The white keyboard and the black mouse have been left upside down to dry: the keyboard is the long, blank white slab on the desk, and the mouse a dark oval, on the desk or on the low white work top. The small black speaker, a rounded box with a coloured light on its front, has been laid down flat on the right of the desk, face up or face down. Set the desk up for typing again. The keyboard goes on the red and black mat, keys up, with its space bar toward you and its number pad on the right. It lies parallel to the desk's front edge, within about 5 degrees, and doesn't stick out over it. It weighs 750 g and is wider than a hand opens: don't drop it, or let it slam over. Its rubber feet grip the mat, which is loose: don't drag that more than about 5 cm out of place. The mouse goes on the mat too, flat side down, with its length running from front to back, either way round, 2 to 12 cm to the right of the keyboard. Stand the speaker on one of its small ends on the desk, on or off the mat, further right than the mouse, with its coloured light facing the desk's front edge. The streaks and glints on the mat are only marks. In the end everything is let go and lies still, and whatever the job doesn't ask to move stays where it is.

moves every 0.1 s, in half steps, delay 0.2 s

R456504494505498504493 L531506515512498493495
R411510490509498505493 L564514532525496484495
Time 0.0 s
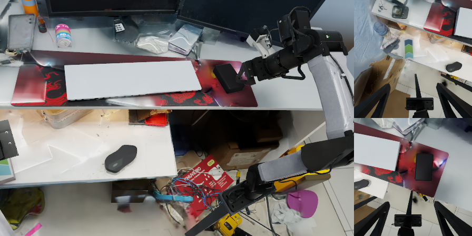C553 R591629396480590538589501546092 L434627312477588542588500547092

R378510485514498508488 L592514544535494478491
R372500490522504510492 L602500553546490475494
R380492500525512513488 L598492558552486475491
R382490505527516516492 L595494563554484471494
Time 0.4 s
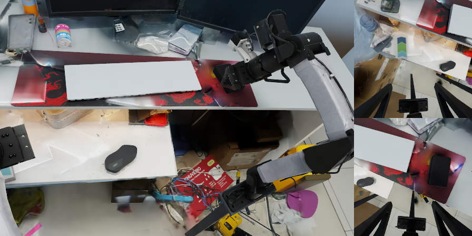C553 R576634392476590535584501554080 L444632315483587547588492547083

R379492510525516515488 L592494567554484469492
R374502513523516515492 L589490568554482469495
R370506514521516514488 L587486569554482469492
R368502512523514515492 L583482568556478470494
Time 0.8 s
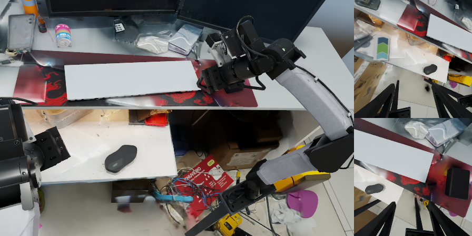C553 R555635389471586543583500556065 L461637321493577563585472545073

R369494510524514517488 L577478569556476470491
R366484511526512519492 L573476568556474470494
R362474510527512522488 L539464554546476477500
R361470510527510524492 L510456540536478483500
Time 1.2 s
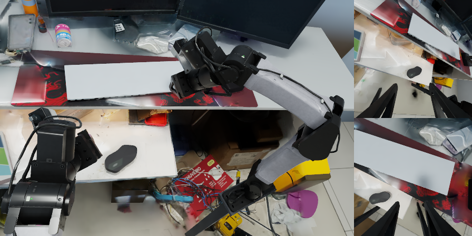C553 R534641386470583548582497557050 L478642329501565576579453539062

R403470513521510520500 L487450525528480489500
R448470515516512517500 L489460516521486493500
R484464521513512514500 L492470508516492496500
R491462518511510511500 L492474506513494497500
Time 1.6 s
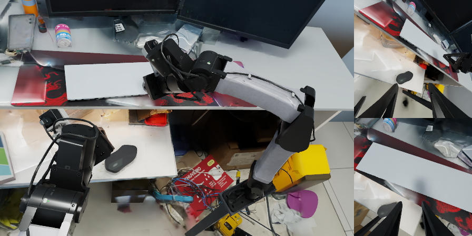C553 R516643385466577554582497557041 L482641334500556583573443538060

R490466514509508511500 L495480505511496499500
R492466512509508511500 L499488504506498500500
R493474511508506508500
R495486505505504505500
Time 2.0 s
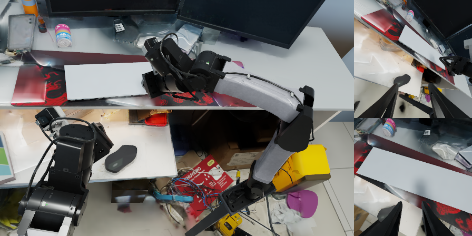C553 R515641386465575557584497555041 L482637335498551586571440537060

R496492501
R497496497
hold
hold
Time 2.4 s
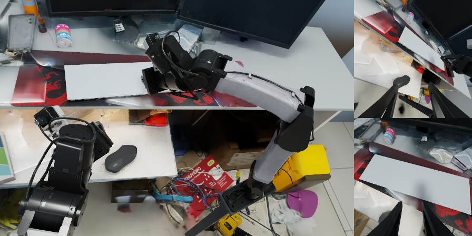C553 R514639387465572560585498552041 L481637335498550587570439537060

hold
hold
R493510527499494498489 L509510506504498495500
R485518554497490497489 L519518515508494488500
R476526579495486496494 L527522522513492483500
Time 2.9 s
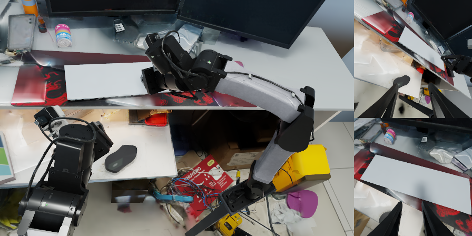C553 R514639387464572560585498553038 L481637335498550587570439537060

R480528565495486495500 L519506522514492485500
R475530560495480495489 L516498525517490482500
R470526556495476496489 L517496529520488481500
R463526569492472498494 L525506532520488479500
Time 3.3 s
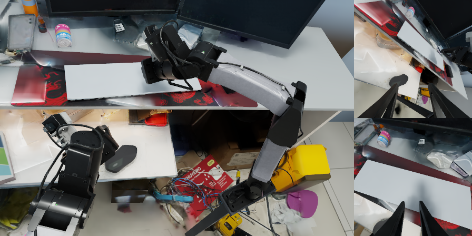C553 R513641399465572560585498552028 L485642337499548588566434537060

R472524557494478498500 L518504526515490483500
R476530558493476496489 L515500527515490483500
R472530557493474496490 L517498529517488482500
R465530569492472498495 L523508531518488480500
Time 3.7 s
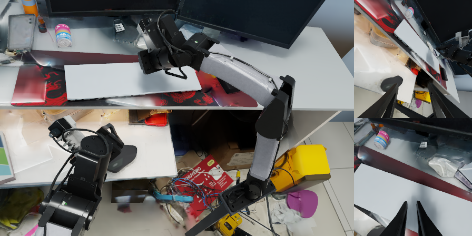C553 R510644409463574557582498557017 L488645340499542591559427535060

R478534550493476496500 L518506526514492485500
R484544550489476493500 L516502525517490482500
R481548549490476491500 L519498528520488481500
R476546549489476493500 L524504527518490480500
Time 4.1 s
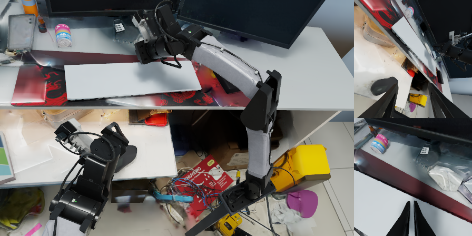C553 R505646420459574554579498562009 L491648343498537593552421532060

R487570532485480488491 L525510532518488478500
R498586516482482483491 L526508534521486475500
R497590503480484482500 L529510537524486471500
R496590501481486485500 L529510537526486472500
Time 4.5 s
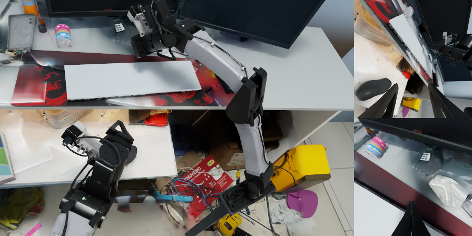C553 R501650430456574552575498566000 L495651346497531595543415529060

R502576486483488487500 L527504536529484471500
R509562474484490489500 L529498537529484469500
R515550459488490492500 L530498535529484469500
R516540450489490495500 L528498535529484469500
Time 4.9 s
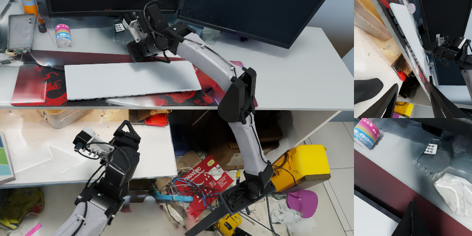C553 R499659431459578548574497568000 L500657351495524597532408524060

R512502441495492503500 L528504535529484469500
R512504425494492500500 L528506535530484467500
R513508406492492498500 L532506536530484465500
R513510394490492497500 L535498539533482461500
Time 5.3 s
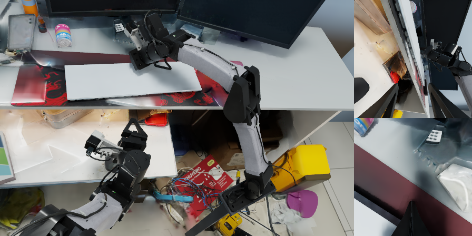C553 R502665428460579547574497568000 L505661357490515598519403516060

R509514415489492495500 L526480532529486469500
R508516419486492496500 L516466523525490478500
R512520427486494496500 L505464514518494486500
R517522422486494496500 L505474512511498491500
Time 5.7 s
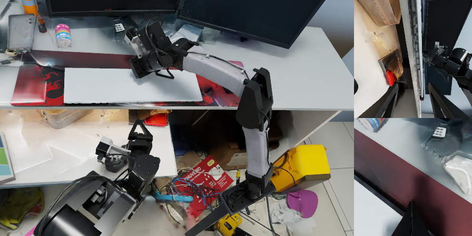C553 R503663419460578548573496568000 L510666360485507599506401508060

R516524428485492494500 L509486511505500495500
R513524431486490492500 L509492511
R513528437486490492500 L509496511
R515528436484490491500 L507504506
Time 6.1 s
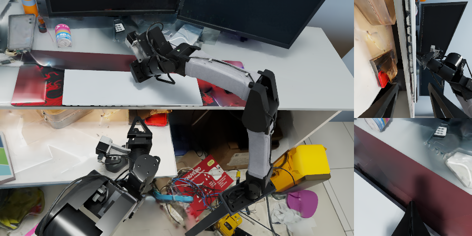C553 R503662414459577549574496567000 L509662361483501599501400502060

R517528432484490491500 L503508503
R517530432484490491500 L502506501
R517530432484490491500
R517532432484490489500
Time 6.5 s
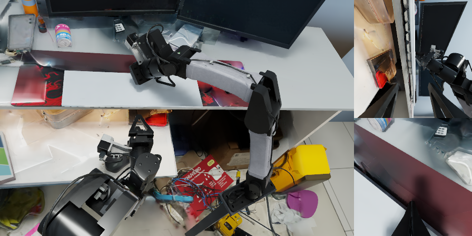C553 R503662412459576550574496567000 L510662362483501599501400501060

R514532440484490489500
R515532444482490489500
R516534448482490489500
R516534448482490491500
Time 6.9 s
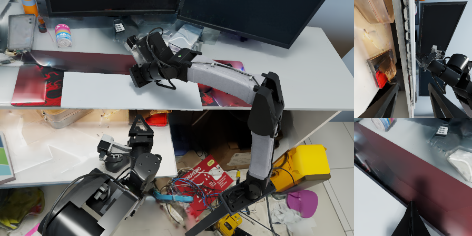C553 R503661409459576550574496567000 L510662362483501599501400501060

R516534448482490489500
R516534448482490489500
R515534452482490489500
R515534459482490489500
R512532462484490489500
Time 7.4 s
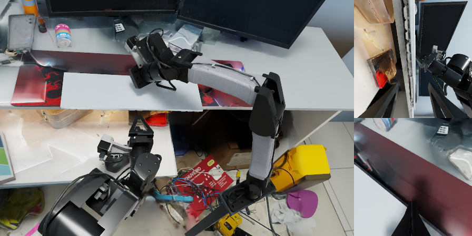C553 R504661408458576550574497567000 L510662362483501599501400501060

R513532466484492489500
R513532468486492490500
R512532472489494489500
R512530478491496489500
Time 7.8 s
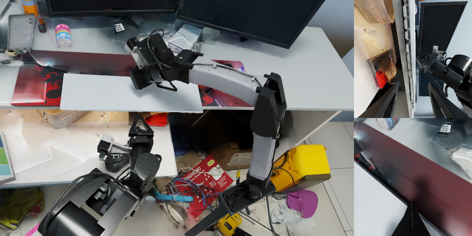C553 R504661406457576548573498568000 L510662362483501599501400501060

R513530483491496489500
R512530485491496489500
R512530485491496489500
R512530487492498490500
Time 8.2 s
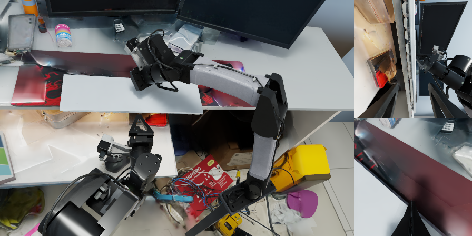C553 R504661405456577547572499569000 L510662362483501599501400501060

R512530487492498490500
R512530487492498490500
R514530481492498490500 L488500505
R513530475492498490500 L475500510
R513530475492498490500 L465500513
R511530482492498490500 L456500515500502500500
R509508505494500490500 L456500515
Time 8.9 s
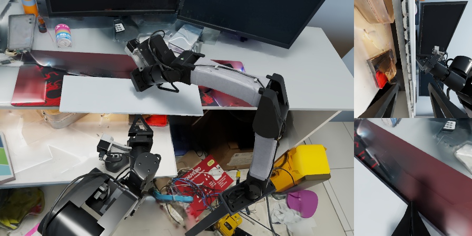C553 R504661403456577546572500570000 L509662363483501599501400501060

R506486524494500490500 L459500512500506500500
R518458524494500490500 L464500511500508500500
R527434530500502494500 L468500510500508500500
R531424538506504500500 L476500506500508500500
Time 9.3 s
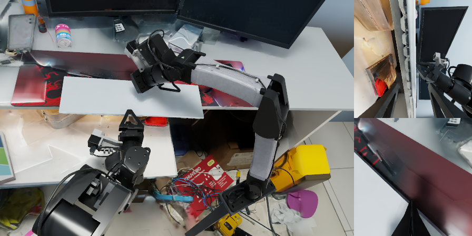C553 R505661401458581541570501571000 L502662366482501598501400502060

R538410537514506504514 L481500507500506500500
R547396540517508507506 L487500511
R555374540522508512500 L485500517
R564362540524508517504 L487498523
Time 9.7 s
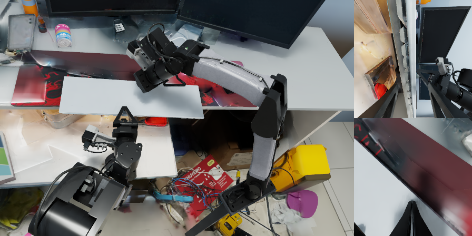C553 R509658396464587532568501573006 L499662368484502599501400502060

R571364542528510520508 L490498528
R578378542526510518505 L492498529
R585408540525510515514 L493500527
R589430539522510510514 L491502526
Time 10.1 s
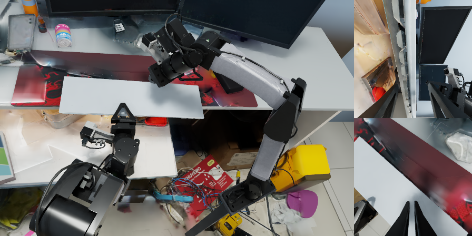C553 R519646395462586534569502572011 L498662371485501599500400501060

R591440539522510510507 L491502526
R588436543523510513515 L492502521
R586432540525508513514 L492502512
R586432540525508513507 L494502507
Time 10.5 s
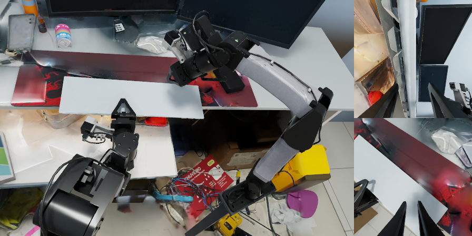C553 R534641393463586535571502570027 L497662375485501599500400501060

R585434538526508511515 L493500504
R588436536526508511515 L493500504
R588438536526506509508 L493500504
R590438535526506509514 L493500504500500500460
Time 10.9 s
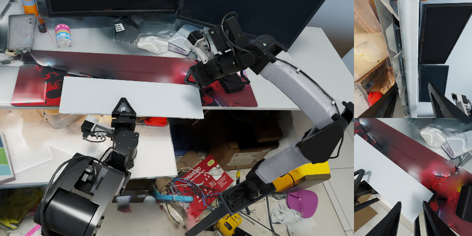C553 R548637393462585537573504568048 L497662376486502599500400502060

R589440532526506509514 L498500501500500500460
R589442531527504507507 L500500500500500500460
R590442529525504507515 L500490500504500499476
R590444527526504505515 L500490500504500499476
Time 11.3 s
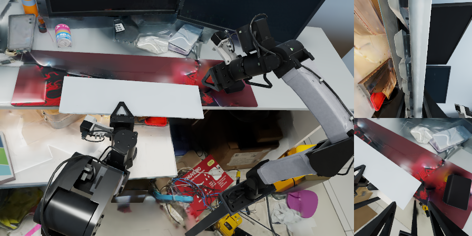C553 R563634392461583539575505566065 L496664376486503599501400504025

R586446526526502505508 L500490500504500499476
R562452525524500502500 L500490500
R534458526525498501500 L500490500
R512462530525498501500 L500490500
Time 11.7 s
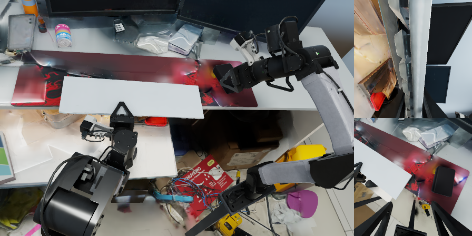C553 R577630392460582541578506563080 L496664376486503599501400504025

R509462534525500501500 L501470496
R511460536527502501500 L500454494
R512460539527504499500 L501442490
R512460539527504499500 L501442490
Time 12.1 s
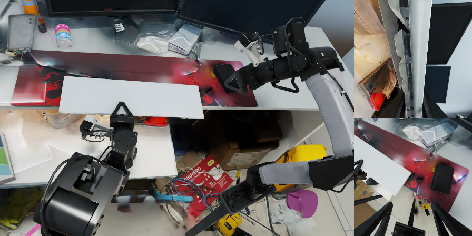C553 R578630391458582540576507565080 L496664376486503599501400504025

R510462538525504501500 L503436490506500500490
R508462538525506501500 L503430490510500501490
R505464535522506502500 L505424491512500501490
R501470527518504501500 L504420493514500502490
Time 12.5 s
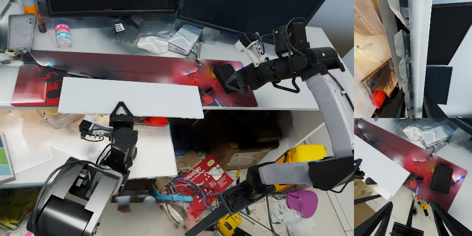C553 R579629391459581541575505565080 L496663375485507599501400508025

R501478519512504501500 L504416493515500500490
R501490511506502500500 L502412494516500500490
R501498504 L504408495518500501490
L505408495519500499490
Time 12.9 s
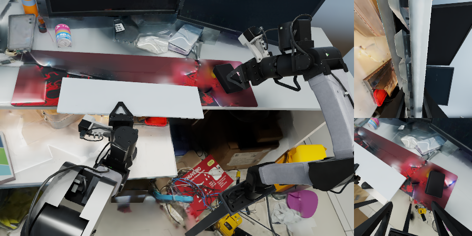C553 R579625395458577548576501565080 L496662375485510598501401510025

L505410497521500499490
L505412497521500499490
L507412498523500498490
L504414499523500498490
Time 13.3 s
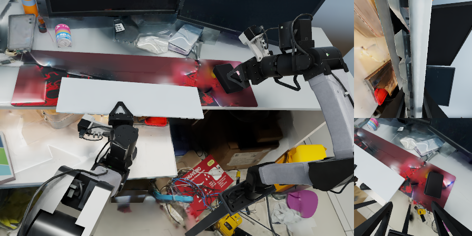C553 R579625395459577549577500564080 L496661374485512598501401512025

L507414498523500498490
L506416500523502498490
L506422500522502496490
L506432502523500492490
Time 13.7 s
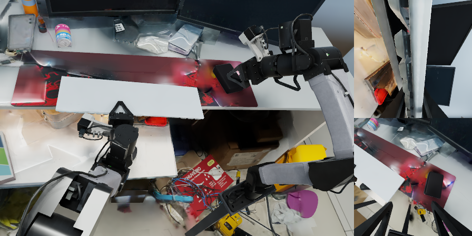C553 R579625395459577549577500564080 L496660374485512598503401512025

L503442503522500489490
L501452504520500487490
L497456503518498488490
L497458503518498488490
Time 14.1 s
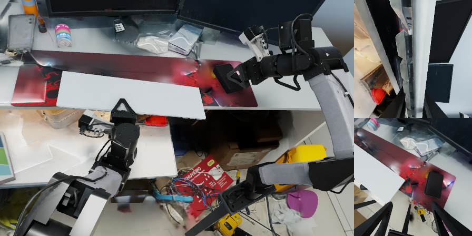C553 R579625395459577549577500564080 L497656374486510599507401511024

L498462501516498488490
L498468501513498489490
L496476501510498492490
L496484501508498494490
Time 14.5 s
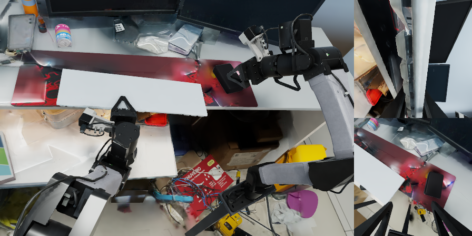C553 R579625395459577549577500564080 L497653374486506599504400507024

L496490499505498497490
L498490499
L498490499
L498490499
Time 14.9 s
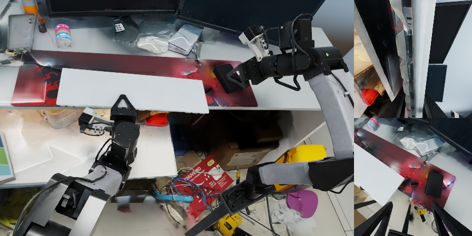C553 R579625395459577549577500564080 L497652374486505599502400505024

L498490499
L500490500
L500490500
R516508502493508496500 L500464492499502504490
R532514505486516492500 L500438485494502507490
R544518506480524488508 L499416479489502511490
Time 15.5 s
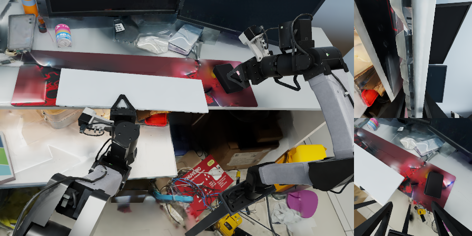C553 R579625395459577549577500564080 L497652374486505599502400505024

R550522505477526485508 L501412480486504515490
R554526500473528484509 L504430478478504519490
R556526499471530484505 L506458479468504525490
R541520495478524488500 L508480479459504530490
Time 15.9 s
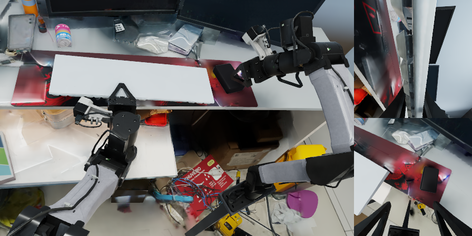C553 R585627397468582547582499557088 L495633371485502599502400502024

R525516492485516494500 L508490479454506533490
R513510489490510497500 L506490479453506537490
R508506492492508498500 L502482476454508539490
R506506493494506498500 L503476474454512546490
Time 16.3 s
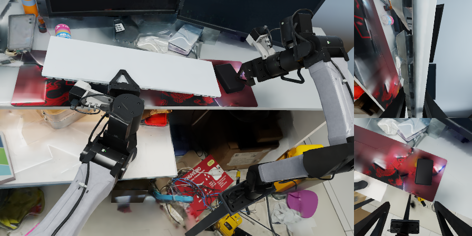C553 R590629397476587543586499550091 L496619368486509599510401510024

R505504495494506500500 L505474472456514548490
R503502497496504501500 L505478472455518552490
L505486472452520555490
L508498479449522559490
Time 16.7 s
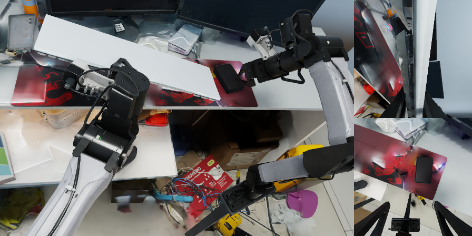C553 R591629396478588542587499548091 L495606364486519597526406522024

L508516488448522560490
L512540501445522564490
L512562508442522567490
L513574514442524569490
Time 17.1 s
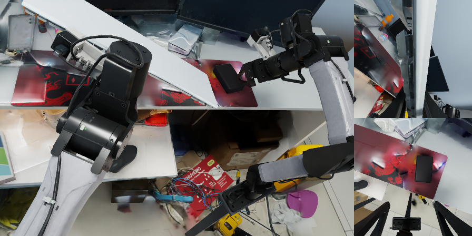C553 R591629396478588541588500548091 L494588358488523597545415526024

L511574513444524568490
L511570513449526567490
L508566515453526566490
L506566516457528567490
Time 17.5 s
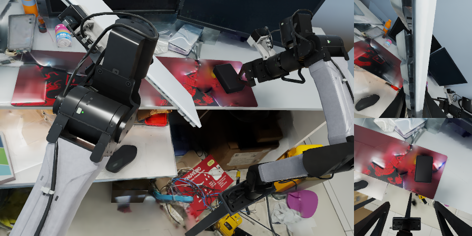C553 R591629396478588541588500547091 L494585356489533594567433532024

L505570518459528568490
L504574522459528568490
L504574524459526568490
L505574528461526568490
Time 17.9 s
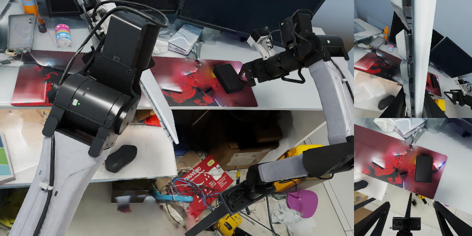C553 R591629396478588541588500547091 L494583355490537592585454527024

L505574528463528569490
L503578528462528570490
L502578530464528571490
L504578532464526571490
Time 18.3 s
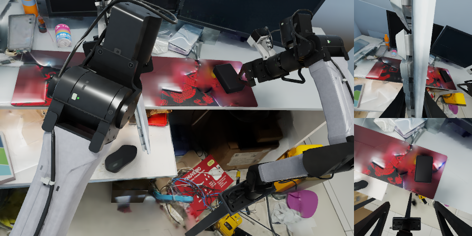C553 R591629396478588541588500547091 L494582355490539592596478520024

L503578534466526570490
L503578534468526572490
L503580536470526573490
L502582538472526573490
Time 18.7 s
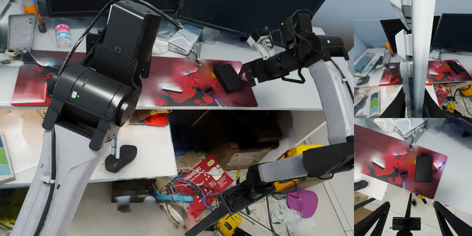C553 R591629396478588541588500547091 L494582355490539591600504509024

L501584542474526574490
L500580539478524573490
L497568534483524570490
L495560534489522570490
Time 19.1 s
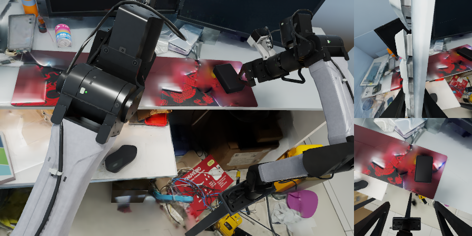C553 R591629396478588541588500547091 L494587358490542590595531496024

L492556535493522571490
L493560542497520572490
L493568548497518572490
L493574556499516572490
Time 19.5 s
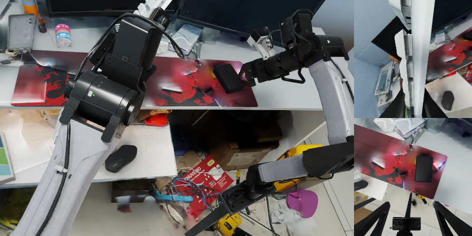C553 R591629396478588541588500547091 L495592360491540591583553485024

L494576561501516573490
L493580564503514573490
L490580566505514572490
L490582566508512571490
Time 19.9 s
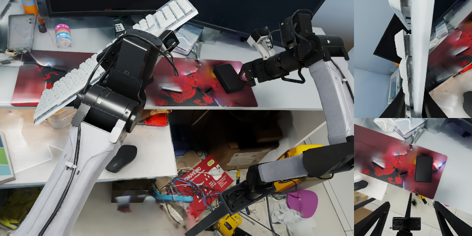C553 R591629396478588541588500547091 L496600367490535593565573480024

L490582568508512569490
L491566556507508558490
L494570559506506554490
L496586567503506551490
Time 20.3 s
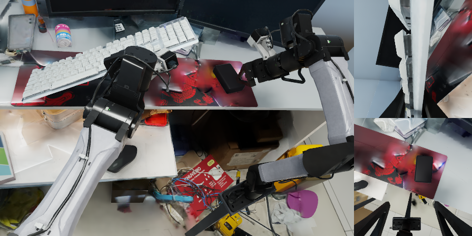C553 R591629396478588541588500547091 L495610374489527596543588480024

L499608572498504551490
L498636576492504552490
L498648574488504553490
L498644570488504551490
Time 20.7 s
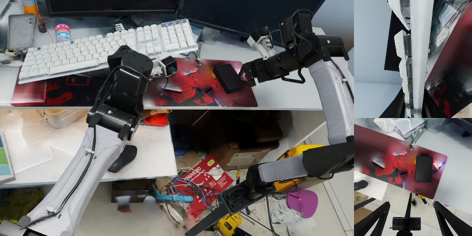C553 R591629396478588541588500547091 L495613381489516598529595488024

L498638562490504545490
L498628551490504537490
L500608537492504531490
L498604529489504526490
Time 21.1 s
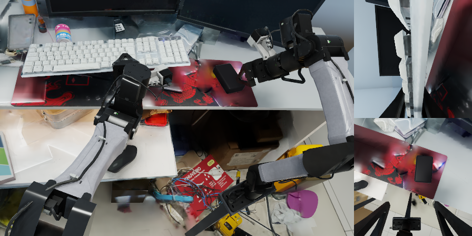C553 R591629396478588541588500547091 L495628389487516598514598486024

L496602522488504522490
L495602519485504519490
L496600515482504520490
L496604514480506519490
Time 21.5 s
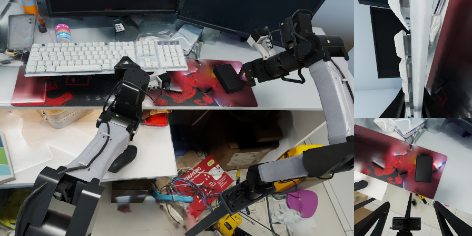C553 R591629396478588541588500547091 L495633393487513598510599488024

L499606510480506519490
L501608511480506519490
L501610513478506519490
L499610512478506519490
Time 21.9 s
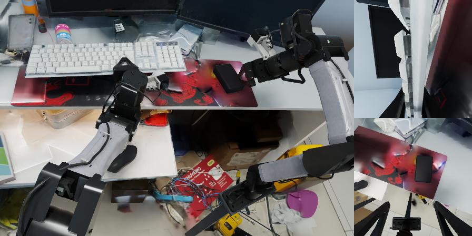C553 R591629396478588541588500547091 L495635394487513598511599488024

L499608510478506519490
L498604508478504519490
L498598506480504519490
L498592506480504519490
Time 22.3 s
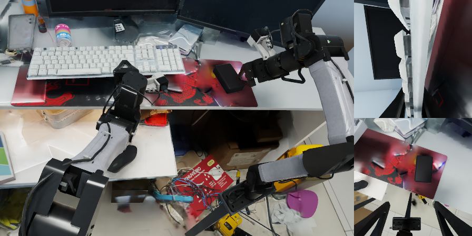C553 R591629396478588541588500547091 L495639395487514598510599487024

L499590504481504518490
L499588504481504518490
L497588503481504518490
L497582503481504518490
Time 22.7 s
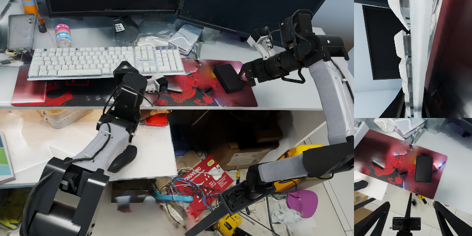C553 R591629396478588541588500547091 L495640395487514598510599487024

L498560501486504515490
L498524499494502509490
L500492500
L500480500
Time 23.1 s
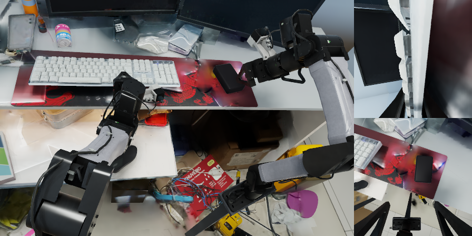C553 R591629396478588541588500547091 L494652395488523597503597477024

L500480500
L500480500
L500490500
L500500500
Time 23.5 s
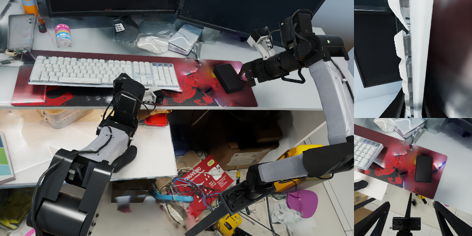C553 R591629396478588541588500547091 L495653395488523596501597477024

L500508500
L500518500
L498530499
L499542498
L498544499
L498540499
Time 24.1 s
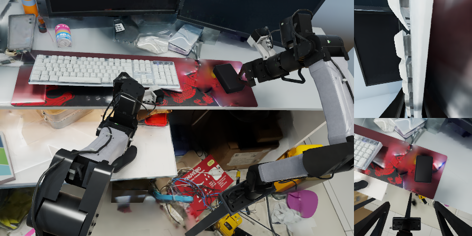C553 R591629396478588541588500547091 L495652395488520597502598480024

L500532500496500499514
L498526499
L498524499
L499534498494498498489
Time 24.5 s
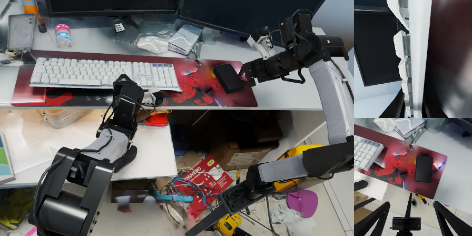C553 R591629396478588541588500547091 L495654395488520597501598480031

L499542496490498499488
L499544496488498499491
L499532498492498500494
L499530498491498502494
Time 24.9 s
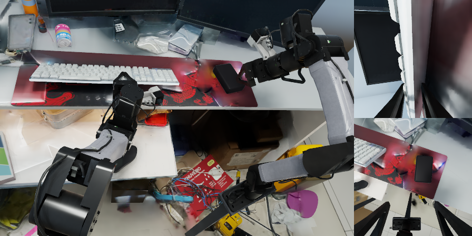C553 R591629396478588541588500547091 L495653395488518598502598482032

L499530498491500502494
L498518499487500501514
L498508501482500499509
L497506503473500499513
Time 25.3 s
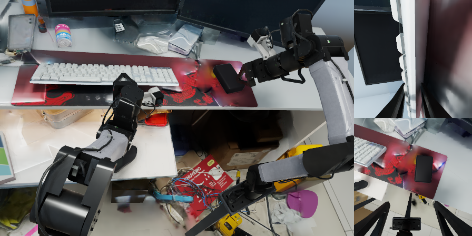C553 R591629396478588541588500547091 L495654395488518598502598482033

L498494508470500496507
L497478510471498494513
L496480507469500493508
L495490503467500493511
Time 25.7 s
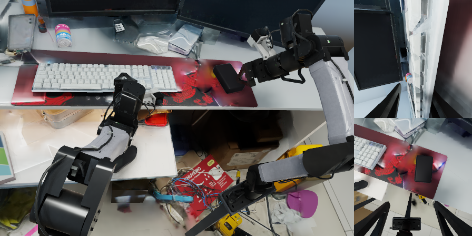C553 R591629396478588541588500547091 L495656396488528595502596472051

L496498499465502492507
L496506499462502494510
L499514498458502493506
L498524493456502494506
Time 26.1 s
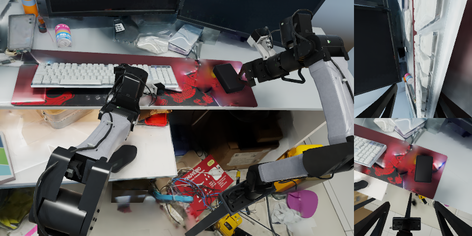C553 R591629396478588541588500547091 L494652398488538592505593463066

L499532489454502494500
L497538487454502494500
L498542485452502493500
L499542481460502493500
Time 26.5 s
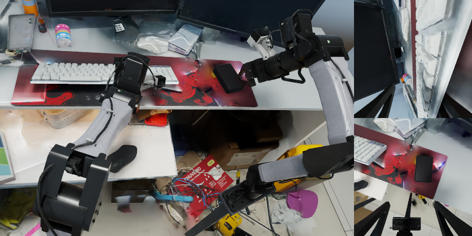C553 R591629396478588541588500547091 L494650400488549587507587452073

L500544477466502495500
L499546473472502496500
L499542475474502497500
L499534479478502498500
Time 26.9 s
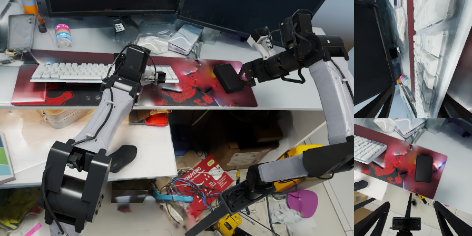C553 R591629396478588541588500547091 L494650401489556582508583444073

L499530479480502499500
L499528481482502499500
L497524481484502500500
L498520483487500501500
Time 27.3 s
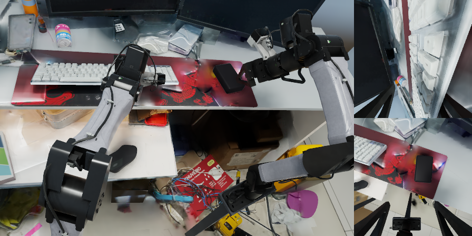C553 R591629396478588541588500547091 L494652400490560580509580441073

L497514487491500502500
L498508491493500502500
L497502495
hold
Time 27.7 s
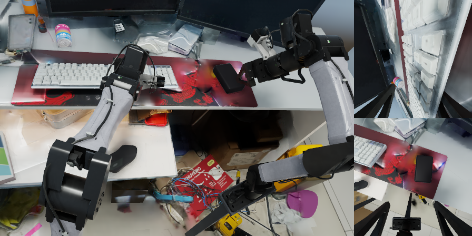C553 R591629396478588541588500547091 L494655399491564576509577437073

hold
hold
hold
L500498492
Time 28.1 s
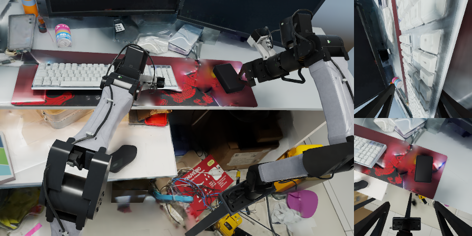C553 R591629396478588541588500547091 L494655398491565575509576435073

L501498482
L502500471
L504502462
L503492457
L503472457511498499500
L506468454511500499500
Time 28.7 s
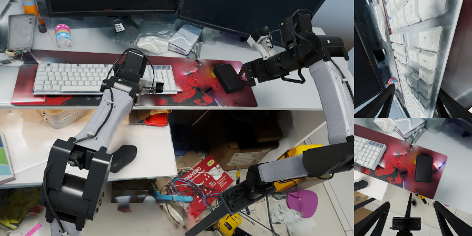C553 R591629396478588541588500547091 L494659396491568573509573433073

L509462451511500499500
L512446447509500498500
L515450436
L517472415
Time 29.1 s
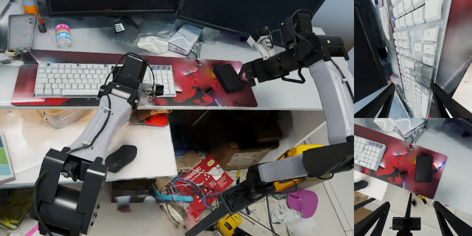C553 R591629396478588541588500547091 L494654391490564576509577436073

L516494395489500501500
L504528395483498487506
L493552413479496469506
L487570426477494456507
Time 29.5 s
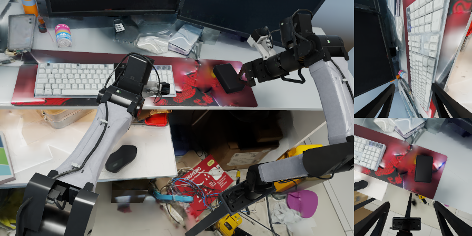C553 R591629396478588541588500547091 L497642382492559580509581442074

L487580428473494447500
L496582424474496443505
L507574423475496441500
L515574423475496439505
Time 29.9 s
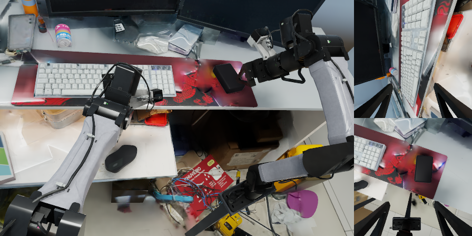C553 R591629396478588541588500547091 L492647374498564577526574438083

L517576424473496439500
L519586422471496440505
L519590422468496442500
L524592421466494443500
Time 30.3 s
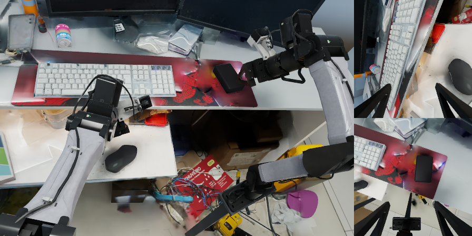C553 R591629396478588541588500547091 L490656365511570571546559434089

L525592422466494443500
L528590421463492444500
L528588421461492444500
L530586419461492446500
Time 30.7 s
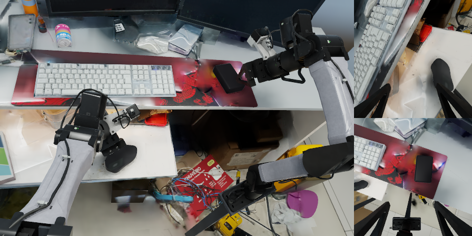C553 R591629396478588541588500547091 L490668357524575562562537431091

L530586419458490447500
L529568431465496459500
L527550447475500470500
L524538457481502480500
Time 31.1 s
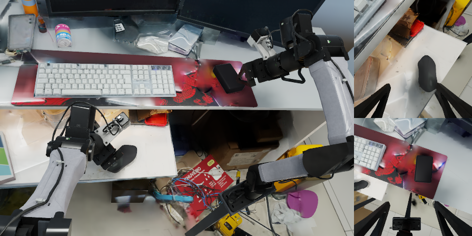C553 R591629396478588541588500547091 L491677349536576554572514432091

L522540458481502485500
L520542458481502486500
L518544457481504486500
L516536463484504489500
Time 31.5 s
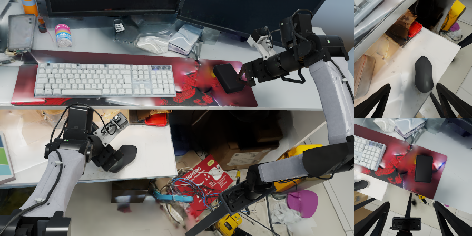C553 R591629396478588541588500547091 L492678349540575553574508433091

L511522476489502493500
L506512487493502496500
L502508492
L500506494
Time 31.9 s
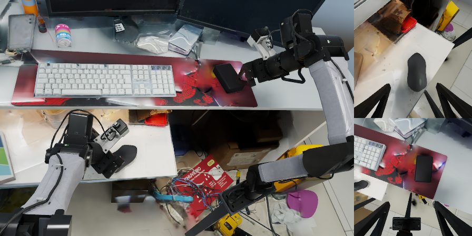C553 R591629396478588541588500547091 L494682344544576548573501432091

L500504494
L497504495
L497502495
L497502495
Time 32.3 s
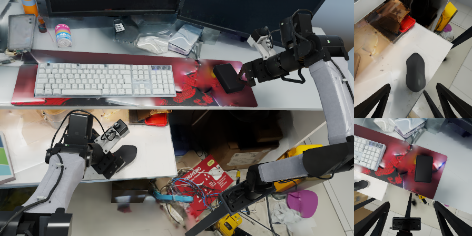C553 R591629396478588541588500547091 L494682344545576547573499431091

hold
hold
hold
hold
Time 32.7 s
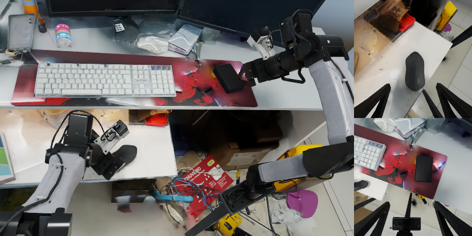C553 R591629396478588541588500547091 L494682343545576546573498431091

L506522502501498502500
L512546501
L517562507503496503500
L516562519506494502500
L512546530510494503500
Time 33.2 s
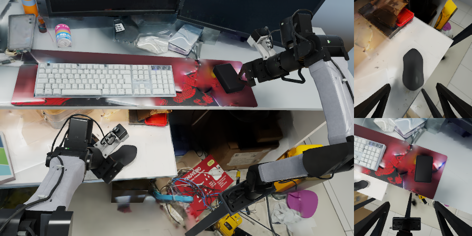C553 R591629396478588541588500547091 L495687341545578544573496431091

L508534538514494502500
L508528539516494502500
L509528536514496502500
L508516531512496503500
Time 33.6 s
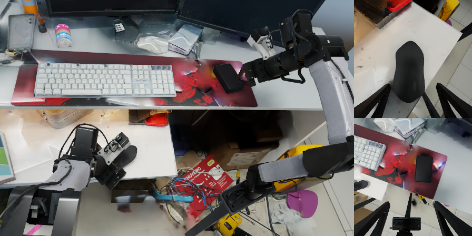C553 R591629396478588541588500547091 L496697341545578543573495432091

L505502528512496503500
L504494524512496503500
L503494519510496503500
L502496515508496502460
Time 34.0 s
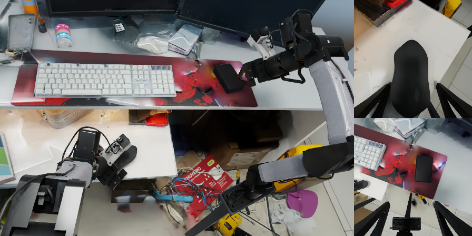C553 R591629396478588541588500547091 L497701343545578544574496432091

L502496515506498502460
L503496513506498502479
L501496511504498501491
L502496509504500501491
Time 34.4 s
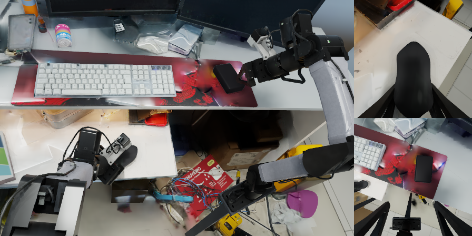C553 R591629396478588541588500547091 L497701344544577546574498433060

L500496506502500499491
L501474504
L501452504
L501430502
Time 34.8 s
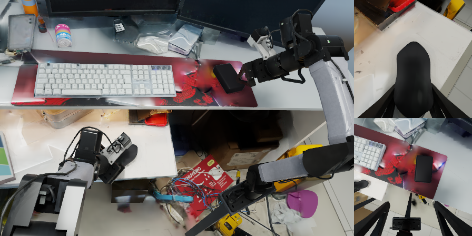C553 R591629396478588541588500547091 L497701345543577547575499434060

L501408504
L502418509
L500442506
L501470498
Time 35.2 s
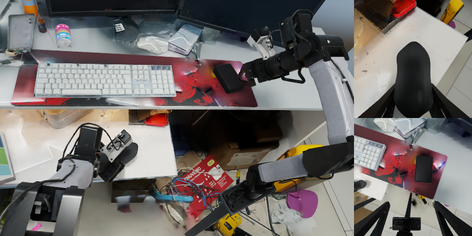C553 R591629396478588541588500547091 L497695345543577547575499434060

L501478496
L501474502
L501472504
L500472506
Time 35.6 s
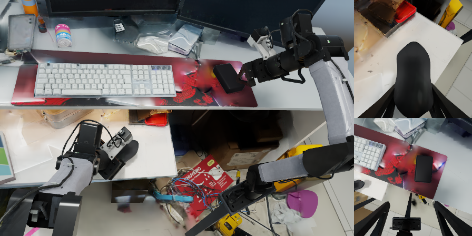C553 R591629396478588541588500547091 L497693344543578547575499434060

L502474507
L503484503
L504494501
hold
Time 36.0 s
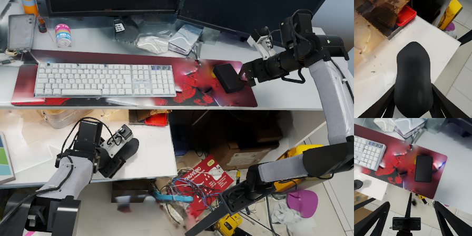C553 R591629396478588541588500547091 L497690345543577547575499434060

hold
hold
hold
hold
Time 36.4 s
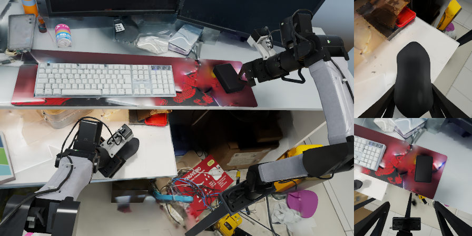C553 R591629396478588541588500547091 L498689345543577547575499433060

hold
R484500483491498512500 L505470497512510503490
R466500464481496524500 L510442492524522504490
R452500448472492536500 L515416490533530507490
R441500434463492544500 L520404487540536507490
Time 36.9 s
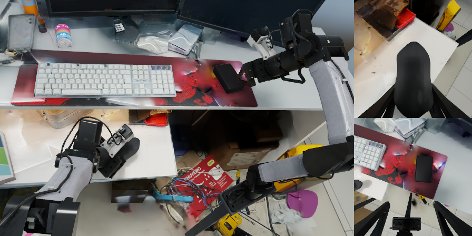C553 R590629396477588541588501548091 L498688345544576548574500432060

R438498425458490547500 L521410483537538508490
R435498420456490548500 L519416482535540508490
R436498416453490549500 L521420483535540509490
R436500414451490549500 L521420483537540510490
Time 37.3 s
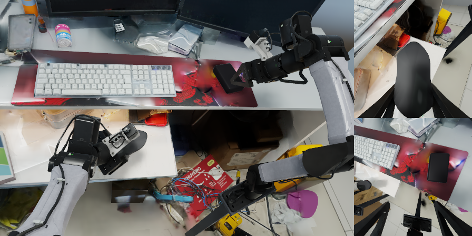C553 R584629391460587530584521550091 L500672344551566555562517423060

R435502410449490548500 L519426484537538510490
R436500408449490550500 L518430486539536509490
R437494406451488551500 L519436491539534509490
R437488406453488551500 L518440495541534509490
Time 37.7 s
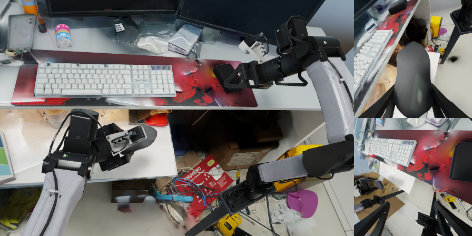C553 R576630383442580515575546547091 L504659342559558557545534418060

R434484407455488552500 L519442499543532508490
R433482411457488552500 L520444503547532509490
R433478419458488555500 L520444510550530507490
R434474424458488555500 L521442516554530507490
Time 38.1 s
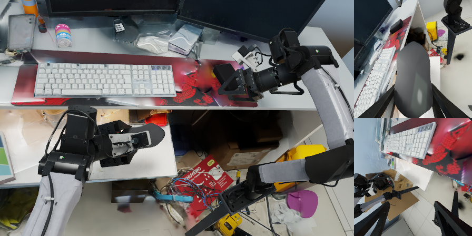C553 R568631373427568498562568538091 L507651341566550556530550419060

R438472431461488553500 L520442518558528508490
R443470437463490550500 L522440518561528506490
R449470445466490547500 L522444516561526506490
R454468448469490543500 L523448515559526506490
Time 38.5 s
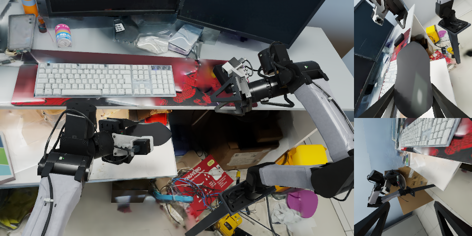C553 R559631363415550485545585527091 L510645342573540556518568429060

R460470456473490538500 L521456514559524506490
R467470462476490533500 L521464514557522505490
R470470465478490529500 L519472514557520505490
R472474465480488528500 L519484514552520506490
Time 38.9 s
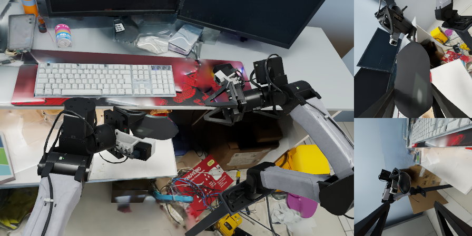C553 R553631357408533479530594516091 L513635344579525555509585449060

R475476464480488528500 L519490514550518505490
R478478467482488526500 L520490512550516505490
R485476473488490520500 L514500508538510504490
R488474474491490518500 L514500508534510503490
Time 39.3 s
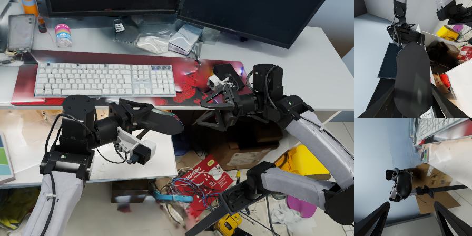C553 R549630354405520476519598508091 L515629346584513552503596472060

R490478475493490517500 L512504509531508502490
R491488471492490514500 L512506509531508502490
R492490475492490512500 L510512509522504502490
R492490475494490513500 L506518508514502502490
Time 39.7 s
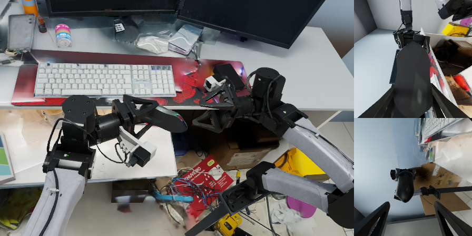C553 R546628352404512474512599503091 L517625346587504548501600491060

R490492475494492513500 L504524507506498502490
R491494473494492513500 L502530509
R494492478497494512500 L501534511
R497490487498498508500 L499534510
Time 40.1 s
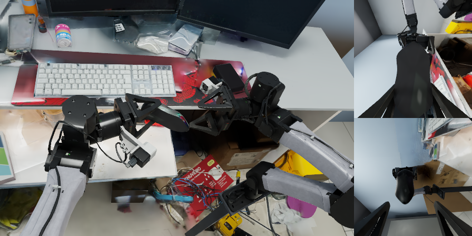C553 R545628349405506470507600499091 L518622346589500546500600500060

R500492492 L499530510496496501490
R500498492 L497516510
R500500492 L498504506
R500502492 L496500505
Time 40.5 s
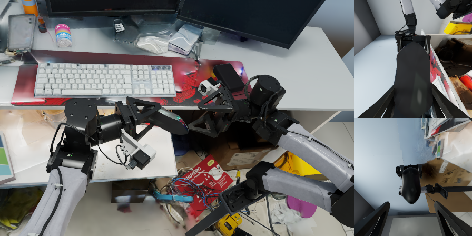C553 R544627348405503469504600498091 L519626347589501545499600498060

R502504494 L497500503
R501504498
hold
hold
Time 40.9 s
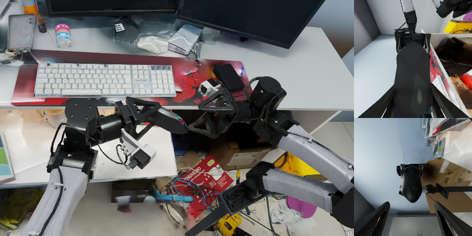C553 R544627347405502469503600498091 L518626347589501546499600499060

hold
R479502492
R458502486
R461502489
R460498502
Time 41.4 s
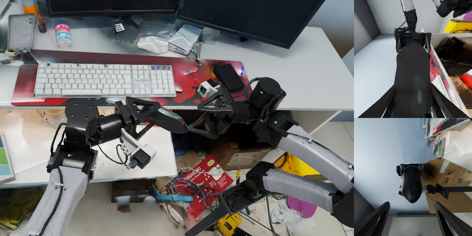C553 R543627345405502468502600499091 L518626347588501547499600499060

R460496510502508501500
R458494503
R470484504503504505500
R475478508505506505500
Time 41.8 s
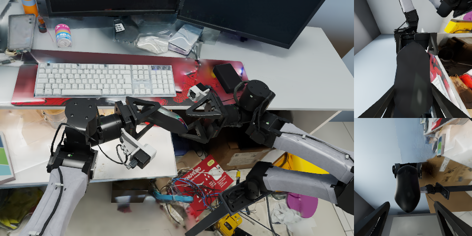C553 R537630343406504466505600497091 L518626347588501547499600499060

R478476506505506505500
R476476504505504505500
R474474503505502505500
R476472506504502507500
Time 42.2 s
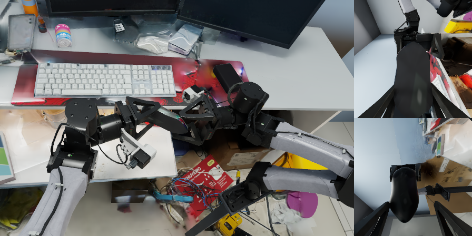C553 R533631342406505467506600496091 L518626347588501547499600499060

R476470504504502507500
R479472502504502507500
R482472503505502505500
R488474505505502505500
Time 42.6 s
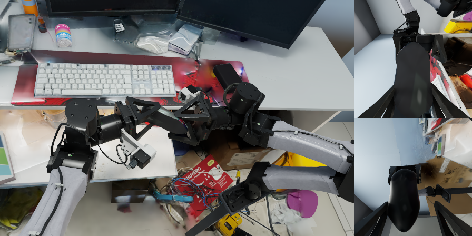C553 R530631342405504468506600497091 L518627347588501547499600499060

R492476508505502505500
R492476506503502505500
R492476506503500505460
R492476506503500505460
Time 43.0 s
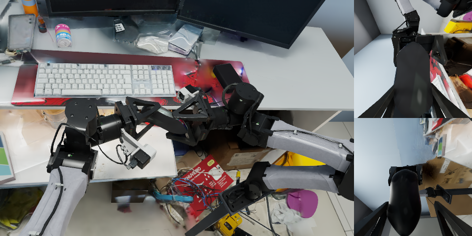C553 R529630341405504468505600497091 L518627347588501547499600499060

R495488505501500502477 L502494501
R497498503501500498490 L502492501
R498498501501500498490 L502492499
R499498502501500498490 L502492499
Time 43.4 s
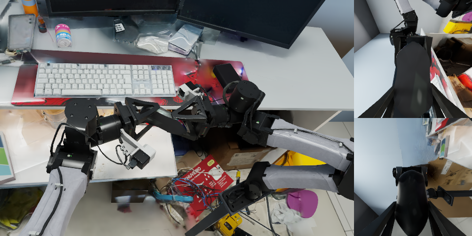C553 R529628342405502469503600498061 L518628347588502547499600497060

L504494499
L504494499
L504494499
L504494499
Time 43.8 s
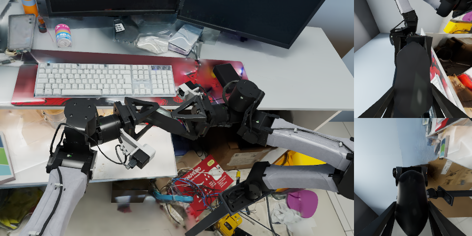C553 R529628342405502469503600498061 L518627347588502547499600497060

L504494499
L504494499
L504494499
L504494499
L504496499502500499532
L504496499502500499532
L502496499502500501521
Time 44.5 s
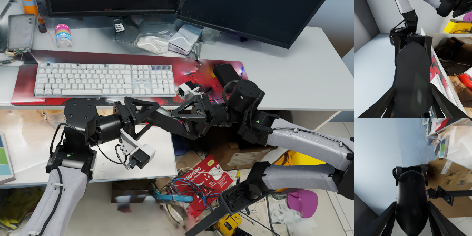C553 R528628342405503469503600498061 L518627347588502547500600498066

hold
R502496501 L495502503
R502494501 L495502503
R501494498 L498502501
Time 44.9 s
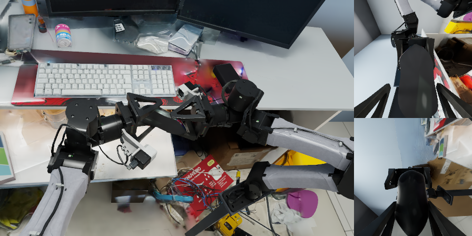C553 R528628342405504469505600497061 L519627347589501546500600499091

R501496498 L498502501
R501496498 L480502490
L462502481
L448502469
L447508459
L448514479477496492500
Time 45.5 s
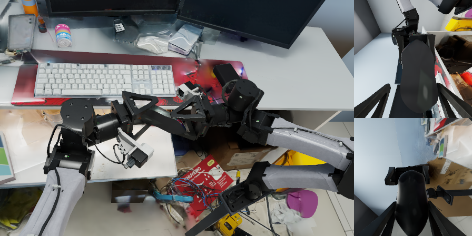C553 R528628342405504469505600498061 L515625347587500549500600501091

L445512504459484485500
R507500512508506494490 L440512521442474476500
R512504526514512485490 L434504528435466472500
R517508538521516477490 L428494530436460470500
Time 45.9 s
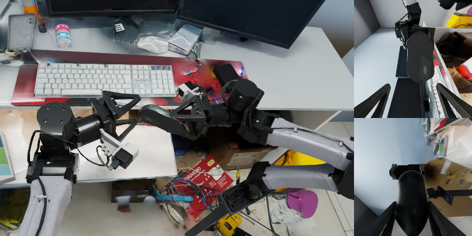C553 R528628342405504469505600498061 L505625346583501555503600494092

R519518545524520471490 L424492527436456468500
R522534549525524463490 L422500520437454464500
R526548551524524457490 L419508515435452464500
R529552554525526453490 L419510509438452462500
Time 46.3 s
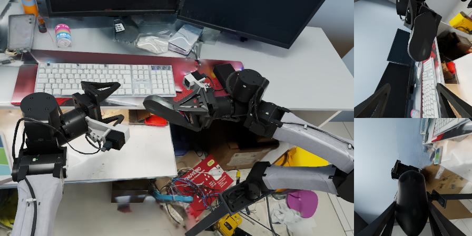C553 R530625347404513477510599510061 L494623350571508569519593470092

R530552556526528451490 L418508503440450461500
R528556555524528449490 L420508490443450459500
R529562560524528449490 L422508483445448458500
R531562560524528449490 L424508475447448459500
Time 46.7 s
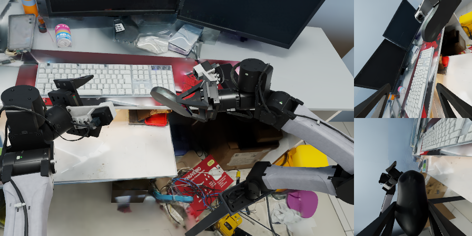C553 R533625355405530493528593523061 L481624352554519582543578454092

R533558561524528449490 L425510469450446457500
R535552563526530451490 L428512460450444457500
R536548564526530451490 L432512452451444458500
R539550562528530452490 L437510443455442459500
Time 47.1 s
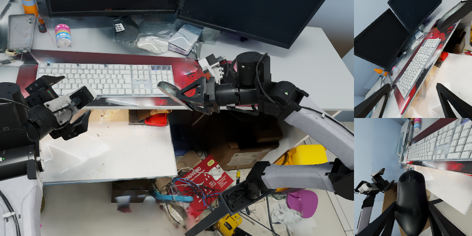C553 R536629364413549511549581531061 L469624349535532588568557453092

R539548562528528452490 L438512438458442457500
R541548561528528452490 L443514428458440457500
R543546564527528454490 L446514423460440458500
R545544564529528454490 L454512417462438458500
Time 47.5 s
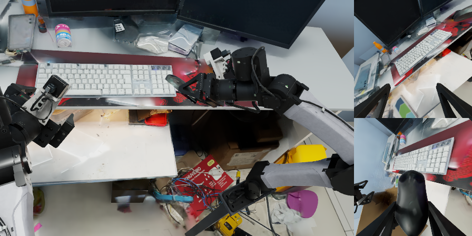C553 R541632373427561531569565533061 L459625342516546587588534466092

R547544565529528454490 L460512410464438459500
R548542567529528454490 L466512404465436461500
R550542568531530455490 L472512399465436461500
R552544568532530453490 L485512425475454470500
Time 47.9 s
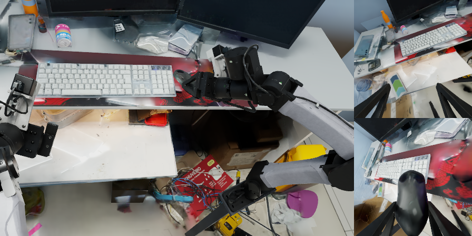C553 R546637382445567549583545532061 L451626330499560580599514492092

R553546571532530453490 L496510453485472479500
R553552572532530453490 L504508478493486488500
R552554574531532455490 L503502488498492493500
R549560578529528460490 L504496495499496496500
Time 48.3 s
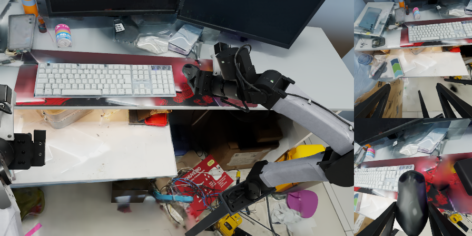C553 R552640392465567565594523526061 L448627320490570571599502512092

R545564579525526468490 L503494497
R537568570518520478490 L502494499
R527566561512514487490 L502494501
R516546540508508494490 L502496501
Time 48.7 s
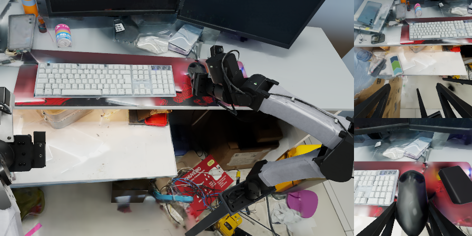C553 R558648401483563576598503519061 L448628319489571569599501515092

R510528525507506496490 L501496502
R505518512505504497490 L501496502
R506520508
R509526505499506496490
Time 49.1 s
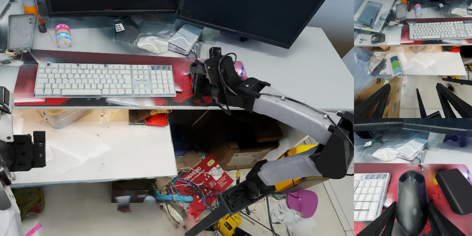C553 R559652407487560579599500516061 L448627319489571569599500515092

R510530503497506495490
R512526501497506495490
R510518503499504496490
R506506502
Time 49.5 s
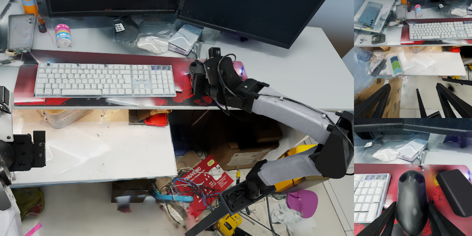C553 R559654407487560579599500516061 L448627319489571569599500515092

R503500503
hold
hold
hold
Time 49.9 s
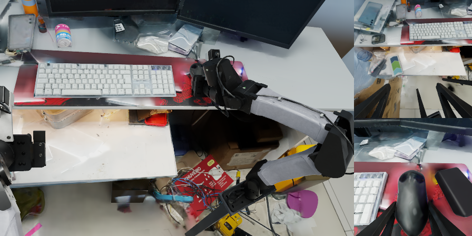C553 R560655407489560579599498515061 L448627319489571569599500515092

hold
R501514504
R502528509
R502538509
R498536506
R493528504
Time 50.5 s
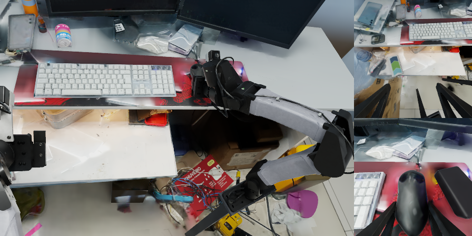C553 R561658408491560579599498513061 L448627319489571570599500515092

R489522503
R489512501
R491506502
R492498500
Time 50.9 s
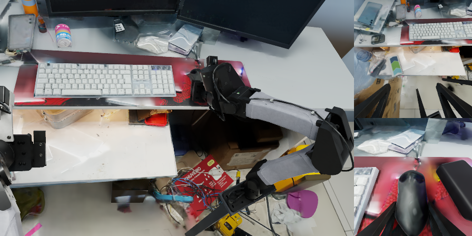C553 R562663409492560579599497512061 L448627319489571570599500515092

R492498500
R494500498498496499528
R495502496498496499528
R495502496498496499518
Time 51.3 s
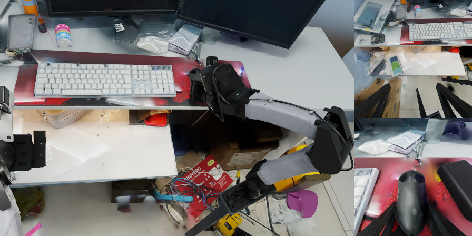C553 R561663409491559580599498512065 L448627319489571570599500515092

R495504496
R497504495
R497504495
R497504495
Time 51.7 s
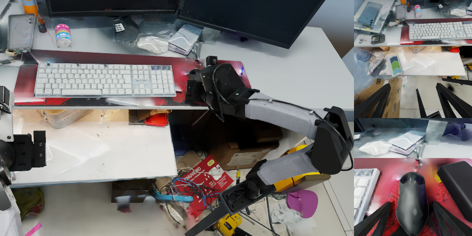C553 R561663409491559580599498513087 L448627319489571570599500515092

R497504495
R498480491
R501458488
R502434486
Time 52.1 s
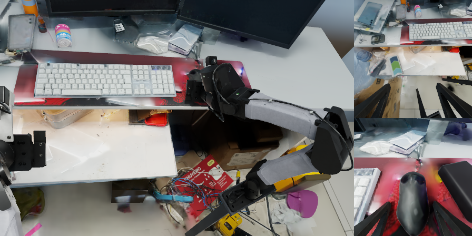C553 R561663409490559580599498513087 L448627319489571570599500515092

R504414485
R516412488492498500500
R529424491481494495500
R545448502466490489500
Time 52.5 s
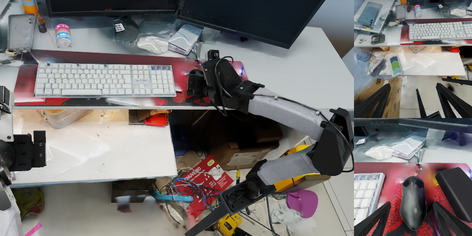C553 R560655409490560580599498514087 L448627319489571570599500515092

R558472508457486484500
R560500508448480479500
R555520505442474478500
R556528499439472479500
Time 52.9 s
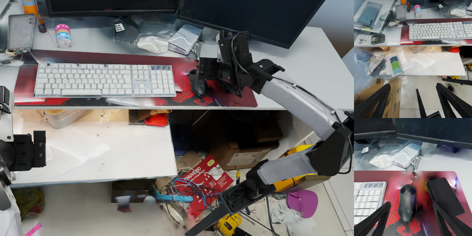C553 R566642414489567574599500516087 L448627319489571570599500515092

R559522495441472482500
R561520490444472485500
R556520486448474486500
R548522478454476487500
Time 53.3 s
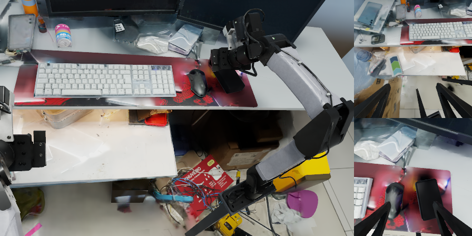C553 R577642421490583555597496523087 L448627319489571570599500515092

R529520471465480492500
R523516469469482493505
R521510475472486495505
R523506485474490495500
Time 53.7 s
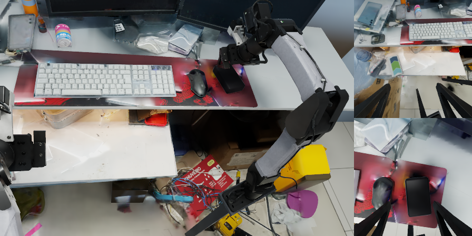C553 R584644423491592539595496532088 L448627319490571570599500515092

R523508484476492496500
R522510481476492498500
R520508481478492498500
R517506482478494498500
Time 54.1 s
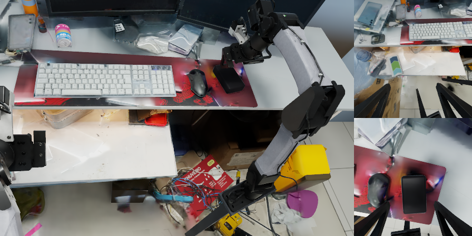C553 R588644424492594532593496536091 L448627319490571570599500515092

R517506482478494498500
R510506478482496499500
R507506475484496500500
R503506474485498500500
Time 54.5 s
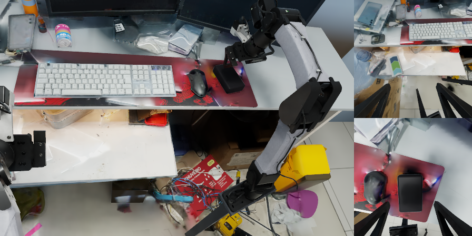C553 R590644425492596528592497538091 L448627319490571570599500515092

R502504476487498501500
R502504478487498501500
R501504480489500501500
R502504484490500499500
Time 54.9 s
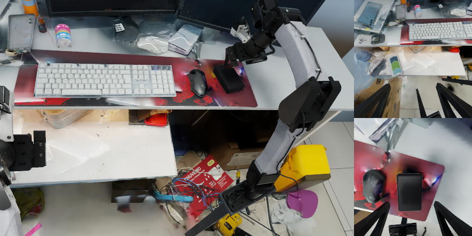C553 R591645425492596526592497539091 L448627319490571570599500515092

R501504488492500500500
R502502492
R501502496
hold
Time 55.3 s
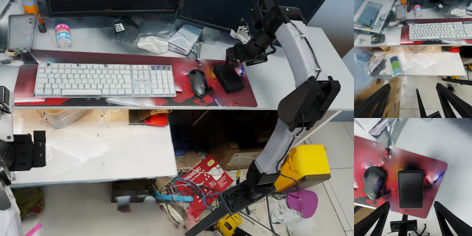C553 R591645423492597522592499540091 L448627319490571570599500515092

hold
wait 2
R496512505497500497500
R494526509493500496500
R491538512487500494500
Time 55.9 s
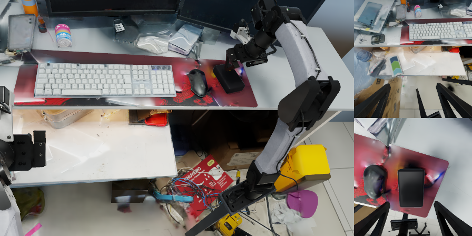C553 R591645422492598521592499540091 L448627319489571570599500515092

R491542512486500492500
R491540510486502492500
R490538506484502489500
R492524500490500491500
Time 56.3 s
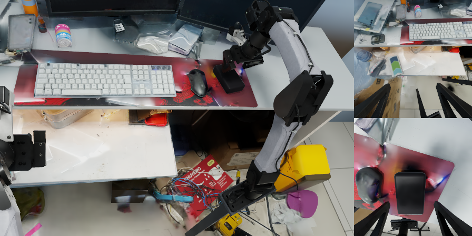C553 R591651425493599514592500540091 L448627319489571570599500515092

R495512496494502492500
R500514492494502492500
R500520492494502492500
R500520492494502492500
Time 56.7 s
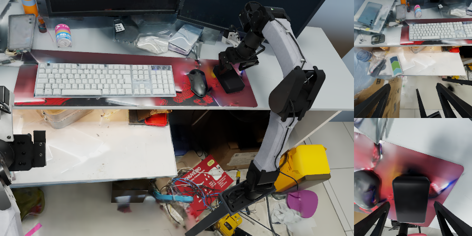C553 R589655427494599509591501541091 L448627319489571570599500515092

R500526492492502492500
R500532492492502492500
R500536492490502491500
R501538490491502489500
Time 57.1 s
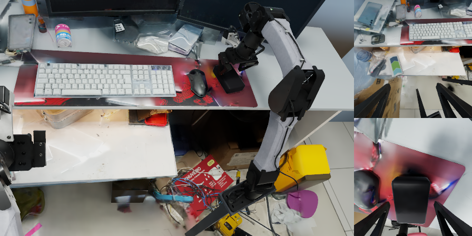C553 R589656427495600508591502541091 L448627319489571570599500515092

R500538492491502489500
R502536494492502490500
R503532497494504490500
R503528497496504491500
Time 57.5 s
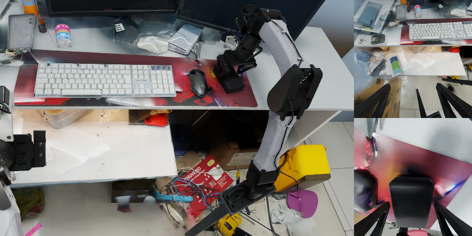C553 R589659426496600505591502541091 L448627319489571570599500515092

R502522499496504491500
R502520501498504491500
R502518501500504492500
R502516501500502492500
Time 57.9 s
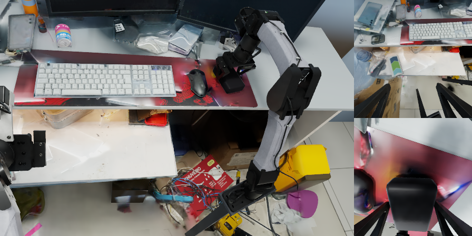C553 R589660425496600502591503541091 L448627319489571570599500515092

R502512501500502494500
R501504504
R501504502
R501504502
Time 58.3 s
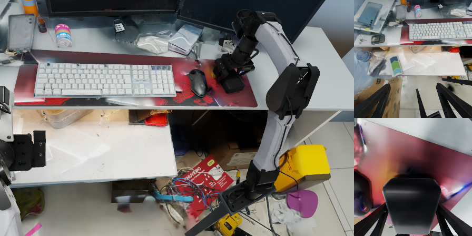C553 R589662425499600501592501540091 L448627319489571570599500515092

hold
hold
hold
R499502498500500500471
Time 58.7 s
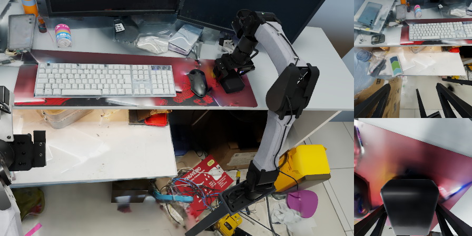C553 R590662425500600502592499539091 L448627319489571570599500515092

R499500498500500500471
R500500500500500500485
R500498500500500500487
R500498500500500500486
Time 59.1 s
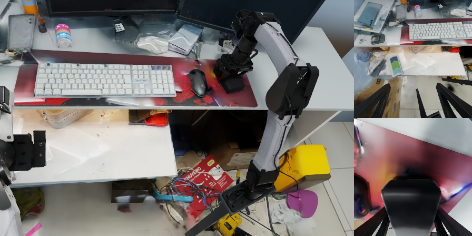C553 R589663425500600501592500539076 L448627319489571570599500515092

R500498500500500500486
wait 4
R499472502508500502490
R499444502515500506490
R505418504525504509490
R512390503534510511490
R525382501542522512490
R539378502549532511490
R549390503551542512490
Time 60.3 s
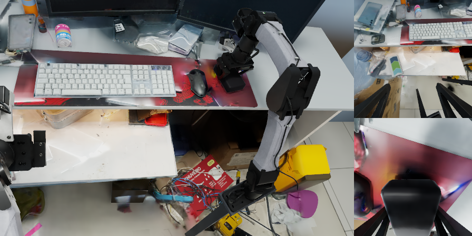C553 R589660425499600505592499538077 L448627319489571570599500515092

R559412506547548509490
R559428512543550508490
R557430518546550506490
R559426520550550505490
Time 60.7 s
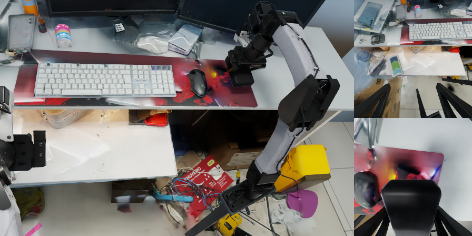C553 R595649423499598521598497521077 L448627319489571570599500515092

R565420520555550503490
R571416521558550501490
R576416525561548498490
R582420527562548494490
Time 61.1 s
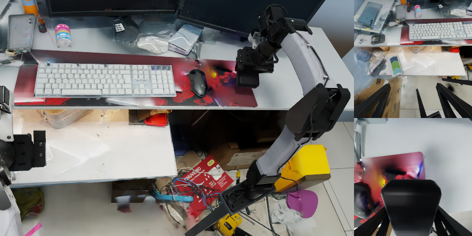C553 R602647422505594533600495498077 L448627319489571570599500515092

R586422526562548492490
R590420527563546488490
R594416528566546487490
R596412528567546483490
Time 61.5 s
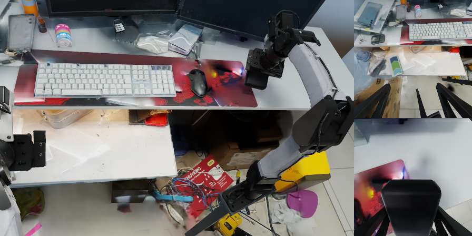C553 R612645422517588545597493477077 L448627319489571570599500515092

R596408528569546482490
R596406526568546477490
R597404524567548475490
R598402522564548470490
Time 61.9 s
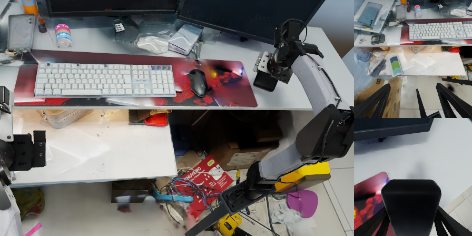C553 R623645422533578553590490458077 L448627319489571570599500515092

R599402519563548465490
R600402515564548464490
R601398509562548461490
R602392507563548459490
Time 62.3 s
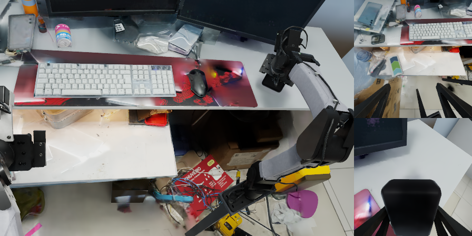C553 R634646424553565555580485442077 L448627319489571570599500515092

R600390505564548457490
R599394502560548456490
R596400499557548458490
R591406500553546458490
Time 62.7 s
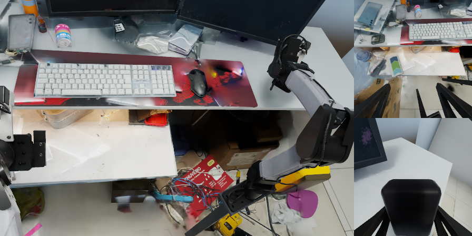C553 R645644425572547552565483426077 L448627319489571570599500515092

R586412497550544462490
R579414492547540463490
R574412487547540465490
R567414483546538467490
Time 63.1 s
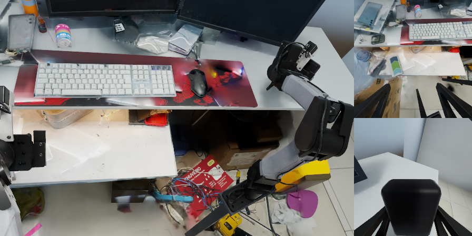C553 R656643427586527543549483414077 L448627319489571570599500515092

R563416482544536468490
R555430480541532472490
R549444478540528474490
R534462476534520480490
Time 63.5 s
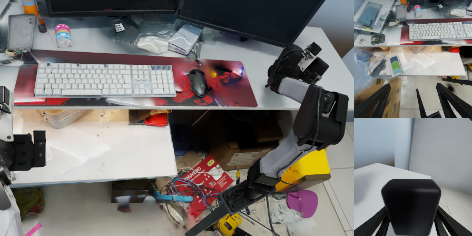C553 R665641428594511532534485407077 L448627319489571570599500515092

R521472477531514486490
R515462477530510489490
R512450480527506491490
R511446484525506492490
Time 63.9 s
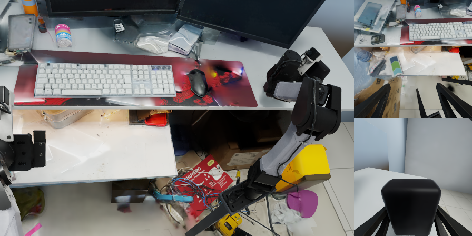C553 R669645427597503525526488404077 L448627319489571570599500515092

R511450484522504494490
R510452486520504495490
R510454486518504495490
R509456488518504495490
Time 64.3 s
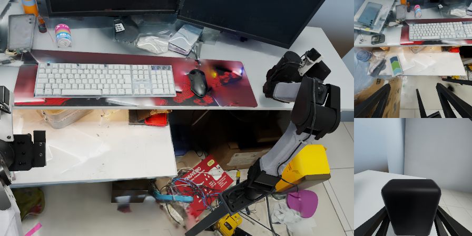C553 R669644427597501524524491403077 L448627319489571570599500515092

R507460489518502495490
R502464492516500496490
R499472496511500497490
R499480498506498500490
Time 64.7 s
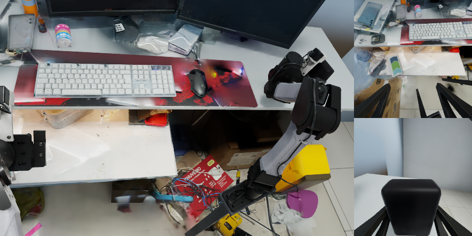C553 R670642426597499522522494403077 L448627319489571570599500515092

R498484499
R499490502
R499500504
R501506504
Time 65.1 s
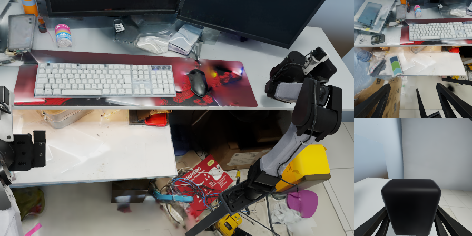C553 R670639425597497522522498402077 L448627319489571570599500515092

R501506504
R501506504
R501504504
R501504504
hold
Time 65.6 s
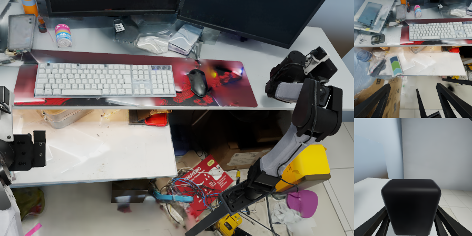C553 R670639425597497522522498403077 L448627319489571570599500515092

hold
hold
hold
hold
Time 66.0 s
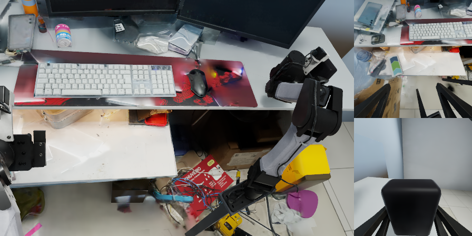C553 R670639425597498522522497403077 L448627319489571570599500515092

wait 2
R499518502
R499534502
R499548502
R499564502
R498570499
R499568498
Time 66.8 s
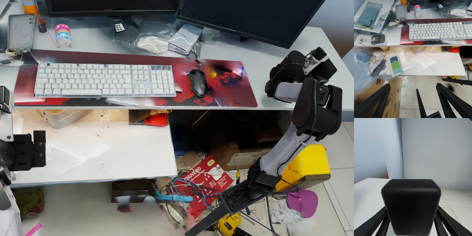C553 R670640425597497522522499402077 L448627319489571570599500515092

R497556495
R497552495
R497544495
R497538495
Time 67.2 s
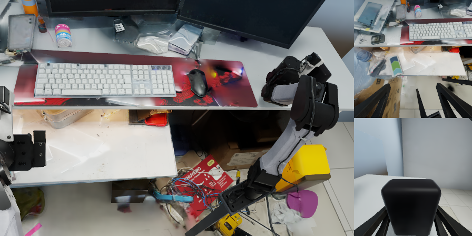C553 R671646426598498522522498402077 L448627319489571570599500515092

R498532493
R498530493
R498532493
R499526498
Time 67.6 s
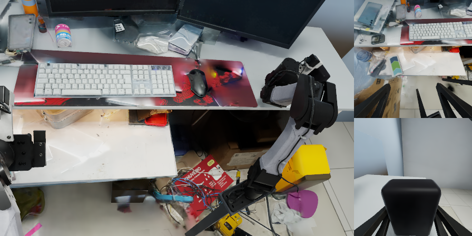C553 R670648425598497522522499402077 L448627319489571570599500515092

R498514499498500499516
R499512502498500499516
R499512502496500501513
R499518502491500502500
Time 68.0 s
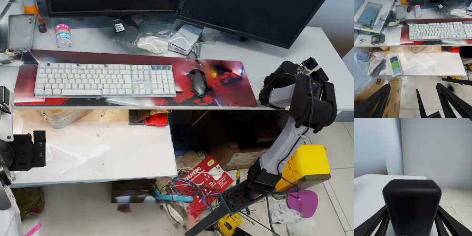C553 R670649425598496522522501402085 L448627319489571570599500515092

R499516502489500501500
R499516502489500501500
R490514499489500501500
R480510497491500502500
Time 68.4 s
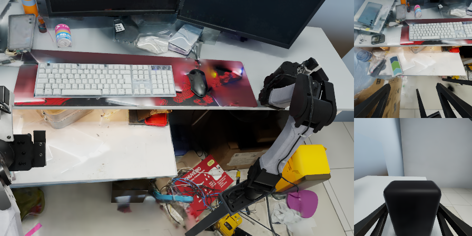C553 R670649425597496522522502402091 L448627319489571570599500515092

R473508493492500500500
R467502491494502500500
R462496488
R463488484
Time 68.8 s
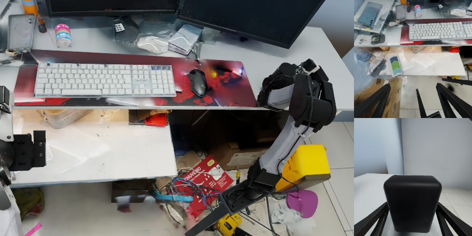C553 R669652425597497523523499403091 L448627319489571570599500515092

R466484480502506501500
R467478478504508499500
R461464475506508500500
R458452472506508500500
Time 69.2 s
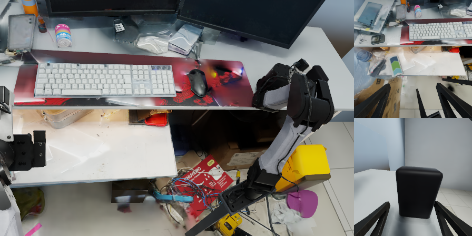C553 R664654425597498526525495403091 L448627319489571570599500515092

R458438470508508500500
R461426469508510500500
R471414469508510500500
R482406474506508502500
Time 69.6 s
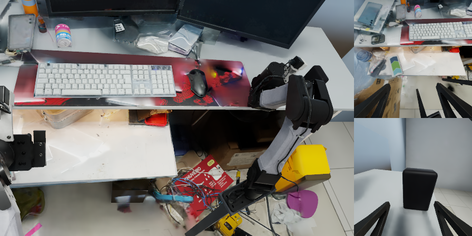C553 R657650424596497526526495404091 L448627319489571570599500515092

R491412481503504503500
R495422486498498506500
R496444493495492509500
R497460497493486511500
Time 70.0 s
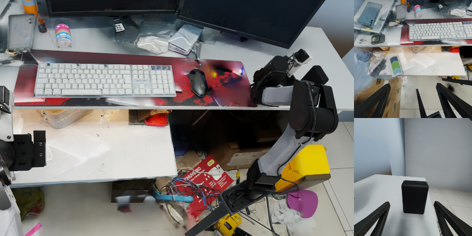C553 R655640422597497526525498403091 L448627319489571570599500515092

R499466502492478512500
R501468504492472514500
R503464505493466519500
R503460505492462521500
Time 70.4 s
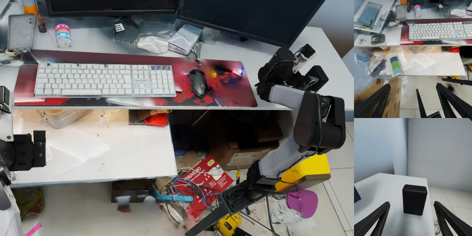C553 R654635421595502533533496406091 L448627319489571570599500515092

R503460505491456525500
R503462505489452524500
R503468503485450525500
R501472502484448522500
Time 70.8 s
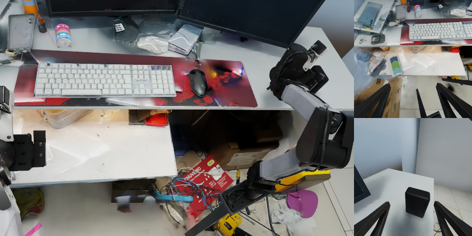C553 R657631422587513548549495413091 L448627319489571570599500515092

R501474502482446522500
R500474500482444520500
R501472498481442516500
R497470497480440511500
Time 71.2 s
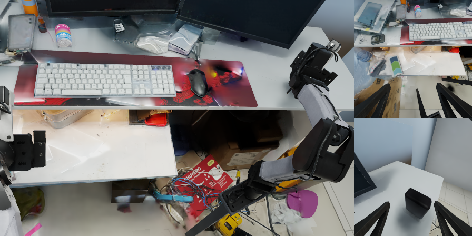C553 R661631422572529564567495426091 L448627319489571570599500515092

R493466496481438509500
R492464500483438510500
R491472502481438509500
R493484502477438508500
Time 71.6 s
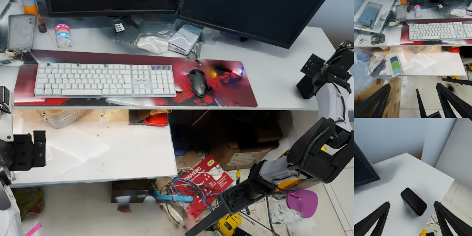C553 R667629420552542574583497444091 L448627319489571570599500515092

R490490499477436508500
R488486497477438508500
R478484496486452505500
R475488493485452502500
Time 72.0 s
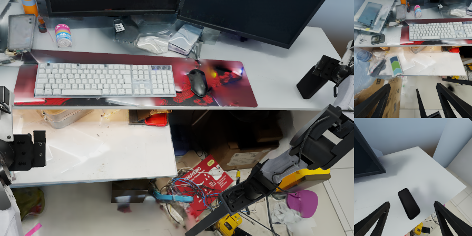C553 R672628420529554579594499467091 L448627319489571570599500515092

R474492489483448502500
R484490491480444499500
R482500489478444498500
R469508485475442499495
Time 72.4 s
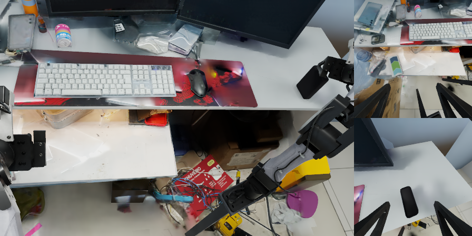C553 R673628421509562578599501488091 L448627319489571570599500515092

R462510481473440499495
R464506480482456499500
R465502476489470501500
R466496474493484502500
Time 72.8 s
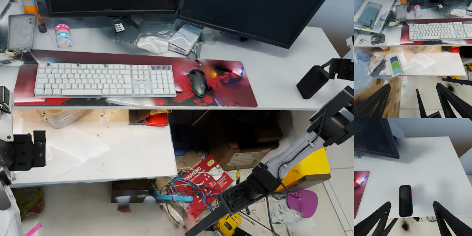C553 R675630423492571570599499512087 L448627319489571570599500515092

R476486483499490502500
R482482489502492501500
R486480492502494501500
R489480493
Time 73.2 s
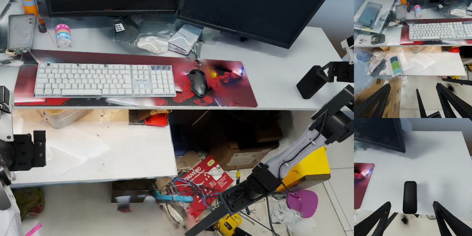C553 R672632421486574566598501520087 L448627319489571570599500515092

R493488496
R495496496
hold
hold
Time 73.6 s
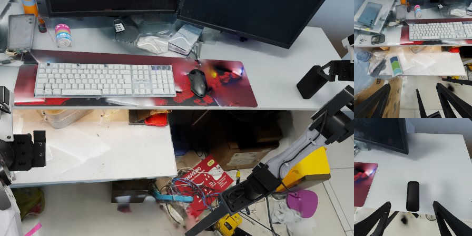C553 R671630420484573566597501522087 L448627319489571570599500515092

hold
hold
R502520507
R501542513501504498500
R502560517501506498500
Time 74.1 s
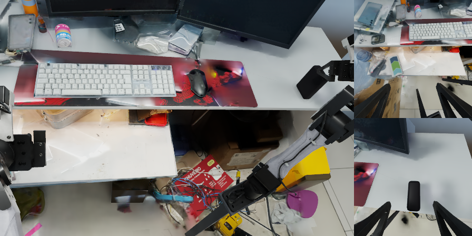C553 R671630420483573566597502522087 L448627319489571570599500515092

R506556524506508493500
R511536530509508488488
R508528533510506486488
R507526535510506486485
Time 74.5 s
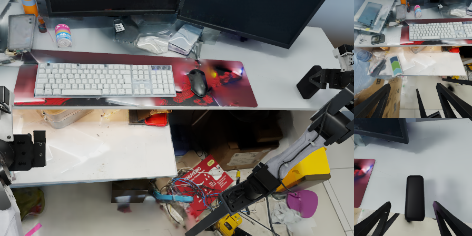C553 R670642420480575563597508521084 L448627319489571570599500515092

R505530535508506488490
R507516527506506487495
R509500519506506487500
R511492513506506487500
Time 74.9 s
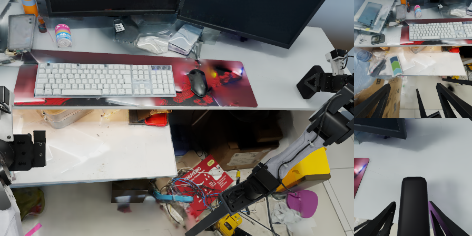C553 R669649423481574565598507521067 L448627319489571570599500515092

R508494508503506490500
R507496506503506490460
R505494505502506492460
R503494505502504492473
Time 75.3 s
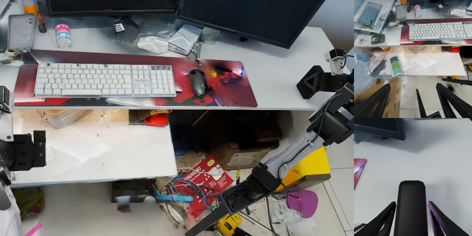C553 R670649424483573566598505521057 L448627319489571570599500515092

R498494506501502496486
R499494504501500496486
R499494504502500499486
R501476504
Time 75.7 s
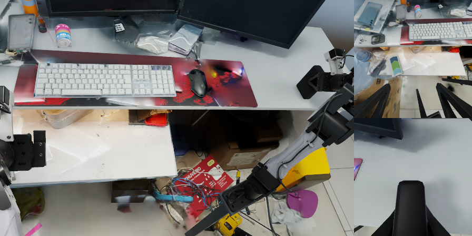C553 R670649424486574566598502518035 L448627319489571570599500515092

R501460504
R499442504
R501428504
R499448502
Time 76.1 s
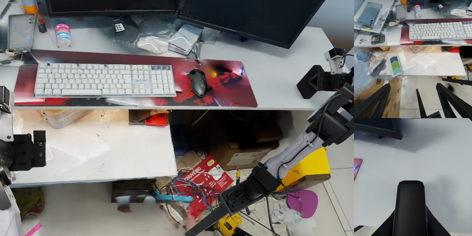C553 R670647424487574566598501518035 L448627319489571570599500515092

R498478499
R496502499496498507490
R498504499496498507490
R501502502498498506490
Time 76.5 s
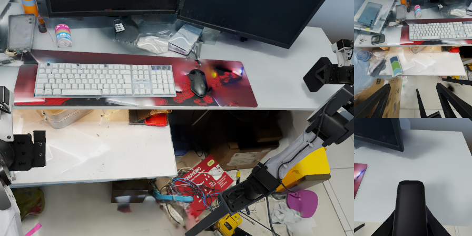C553 R671639425489573568598498518035 L448627319489571570599500515092

R501500504
R501500504
R499496502
R499496502
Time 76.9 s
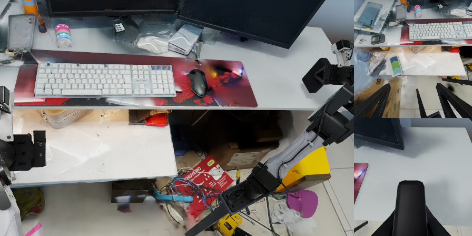C553 R671640425488574566598500518035 L448627319489571570599500515092

R499496502
R499496502
hold
hold
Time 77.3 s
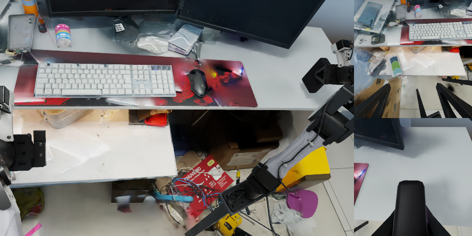C553 R670640425487574566598501518035 L448627319489571570599500515092

hold
hold
hold
hold
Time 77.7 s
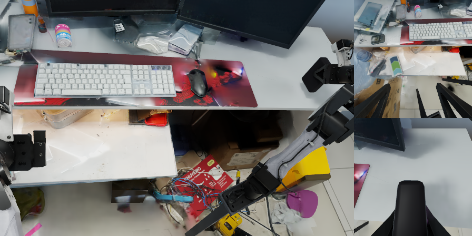C553 R670640425486573567598501518035 L448627319489571570599500515092

R502498501500516500490
R502492501500532500490
R506490500499548498490
R507478498500556492490
R511462499506560487490
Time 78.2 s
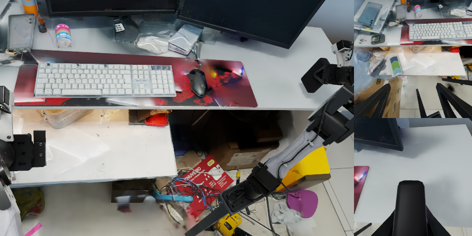C553 R670641425488574566599505512035 L448627319489571570599500515092

R521456499508564486490
R528460497506568485490
R532466498506570485490
R534472497506572485490
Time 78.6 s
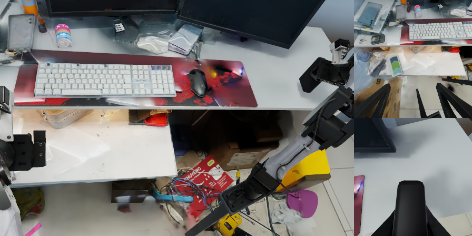C553 R667640425502576565599506490035 L448627319489571570599500515092

R535470493506574485490
R538466492509574484490
R540464490509576482490
R539462488510576480490
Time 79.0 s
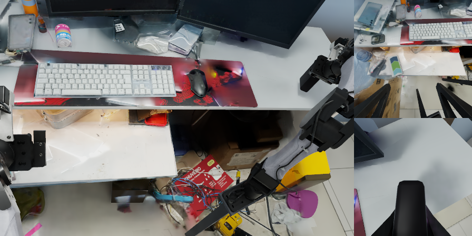C553 R666641426518579559593505464035 L448627319489571570599500515092

R542460484510576478490
R542460484510576478490
R544460483510578478490
R544462483510578480490
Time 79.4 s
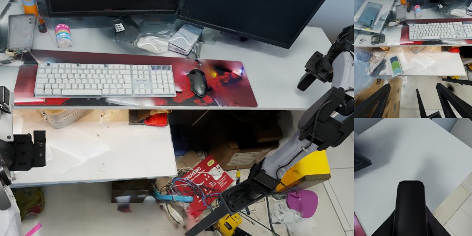C553 R665641426534580550581502441035 L448627319489571570599500515092

R542472482505580481490
R541484478501580482490
R539488471499580481490
R536486466497578481490
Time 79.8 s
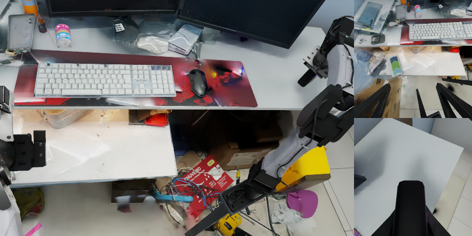C553 R666638428548578540562503421035 L448627319489571570599500515092

R535482462498578479490
R533492461496570478490
R532504457494560478490
R529506456492548477490
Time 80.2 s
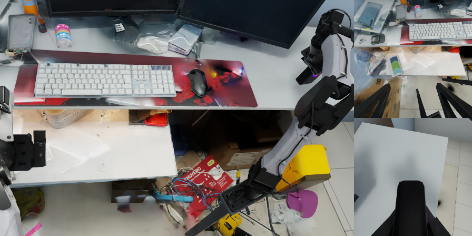C553 R666639429556579525537503407035 L448627319489571570599500515092

R528502460492534475490
R528494466495524474490
R527494470493520473490
R526500472493516473490
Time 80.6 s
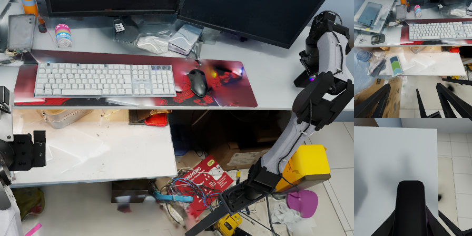C553 R666643428558580515521502402035 L448627319489571570599500515092

R527496476495516472490
R527494476495514472490
R529480479499514473490
R528472481500514471490
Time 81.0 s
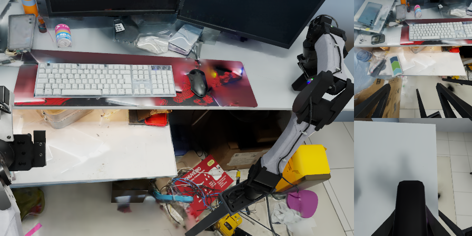C553 R666647427558581511520500402035 L448627319489571570599500515092

R529470479500514471490
R527470478500514471490
R527470478500514471490
R527472476497514472490
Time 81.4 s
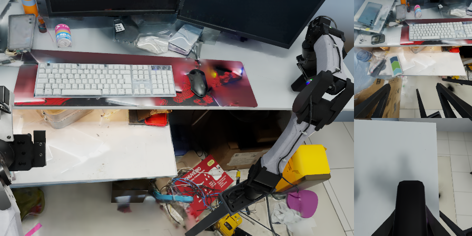C553 R666648427558581511519500402035 L448627319489571570599500515092

R527470476499512473490
R527470476498512477490
R525470478498510479490
R521470483499508481490
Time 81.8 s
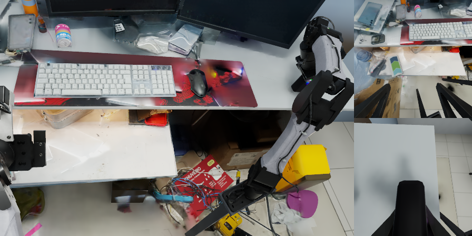C553 R666648426561578510517499402035 L448627319489571570599500515092

R516474486498506485490
R513482491499504489490
R508490494498502493490
R504498499
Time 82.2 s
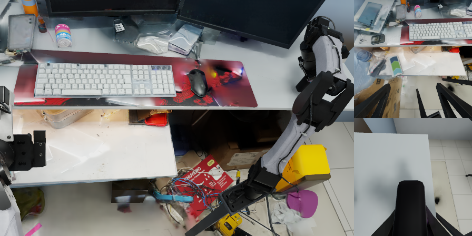C553 R669645425567574508514498401035 L448627319489571570599500515092

hold
hold
hold
R499512502
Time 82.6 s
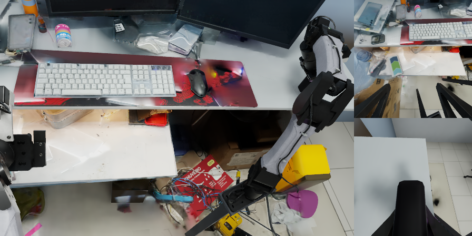C553 R670644424569572507513497401035 L448627319489571570599500515092

R499520502
R499530502
R498532499
R499518502
R499506502
hold
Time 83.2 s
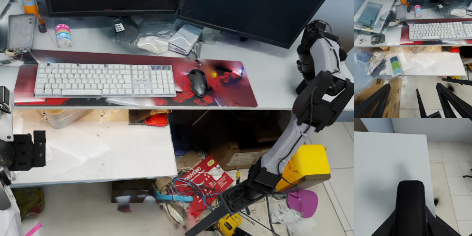C553 R669649424568573506513496401035 L448627319489571570599500515092

hold
R499502498501498502540
R499502498499498502540
R497506497499498504540
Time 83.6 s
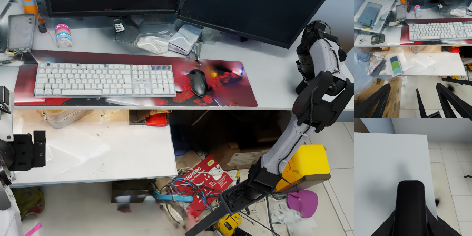C553 R670649424569572507513497401041 L448627319489571570599500515092

R497522497494498507516
R496530499490498506508
R496526501492498506500
R495522503492498506500
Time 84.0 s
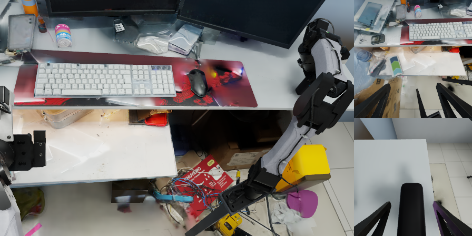C553 R670646424570571509513500401087 L448627319489571570599500515092

R496522501494498507500
R482506499494498507500
R468492497495498505500
R460474495495500505500
R451458497
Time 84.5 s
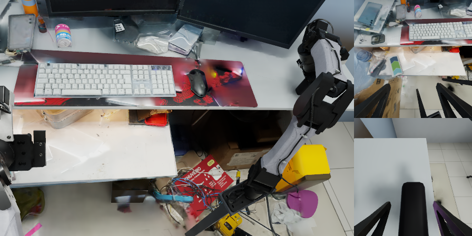C553 R669647424570571509513499401088 L448627319489571570599500515092

R450450493
R451454482498502501500
R450462462500494494500
R451464445502486486500
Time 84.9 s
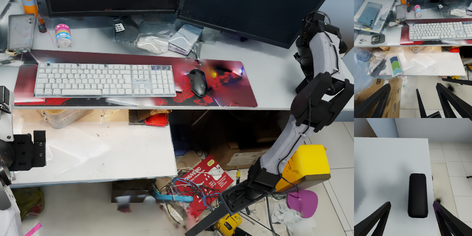C553 R663640425568572511516500401088 L448627319489571570599500515092

R452458427506476477500
R459434431521470470500
R464426441525464468500
R468430450526462466500
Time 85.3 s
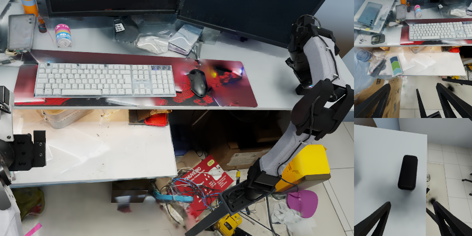C553 R653641416569571514525494403088 L448627319489571570599500515092

R469440461524464467500
R472446467521468470500
R477448477519474474500
R489456489518484480500
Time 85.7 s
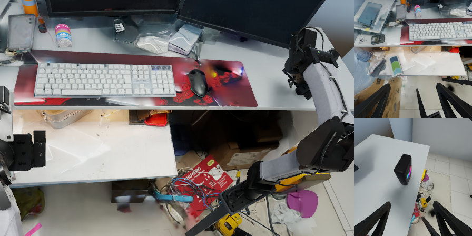C553 R647635404572561534544497410088 L448627319489571570599500515092

R490460491515488483500
R490464491514490485500
R489466487514488485500
R492464485516490488500
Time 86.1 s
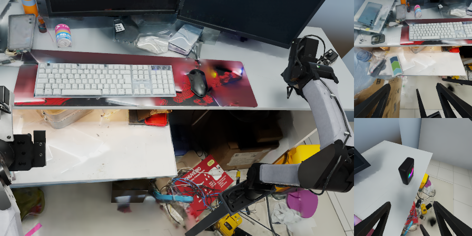C553 R644633401572554544553497416088 L448627319489571570599500515092

R492464485515492490500
R491464489515492490500
R491470489513492489500
R492472490513494491500
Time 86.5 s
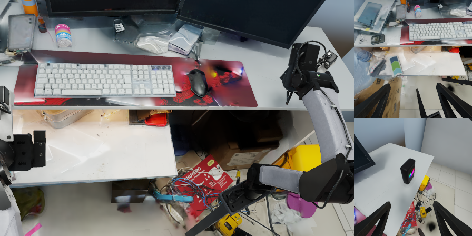C553 R643631398571550549559496419088 L448627319489571570599500515092

R495470495514496494500
R499472498514500495500
R500476500512500495500
R500478500511502497500
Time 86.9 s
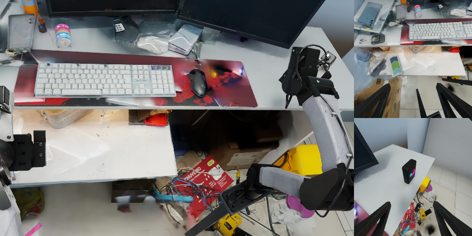C553 R641630397571547552562495421088 L448627319489571570599500515092

R500476500513502497500
R500476500513502497500
R502478501511502497500
R502484501509502498500
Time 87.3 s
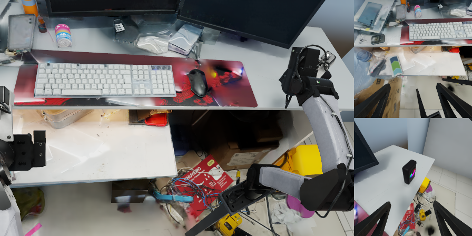C553 R641630397571546553562495421088 L448627319489571570599500515092

R500494500
hold
hold
hold
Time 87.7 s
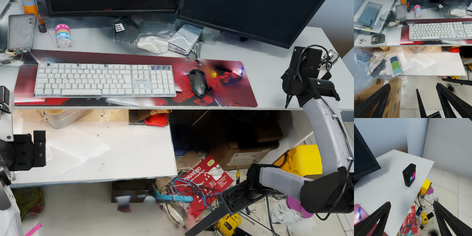C553 R641627397572543554561498421088 L448627319489571570599500515092

hold
hold
hold
hold
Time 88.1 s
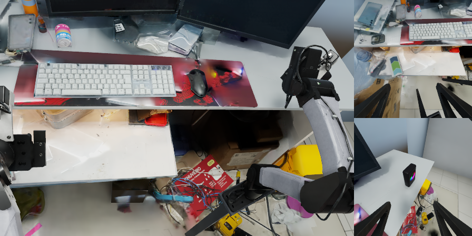C553 R641627397572543554561498421088 L448627319489571570599500515092

hold
hold
hold
hold
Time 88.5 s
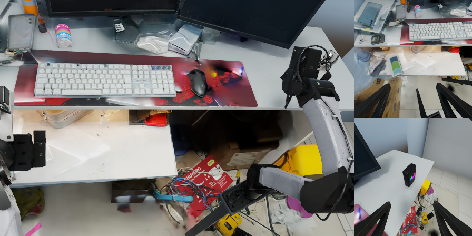C553 R641627397572543554561498421088 L448627319489571570599500515092

hold
hold
hold
hold
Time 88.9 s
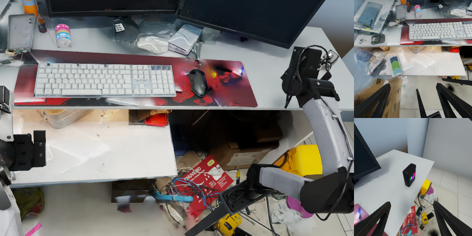C553 R641627397572543554561498421088 L448627319489571570599500515092

done
